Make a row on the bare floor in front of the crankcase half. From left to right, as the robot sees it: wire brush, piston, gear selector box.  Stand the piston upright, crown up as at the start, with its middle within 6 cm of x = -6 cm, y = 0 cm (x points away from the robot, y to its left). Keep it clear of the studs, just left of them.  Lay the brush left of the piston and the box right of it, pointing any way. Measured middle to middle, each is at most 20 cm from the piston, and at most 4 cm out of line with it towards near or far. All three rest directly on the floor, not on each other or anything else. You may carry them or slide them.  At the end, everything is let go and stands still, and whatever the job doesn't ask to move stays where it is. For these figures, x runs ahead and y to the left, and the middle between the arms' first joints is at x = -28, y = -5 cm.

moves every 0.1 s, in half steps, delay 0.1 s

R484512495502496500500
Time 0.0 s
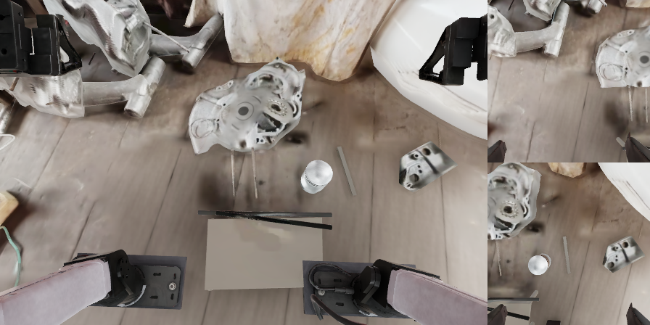C568 R564566316501589546600498501092 L431564318502585553600496502092

R471522487504492498500
R458564480496490500500
R452592476492490499500
R450622476482490498500
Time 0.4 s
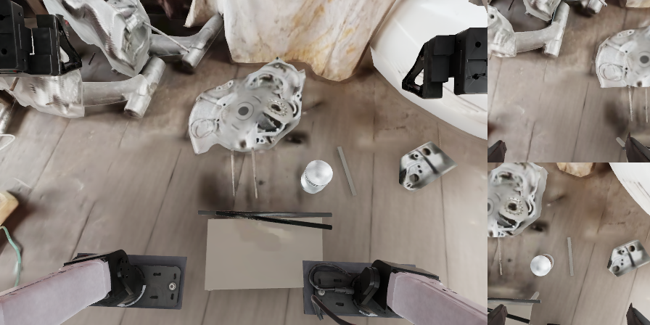C568 R559572315499589546600498506092 L431564318502585553600496502092

R452636474478490498500
R452646474472488496500
R452652472468488495500
R452650472470488493500
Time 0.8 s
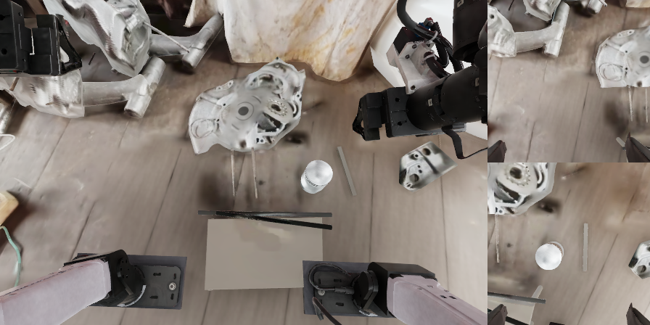C568 R549596311495594535599499516092 L431564318502585553600496502092

R452652470470488493500
R455638468476490494500
R457626468480492494500
R466598473486496495500
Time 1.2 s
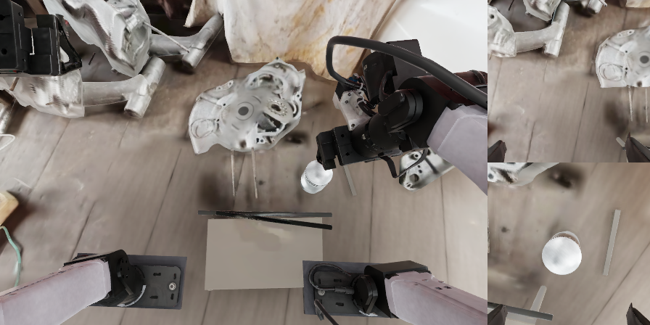C568 R540620308494597522596500526092 L431564318502585553600496502092

R476576474490500495500
R499544484494508495500
R517524489496514496500
R519514494498512496500
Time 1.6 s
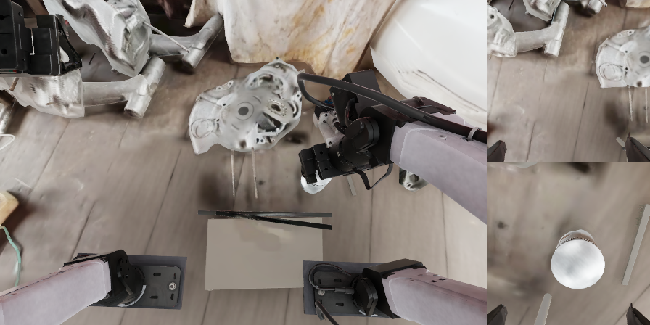C568 R536630306494598518596500528092 L431564318502585553600496502092

R515510493498508498500
R513510493498506498500
R511508493498506498500
R509508493
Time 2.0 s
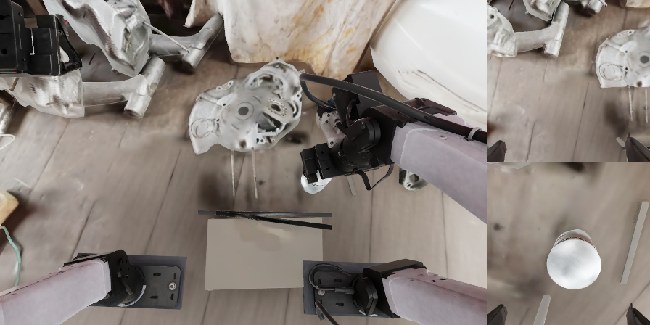C568 R537631306495598518597500526092 L431564318502585553600496502092

R509508493
R506506495
R504504496
hold
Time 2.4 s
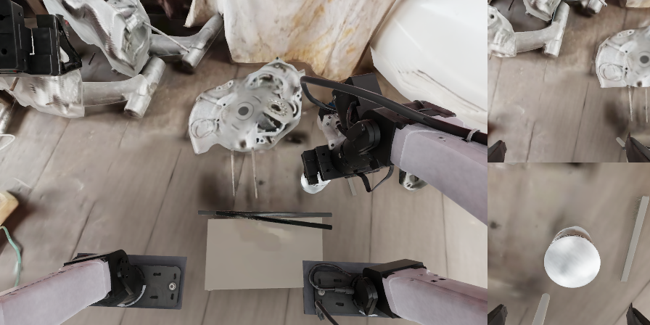C568 R538632305496598517597500524092 L431564318502585553600496502092

hold
hold
hold
R502518504500496500500
R501538506500494498500
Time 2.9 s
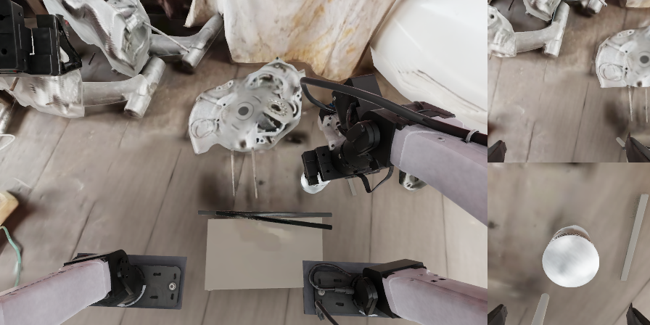C568 R538632305496598518597499523092 L431564318502585553600496502092

R502568504498494498500
R502588500494494497500
R502586496492498497500
R500576496492502499500
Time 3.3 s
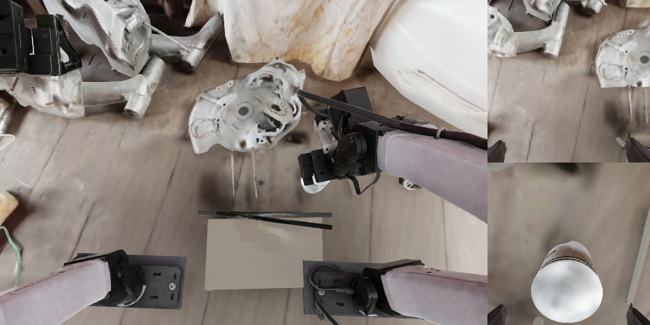C568 R538642308496598521597499524092 L431564318502585553600496502092

R500556496492502499500
R500542496494500499500
R500524496
R501514494
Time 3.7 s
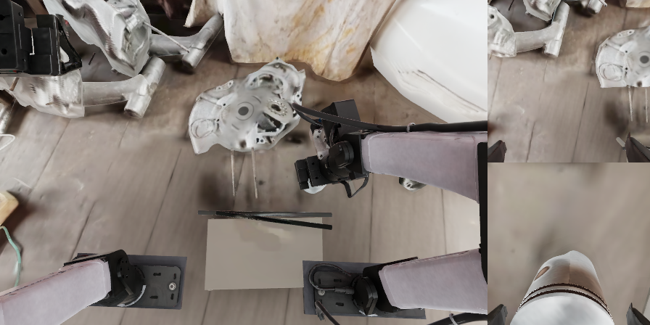C568 R538651309497598519597499523092 L431564318502585553600496502092

R501508494
R500508496
R500506496
R498506496
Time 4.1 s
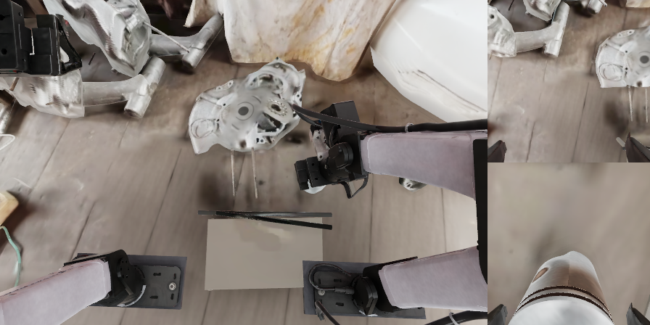C568 R538652309497598519597499523092 L431564318502585553600496502092

R498504498
hold
hold
hold
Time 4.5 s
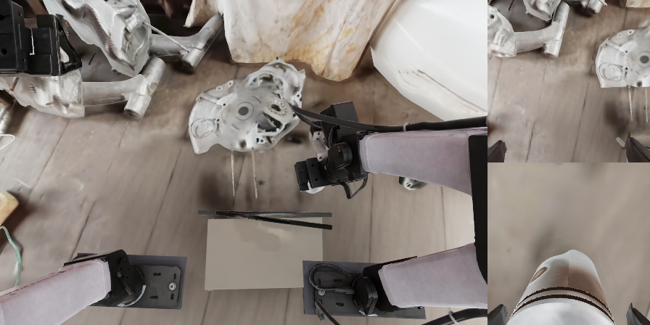C568 R538652308497598518597499523092 L431564318502585553600496502092

hold
R498500502500500500460
R498500500500500500460
R498498502500500500479
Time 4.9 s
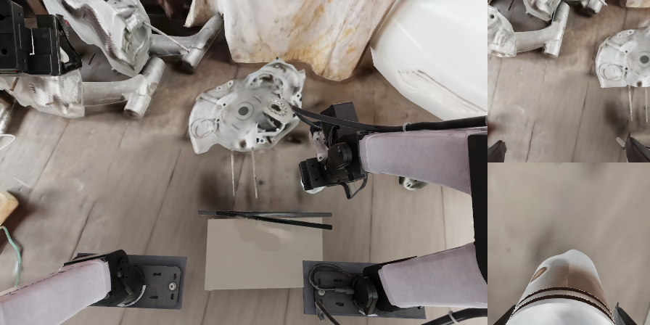C568 R538653308497598518597499523068 L431564318502585553600496502092

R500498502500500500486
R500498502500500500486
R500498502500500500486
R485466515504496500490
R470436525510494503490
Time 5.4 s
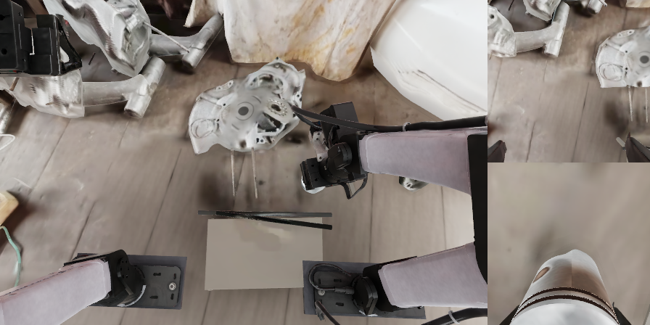C568 R538652307497599517597499523064 L431564318502585553600496502092

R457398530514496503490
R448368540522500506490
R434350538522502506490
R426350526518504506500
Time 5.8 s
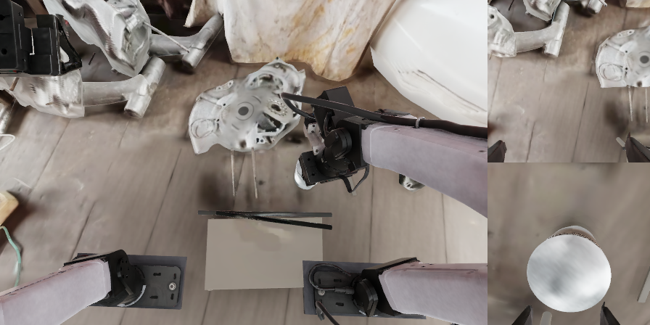C568 R533639307497599515596499527050 L431564318502585553600496502092

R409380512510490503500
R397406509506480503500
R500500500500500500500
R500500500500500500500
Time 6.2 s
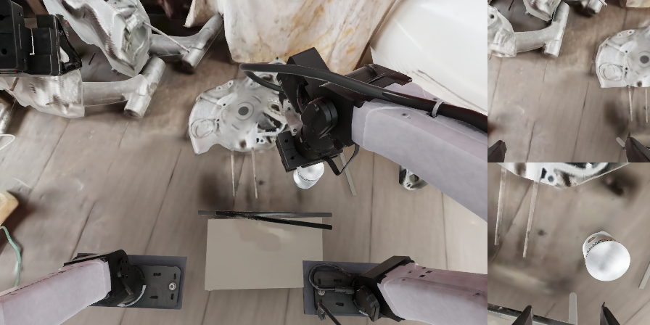C568 R518621308494598518594499535050 L431564318502585553600496502092

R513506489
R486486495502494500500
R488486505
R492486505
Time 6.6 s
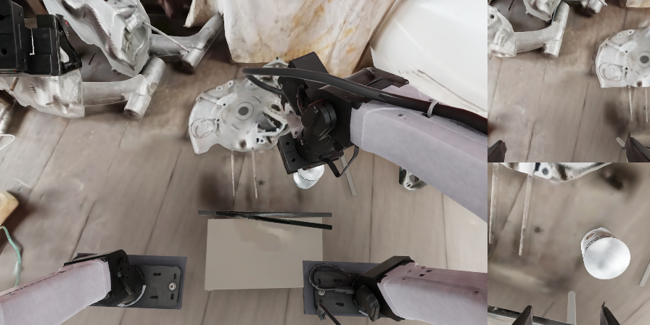C568 R520623306496599515594498534050 L431564318502585553600496502092

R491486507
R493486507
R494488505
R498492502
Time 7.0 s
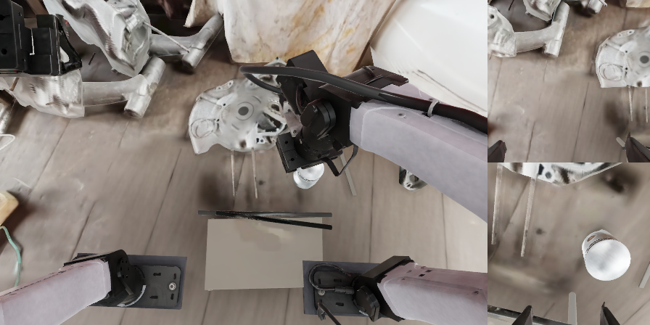C568 R520623307496599516594499535050 L431564318502585553600496502092

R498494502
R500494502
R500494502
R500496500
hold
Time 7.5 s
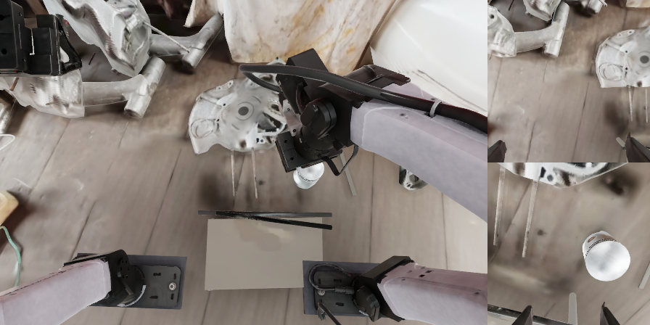C568 R519622307495598517594499535050 L431564318502585553600496502092

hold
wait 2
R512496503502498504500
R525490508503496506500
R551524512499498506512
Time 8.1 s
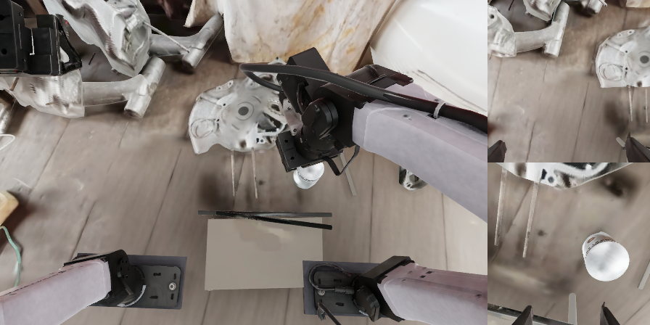C568 R520621308495598518594499535050 L431564318502585553600496502092

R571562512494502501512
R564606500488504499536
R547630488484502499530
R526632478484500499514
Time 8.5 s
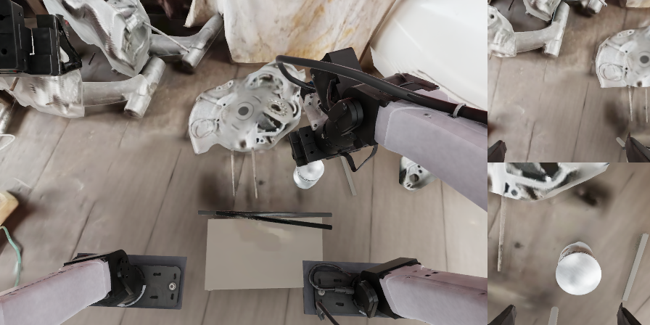C568 R529627314494597523595498531084 L431564318502585553600496502092

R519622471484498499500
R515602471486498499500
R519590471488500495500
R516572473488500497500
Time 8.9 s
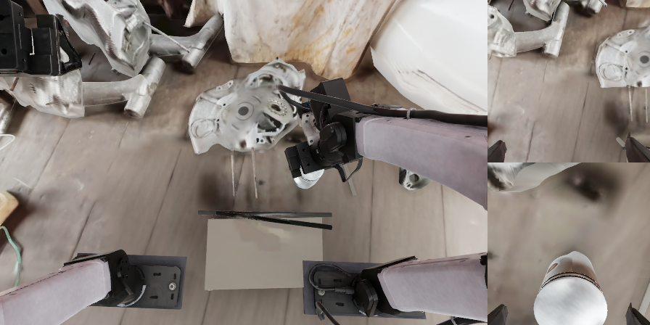C568 R531643314495597522595498532091 L431564318502585553600496502092

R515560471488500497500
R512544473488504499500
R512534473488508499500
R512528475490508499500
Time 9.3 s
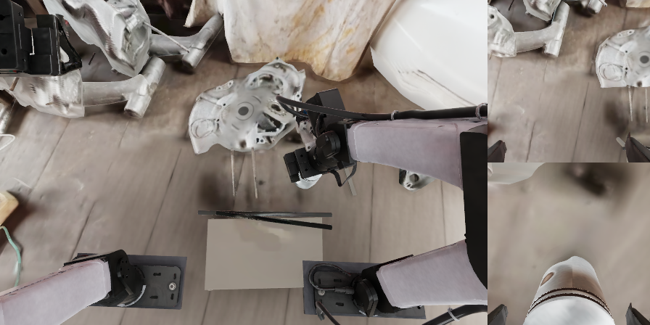C568 R532649313495598521595498533091 L431564318502585553600496502092

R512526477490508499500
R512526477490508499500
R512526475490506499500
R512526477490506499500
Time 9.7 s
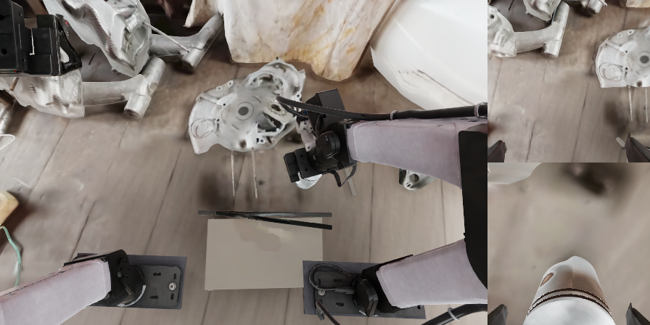C568 R532649313495598520595498531091 L431564318502585553600496502092

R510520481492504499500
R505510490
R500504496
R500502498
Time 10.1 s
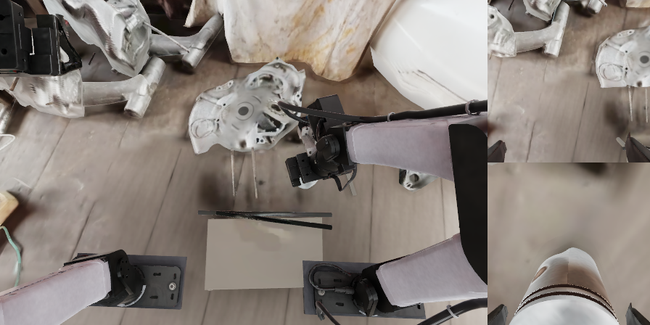C568 R533652311496598517596499529091 L431564318502585553600496502092

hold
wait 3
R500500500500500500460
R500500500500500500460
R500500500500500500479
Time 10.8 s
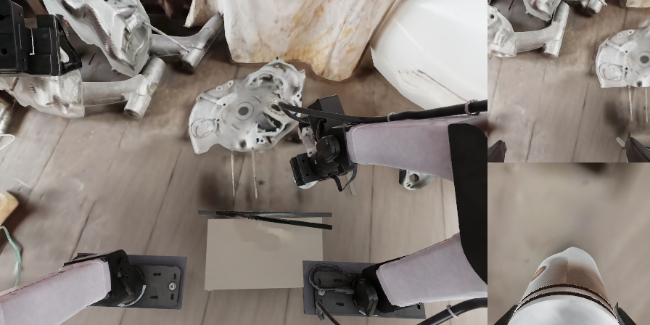C568 R533652311496599517596499529067 L431564318502585553600496502092

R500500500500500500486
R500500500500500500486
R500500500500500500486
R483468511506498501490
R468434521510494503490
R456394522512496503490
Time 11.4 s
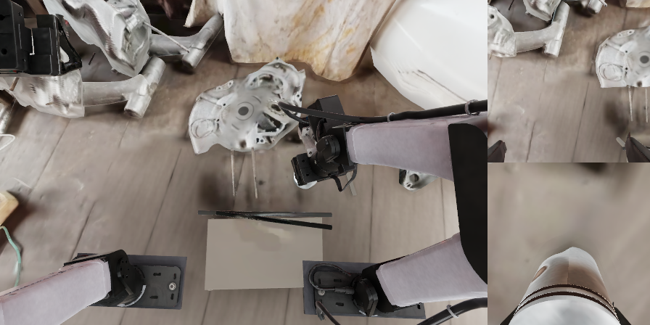C568 R533652309497599515596499529064 L431564318502585553600496502092

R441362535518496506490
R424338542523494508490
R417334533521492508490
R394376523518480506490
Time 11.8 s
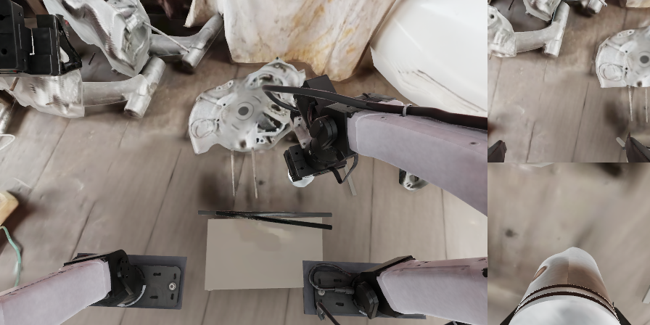C568 R526635307496599512594499534064 L431564318502585553600496502092

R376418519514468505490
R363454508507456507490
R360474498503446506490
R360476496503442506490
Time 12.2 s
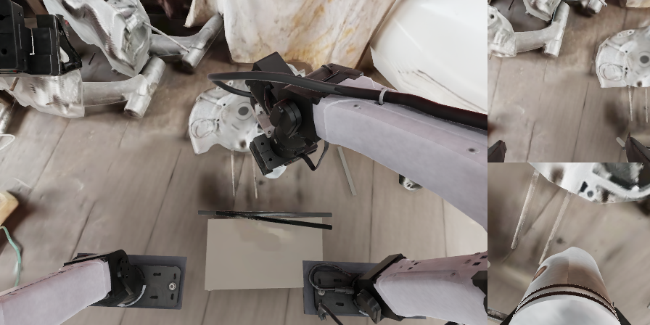C568 R507625307493599514586499551064 L431564318502585553600496502092

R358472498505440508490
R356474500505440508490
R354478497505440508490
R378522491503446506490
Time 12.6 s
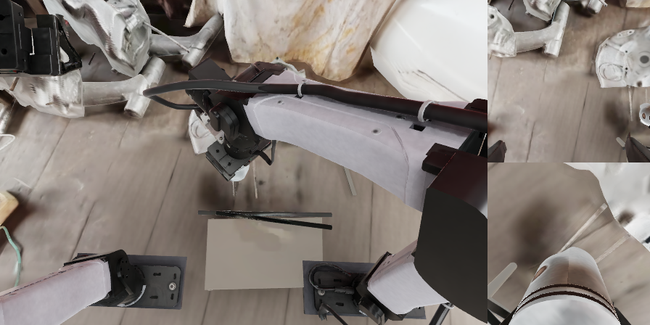C568 R486626305489599510568500574064 L431564318502585553600496502092

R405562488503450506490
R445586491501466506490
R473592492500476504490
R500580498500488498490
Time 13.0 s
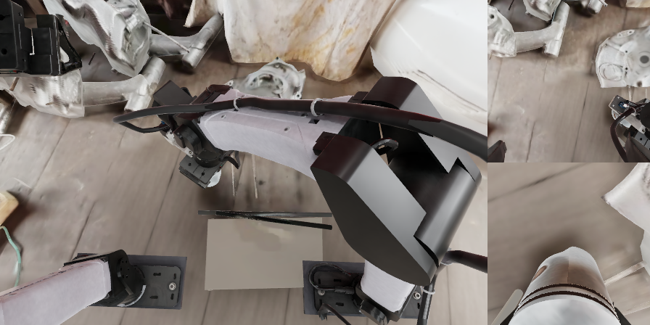C568 R472638304485598510551500586064 L431564318502585553600496502092

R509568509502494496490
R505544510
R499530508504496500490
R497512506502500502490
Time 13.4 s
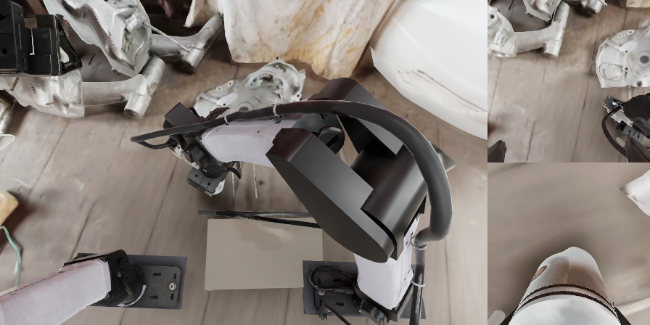C568 R474651304486599508549500587064 L431564318502585553600496502092

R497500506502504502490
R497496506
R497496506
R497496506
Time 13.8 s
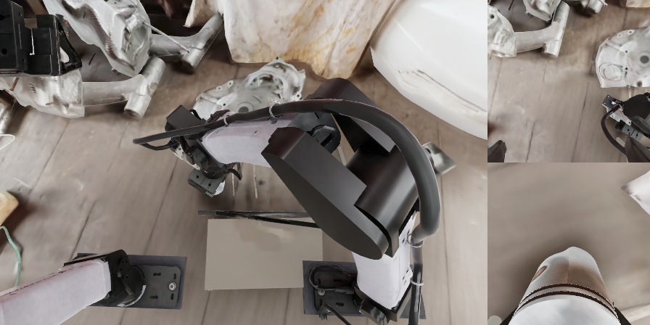C568 R474652304486599508549500587064 L431564318502585553600496502092

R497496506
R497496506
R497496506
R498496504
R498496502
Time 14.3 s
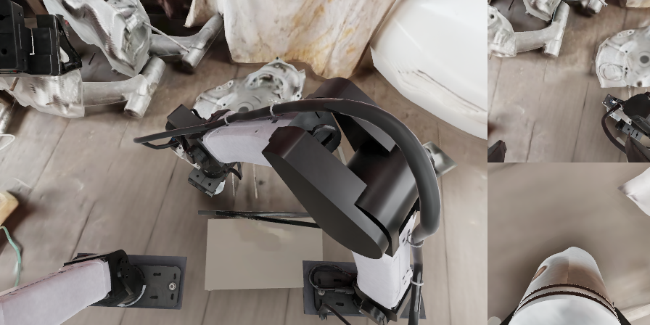C568 R474652304486599509550500587064 L431564318502585553600496502092

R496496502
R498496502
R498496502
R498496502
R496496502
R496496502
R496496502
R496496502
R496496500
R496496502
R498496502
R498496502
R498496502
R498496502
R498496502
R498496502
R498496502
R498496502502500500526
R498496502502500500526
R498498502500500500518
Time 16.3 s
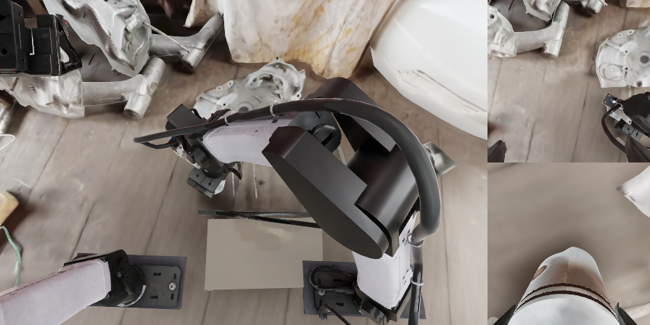C568 R473652305486599509550499587080 L431564318502585553600496502092

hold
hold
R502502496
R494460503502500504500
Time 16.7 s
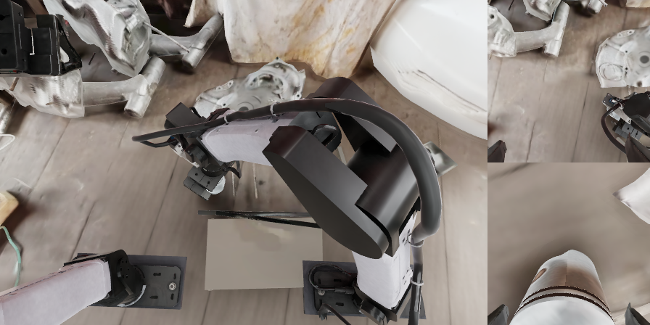C568 R473652305485598510550499586089 L431564318502585553600496502092

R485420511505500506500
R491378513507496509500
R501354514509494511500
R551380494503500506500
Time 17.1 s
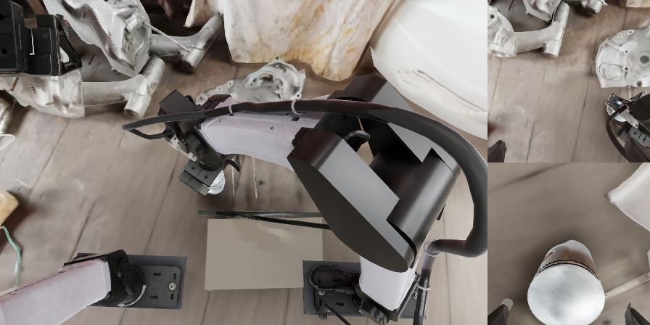C568 R473640305485598510550499587089 L431564318502585553600496502092

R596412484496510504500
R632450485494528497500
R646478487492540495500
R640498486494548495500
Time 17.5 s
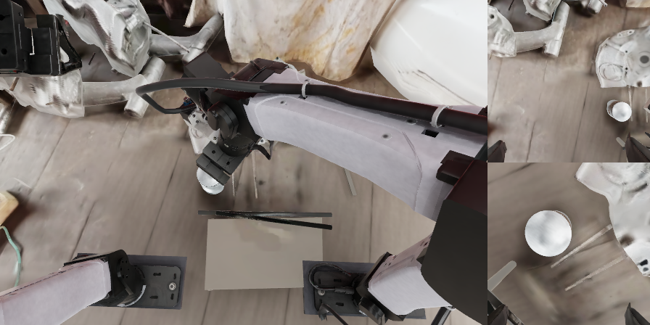C568 R488622306484598514557498582089 L431564318502585553600496502092

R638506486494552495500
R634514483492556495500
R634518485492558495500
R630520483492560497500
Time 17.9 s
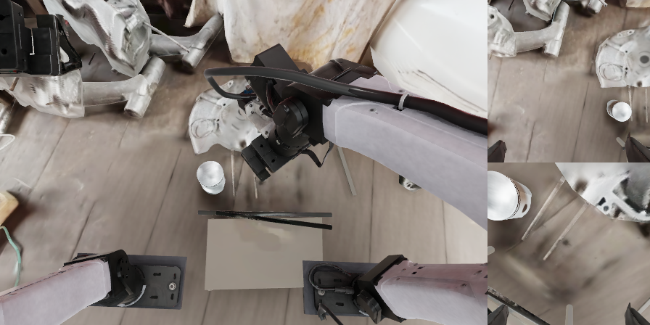C568 R509620307488598517578499563089 L431564318502585553600496502092

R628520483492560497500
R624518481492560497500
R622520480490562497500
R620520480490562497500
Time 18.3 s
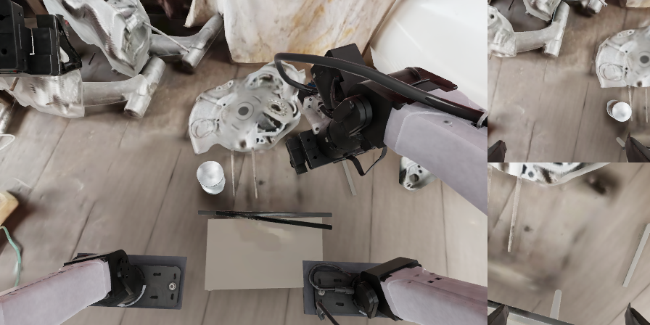C568 R530620308494598520594500533089 L431564318502585553600496502092

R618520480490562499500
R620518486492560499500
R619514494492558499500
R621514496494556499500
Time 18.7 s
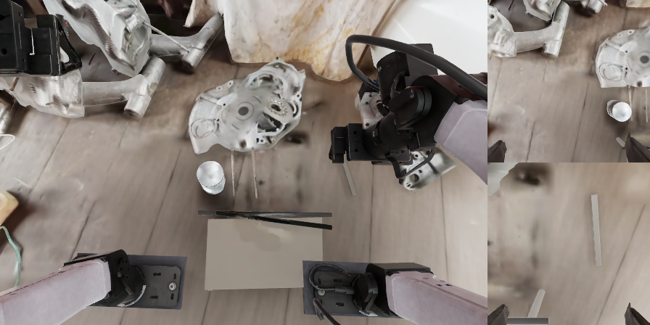C568 R551620309501598520600500498089 L431564318502585553600496502092

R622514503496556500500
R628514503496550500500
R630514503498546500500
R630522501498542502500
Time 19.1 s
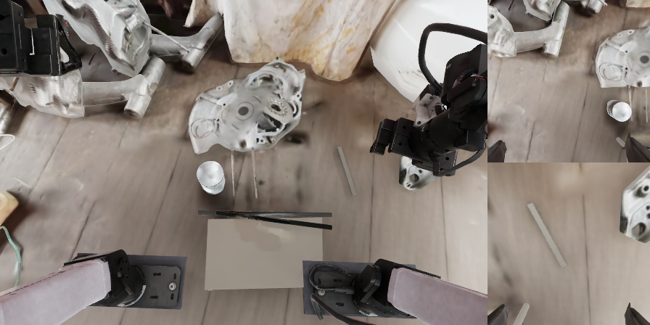C568 R574621310507598518594500465089 L431564318502585553600496502092

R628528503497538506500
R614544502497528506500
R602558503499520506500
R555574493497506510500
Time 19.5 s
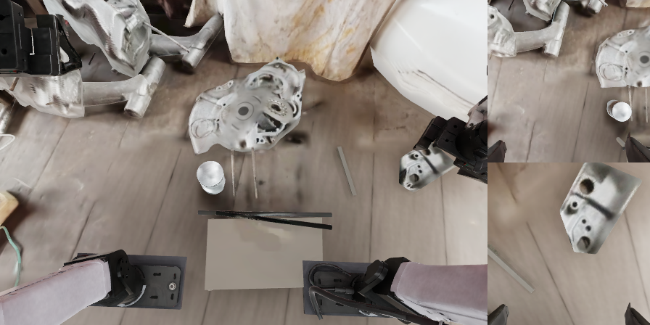C568 R597625311512598516583499444089 L431564318502585553600496502092

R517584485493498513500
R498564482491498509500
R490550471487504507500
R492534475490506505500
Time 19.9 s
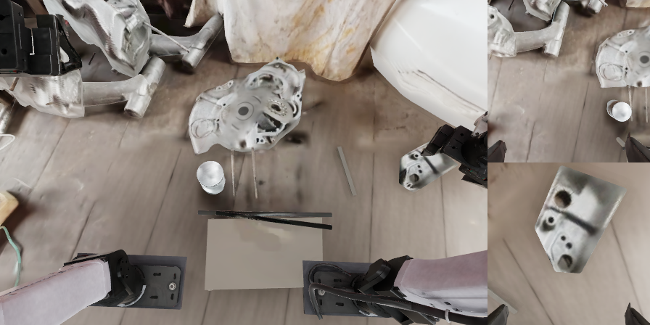C568 R604632311511598515581500441089 L431564318502585553600496502092

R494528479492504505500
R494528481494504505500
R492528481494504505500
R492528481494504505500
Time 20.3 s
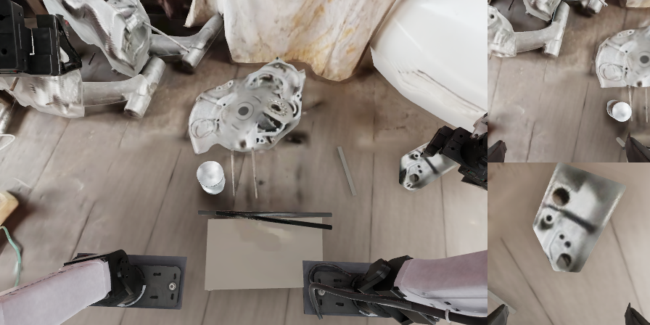C568 R604633310512598515581499441089 L431564318502585553600496502092

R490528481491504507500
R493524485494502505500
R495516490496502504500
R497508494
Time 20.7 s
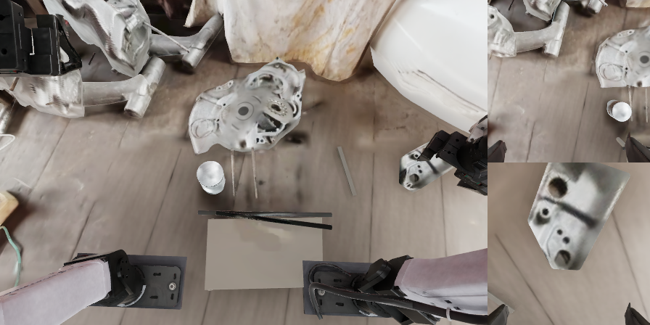C568 R603636308509599512580500440089 L431564318502585553600496502092

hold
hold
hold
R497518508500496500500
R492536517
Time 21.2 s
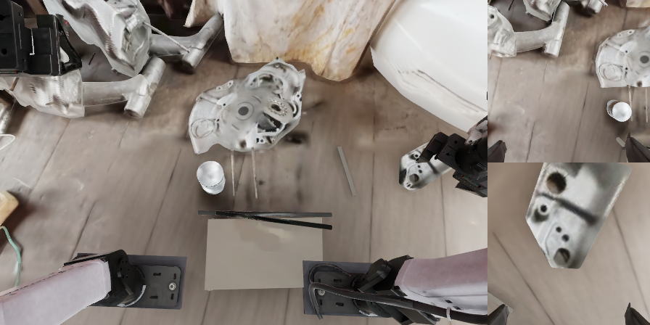C568 R603636308509599512580500439089 L431564318502585553600496502092

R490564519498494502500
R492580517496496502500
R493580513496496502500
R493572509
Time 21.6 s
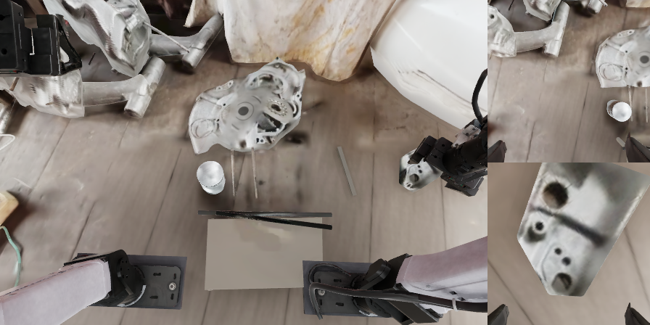C568 R604647311510599512580499440089 L431564318502585553600496502092

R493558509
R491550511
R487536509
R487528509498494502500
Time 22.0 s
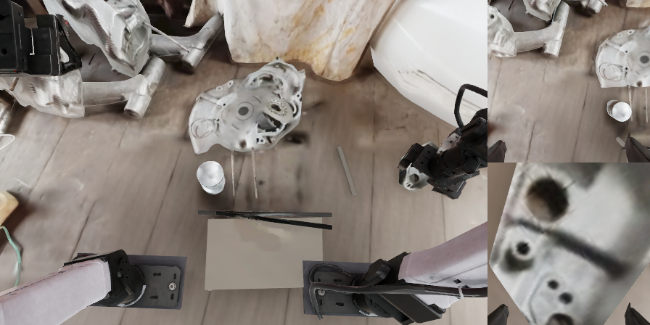C568 R604658312510599511580499440089 L431564318502585553600496502092

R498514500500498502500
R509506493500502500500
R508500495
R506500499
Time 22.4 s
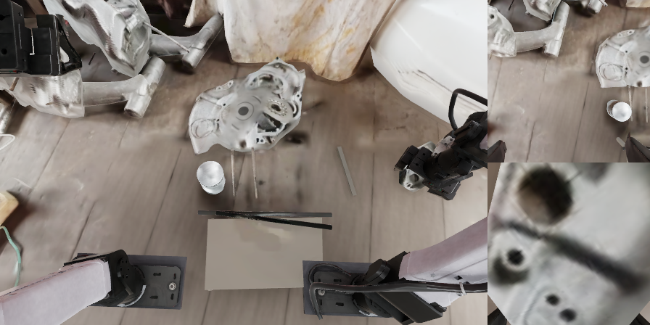C568 R604660312509599511580499440089 L431564318502585553600496502092

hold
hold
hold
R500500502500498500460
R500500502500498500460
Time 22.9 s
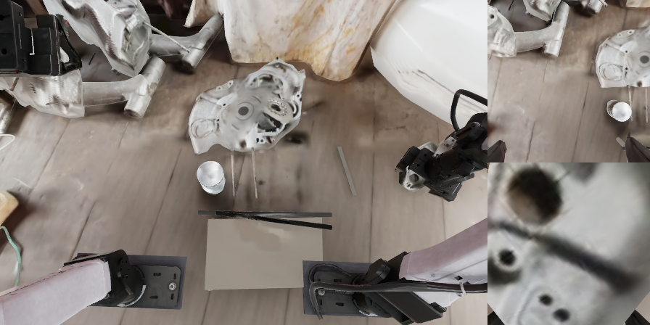C568 R604660312509599511579499439080 L431564318502585553600496502092

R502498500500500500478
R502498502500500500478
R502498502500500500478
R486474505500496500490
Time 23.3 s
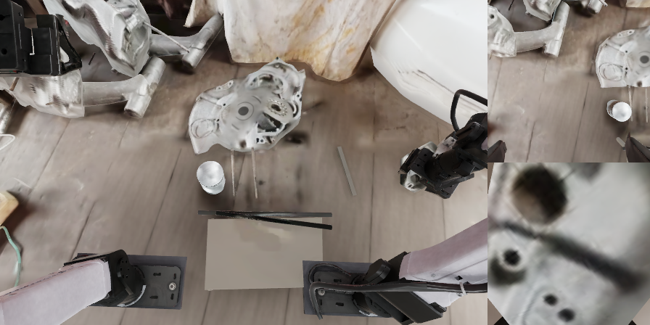C568 R604660312509599511580499439070 L431564318502585553600496502092

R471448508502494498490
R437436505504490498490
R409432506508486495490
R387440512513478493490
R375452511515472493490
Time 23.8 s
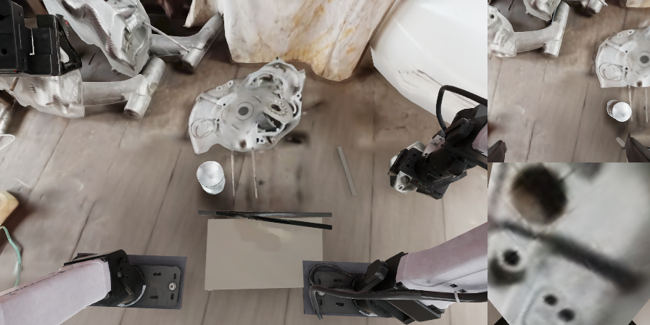C568 R592655309507599508584499446070 L431564318502585553600496502092

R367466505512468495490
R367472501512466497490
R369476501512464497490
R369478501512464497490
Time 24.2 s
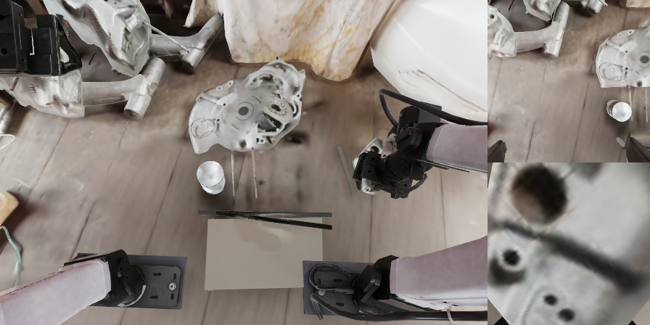C568 R568652306505599511594499467070 L431564318502585553600496502092

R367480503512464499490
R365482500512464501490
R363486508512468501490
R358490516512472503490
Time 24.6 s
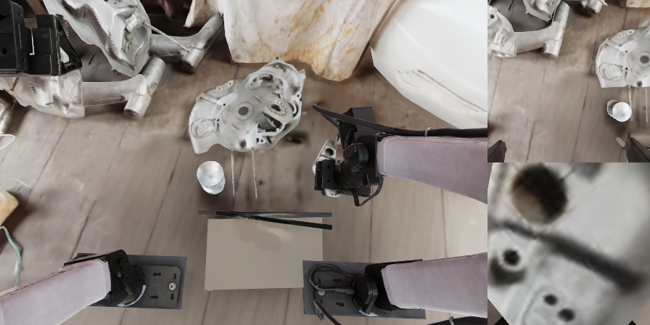C568 R544652303502599512600499493070 L431564318502585553600496502092

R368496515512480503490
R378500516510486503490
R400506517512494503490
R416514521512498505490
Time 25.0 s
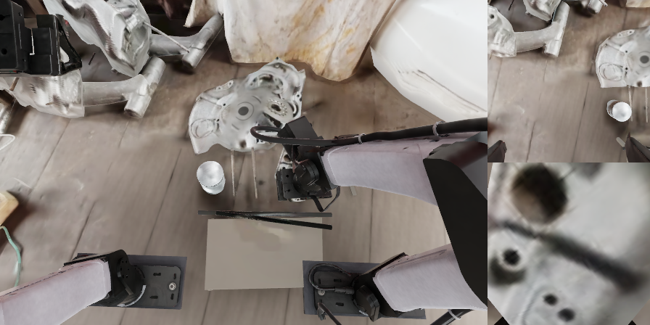C568 R523655300499599512599499512070 L431564318502585553600496502092

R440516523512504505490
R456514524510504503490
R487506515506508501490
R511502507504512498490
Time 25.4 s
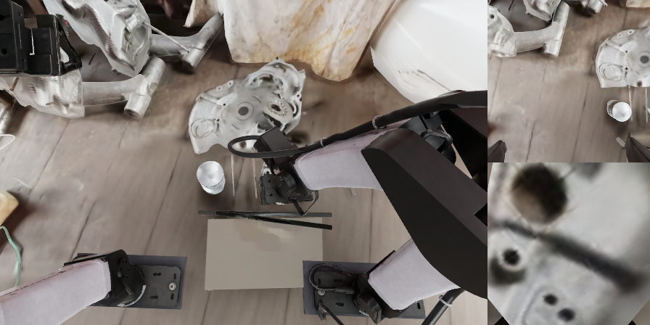C568 R516660299499599512599500513070 L431564318502585553600496502092

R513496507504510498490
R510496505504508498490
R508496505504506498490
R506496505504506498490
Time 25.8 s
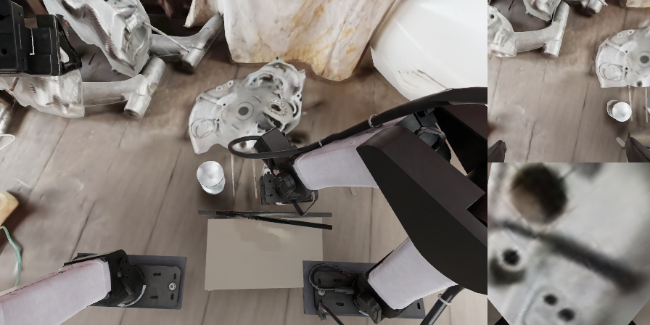C568 R516661299499599512599499512070 L431564318502585553600496502092

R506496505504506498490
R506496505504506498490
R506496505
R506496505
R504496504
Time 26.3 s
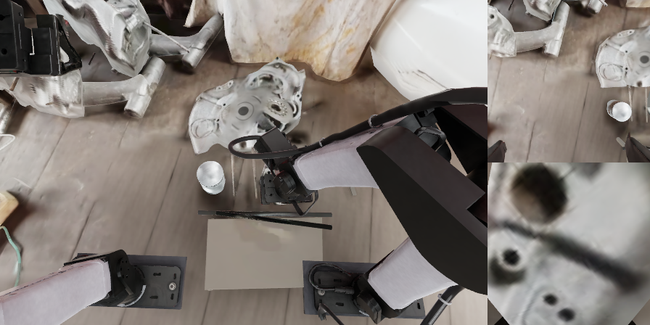C568 R516661300499599513600499510070 L431564318502585553600496502092

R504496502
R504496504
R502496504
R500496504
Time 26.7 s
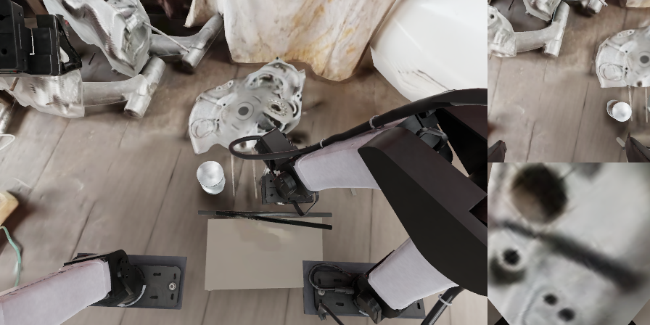C568 R517661300501599514600498508070 L431564318502585553600496502092

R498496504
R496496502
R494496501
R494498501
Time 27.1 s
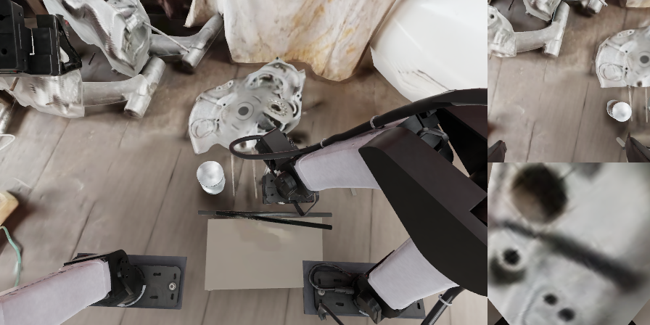C568 R518661300502599514600497508070 L431564318502585553600496502092

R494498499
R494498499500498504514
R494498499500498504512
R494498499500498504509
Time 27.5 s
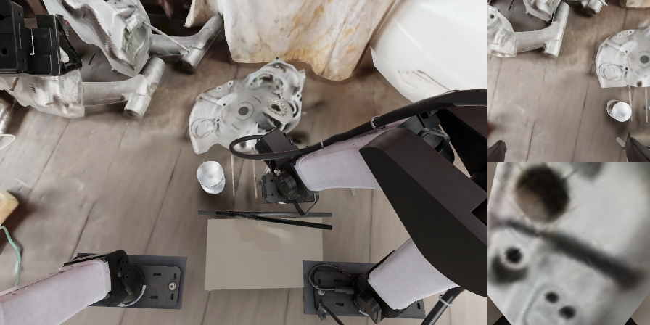C568 R517660301501599515600498508077 L431564318502585553600496502092

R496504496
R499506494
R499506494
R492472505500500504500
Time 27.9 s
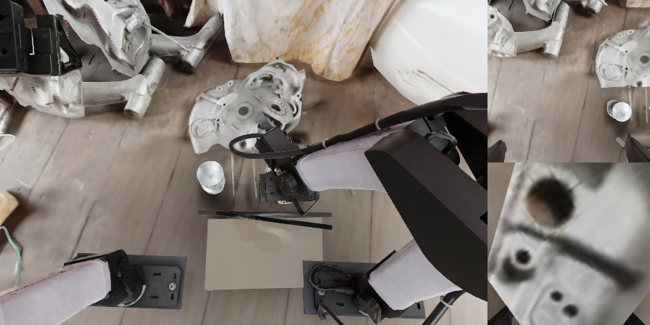C568 R517659301500599516600498509081 L431564318502585553600496502092

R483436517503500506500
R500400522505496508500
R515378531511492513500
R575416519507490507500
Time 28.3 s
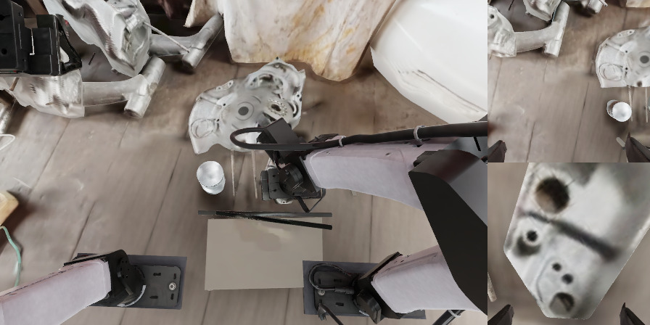C568 R519650301499599514600499509081 L431564318502585553600496502092

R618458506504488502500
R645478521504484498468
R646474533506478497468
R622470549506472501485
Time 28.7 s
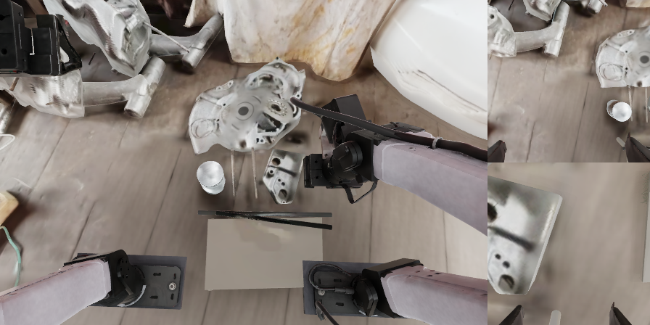C568 R540641305499598519600500504057 L431564318502585553600496502092

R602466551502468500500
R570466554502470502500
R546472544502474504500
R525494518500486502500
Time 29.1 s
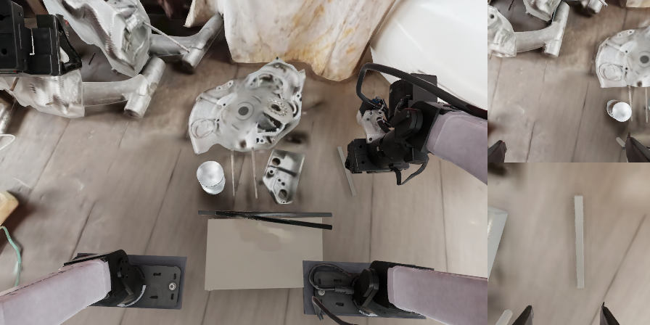C568 R559636312498598520599500511050 L431564318502585553600496502092

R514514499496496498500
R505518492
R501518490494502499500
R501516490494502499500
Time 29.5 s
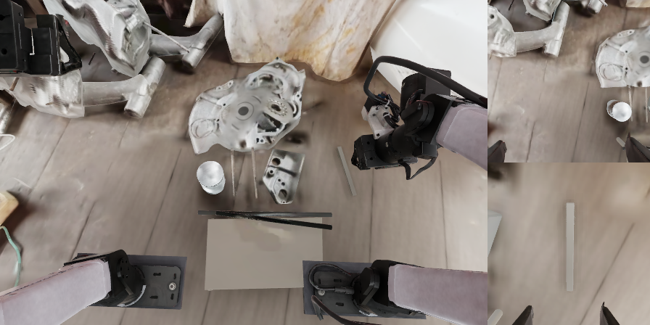C568 R561635313498598521599499515050 L431564318502585553600496502092

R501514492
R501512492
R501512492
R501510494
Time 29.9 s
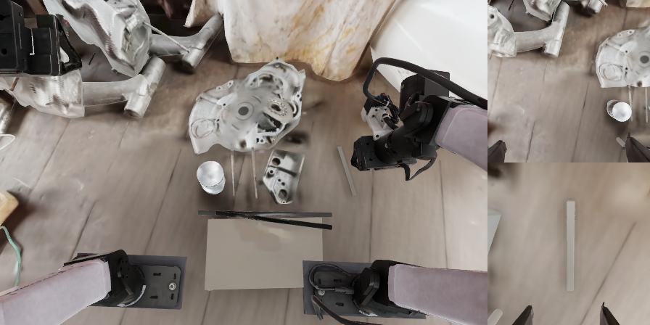C568 R561636313498598520599499515050 L431564318502585553600496502092

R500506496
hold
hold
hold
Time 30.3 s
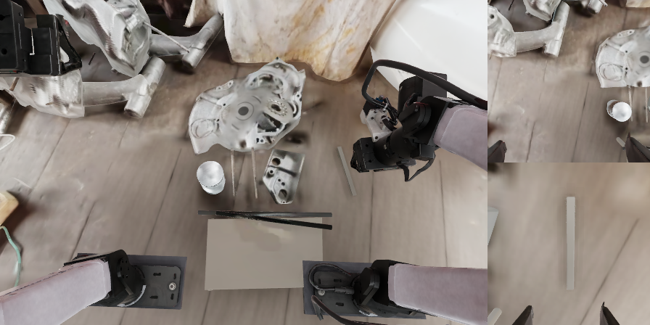C568 R561637312498598518599499515050 L431564318502585553600496502092

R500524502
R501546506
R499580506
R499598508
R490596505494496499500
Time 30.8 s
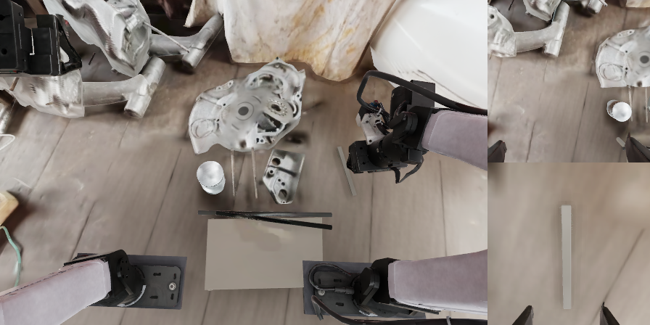C568 R562646315498598521599499514050 L431564318502585553600496502092

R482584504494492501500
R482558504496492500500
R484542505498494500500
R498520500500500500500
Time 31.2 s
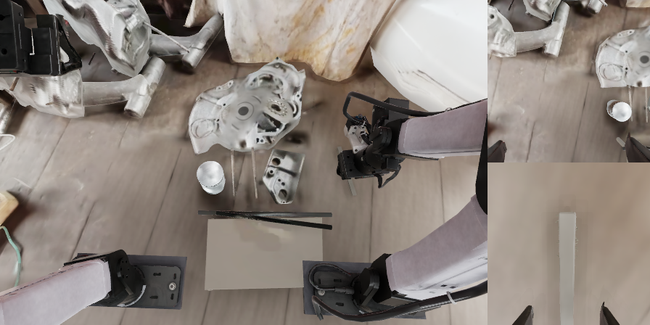C568 R560660316498598518599499516050 L431564318502585553600496502092

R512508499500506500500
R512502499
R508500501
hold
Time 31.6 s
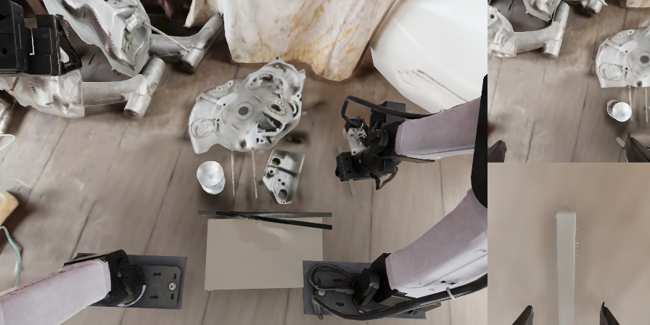C568 R561662316498598518599499515050 L431564318502585553600496502092

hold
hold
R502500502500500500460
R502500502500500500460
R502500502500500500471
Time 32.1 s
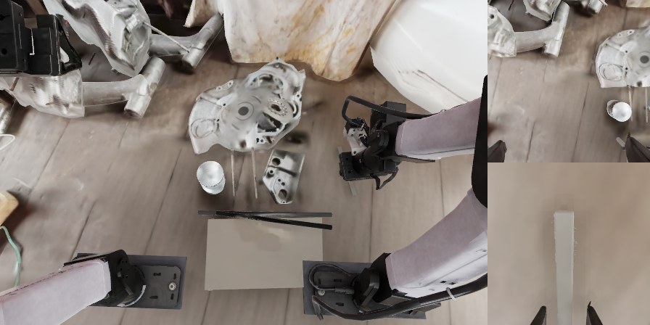C568 R561662316498598518599499515020 L431564318502585553600496502092

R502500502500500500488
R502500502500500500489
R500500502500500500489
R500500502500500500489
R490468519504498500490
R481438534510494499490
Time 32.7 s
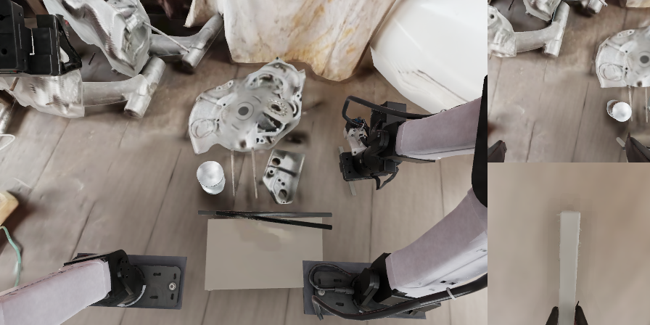C568 R561662315498598518599499515011 L431564318502585553600496502092

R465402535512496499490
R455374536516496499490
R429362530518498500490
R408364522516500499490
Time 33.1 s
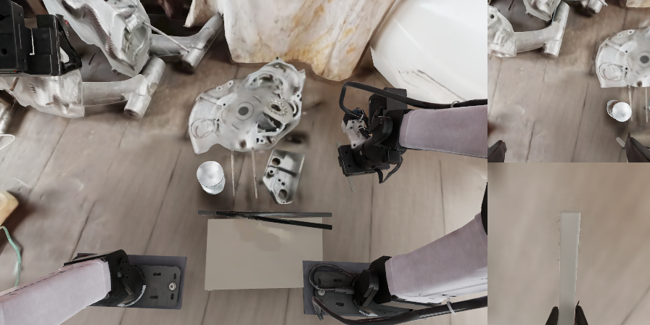C568 R556650315498599515599500517011 L431564318502585553600496502092

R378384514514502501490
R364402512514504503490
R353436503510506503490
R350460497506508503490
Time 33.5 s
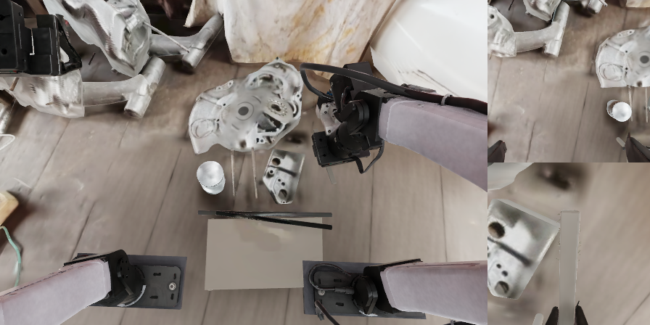C568 R536635314497599517597499523011 L431564318502585553600496502092

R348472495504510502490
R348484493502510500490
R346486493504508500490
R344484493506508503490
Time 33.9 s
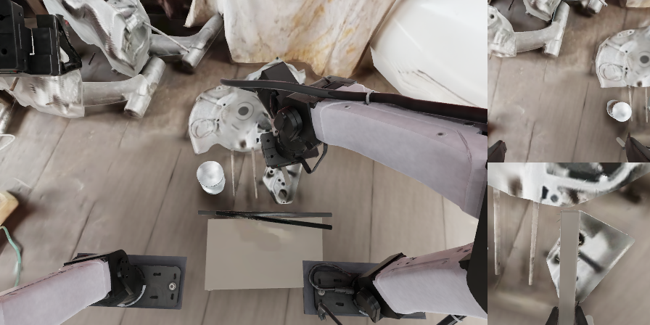C568 R510632312497599516597499526011 L431564318502585553600496502092

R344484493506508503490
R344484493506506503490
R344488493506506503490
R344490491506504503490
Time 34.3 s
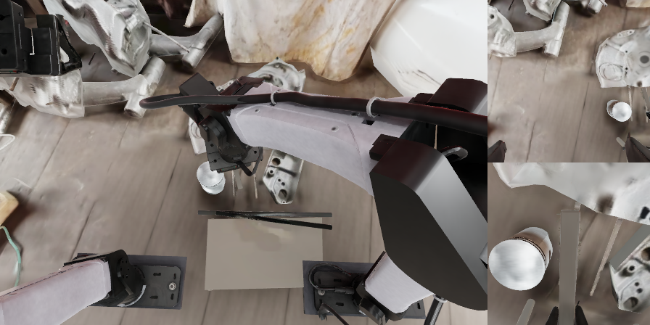C568 R483632309497599516596499527011 L431564318502585553600496502092

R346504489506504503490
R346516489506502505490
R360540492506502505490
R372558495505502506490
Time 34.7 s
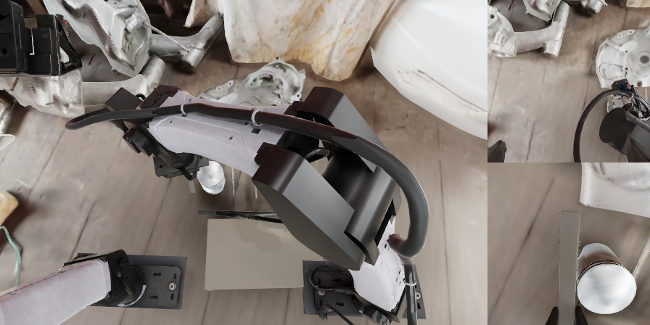C568 R458636308496599516596499528011 L431564318502585553600496502092

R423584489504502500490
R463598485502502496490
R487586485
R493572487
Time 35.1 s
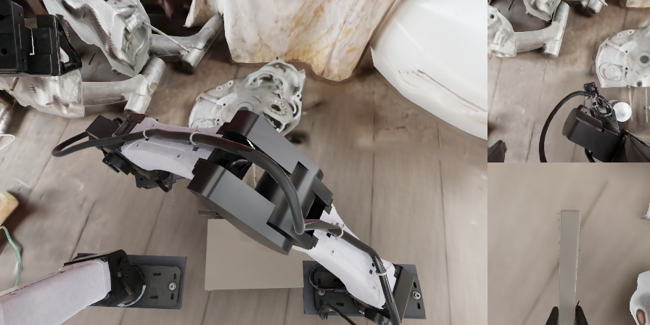C568 R446652307496599517596500528011 L431564318502585553600496502092

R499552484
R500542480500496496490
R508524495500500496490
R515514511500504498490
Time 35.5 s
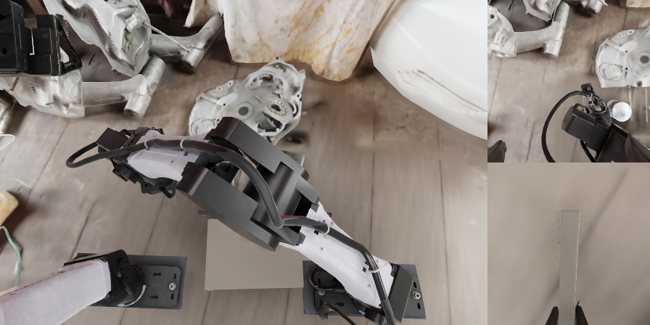C568 R445660306496598517596499527011 L431564318502585553600496502092

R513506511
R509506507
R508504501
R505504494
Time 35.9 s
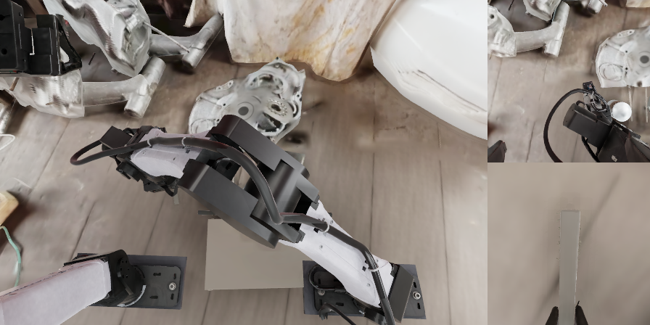C568 R446661308496598517597499526011 L431564318502585553600496502092

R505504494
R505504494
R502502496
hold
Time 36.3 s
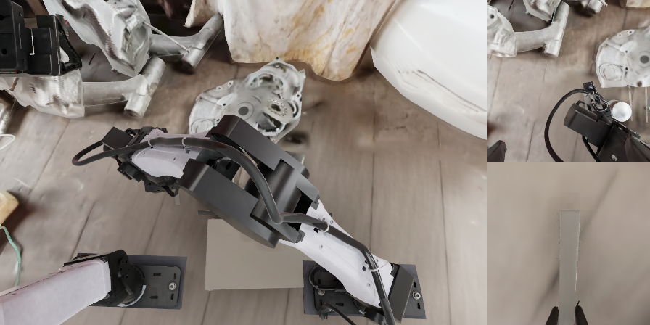C568 R447661308497599517597499526011 L431564318502585553600496502092

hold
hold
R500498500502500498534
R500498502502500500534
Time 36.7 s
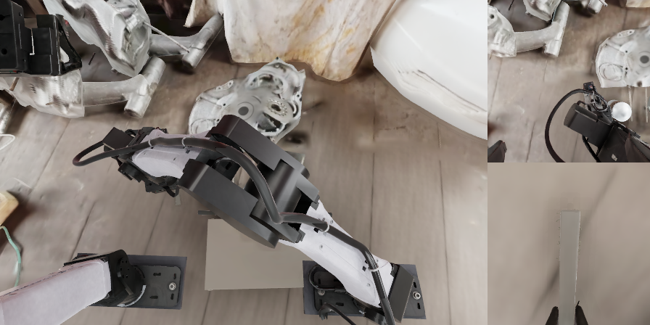C568 R447662308497599517597499526016 L431564318502585553600496502092

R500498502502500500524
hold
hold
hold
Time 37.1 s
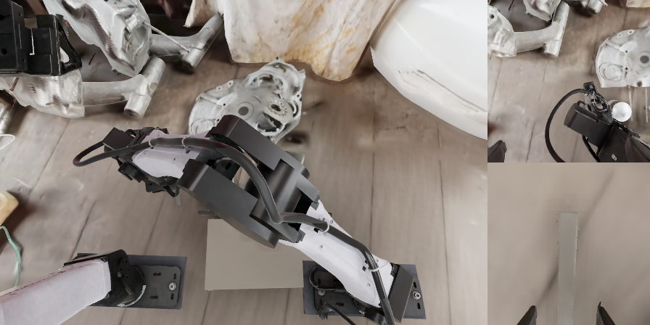C568 R447662308497598517597498525044 L431564318502585553600496502092

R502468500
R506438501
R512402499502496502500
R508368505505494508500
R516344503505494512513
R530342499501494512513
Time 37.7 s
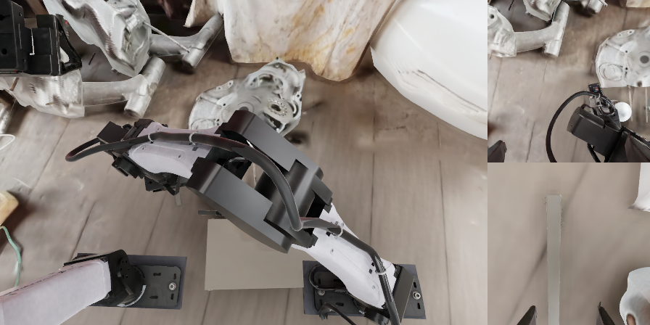C568 R451651306500599516596496526048 L431564318502585553600496502092

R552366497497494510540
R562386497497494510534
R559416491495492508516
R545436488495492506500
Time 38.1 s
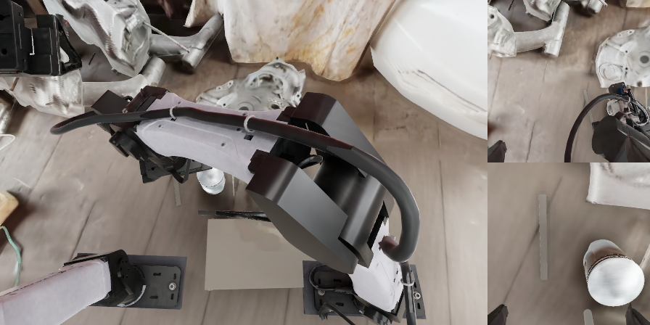C568 R460632306497599517596498527091 L431564318502585553600496502092

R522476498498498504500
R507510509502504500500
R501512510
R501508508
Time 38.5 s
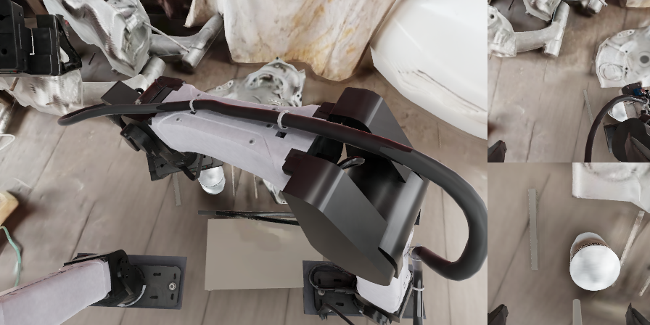C568 R464628306497598517596499527091 L431564318502585553600496502092

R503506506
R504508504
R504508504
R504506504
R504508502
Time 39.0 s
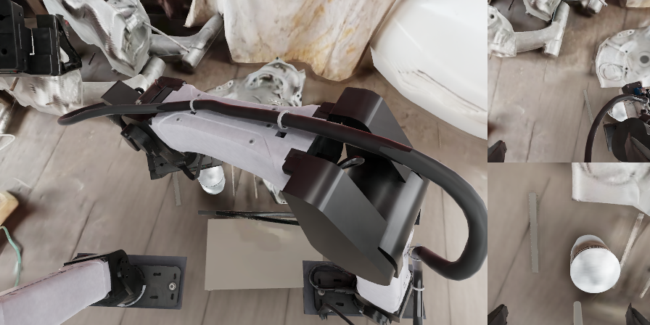C568 R463628307497598518596499527091 L431564318502585553600496502092

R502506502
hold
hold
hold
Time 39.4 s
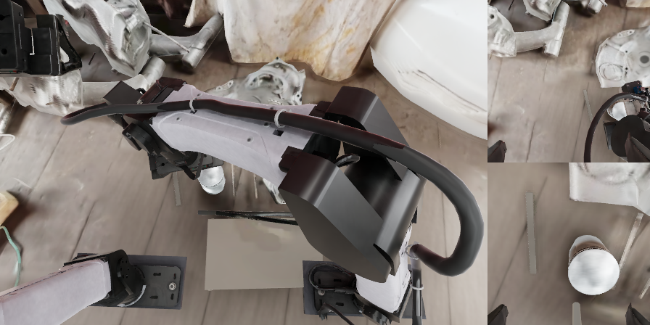C568 R464629307497598517597498526091 L431564318502585553600496502092

hold
hold
hold
hold
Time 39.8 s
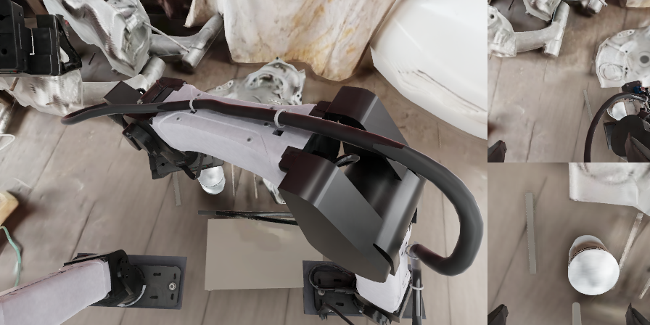C568 R464629307497598517597498526091 L431564318502585553600496502092

hold
hold
hold
hold
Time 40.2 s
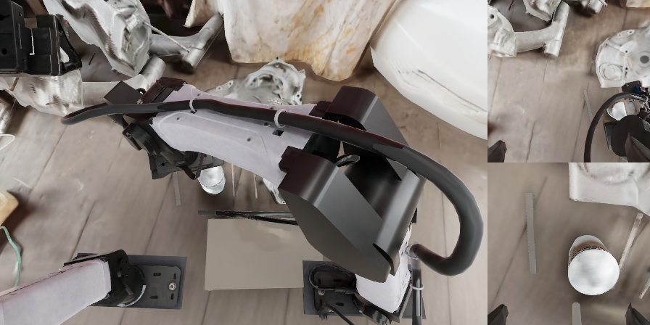C568 R464629307497598517597498526091 L431564318502585553600496502092

hold
hold
hold
hold
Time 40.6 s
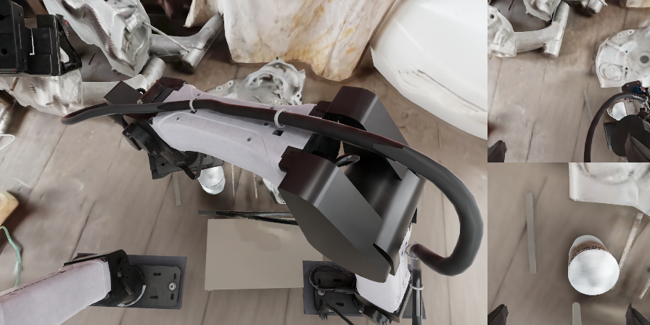C568 R464629307497598517597498526091 L431564318502585553600496502092

done
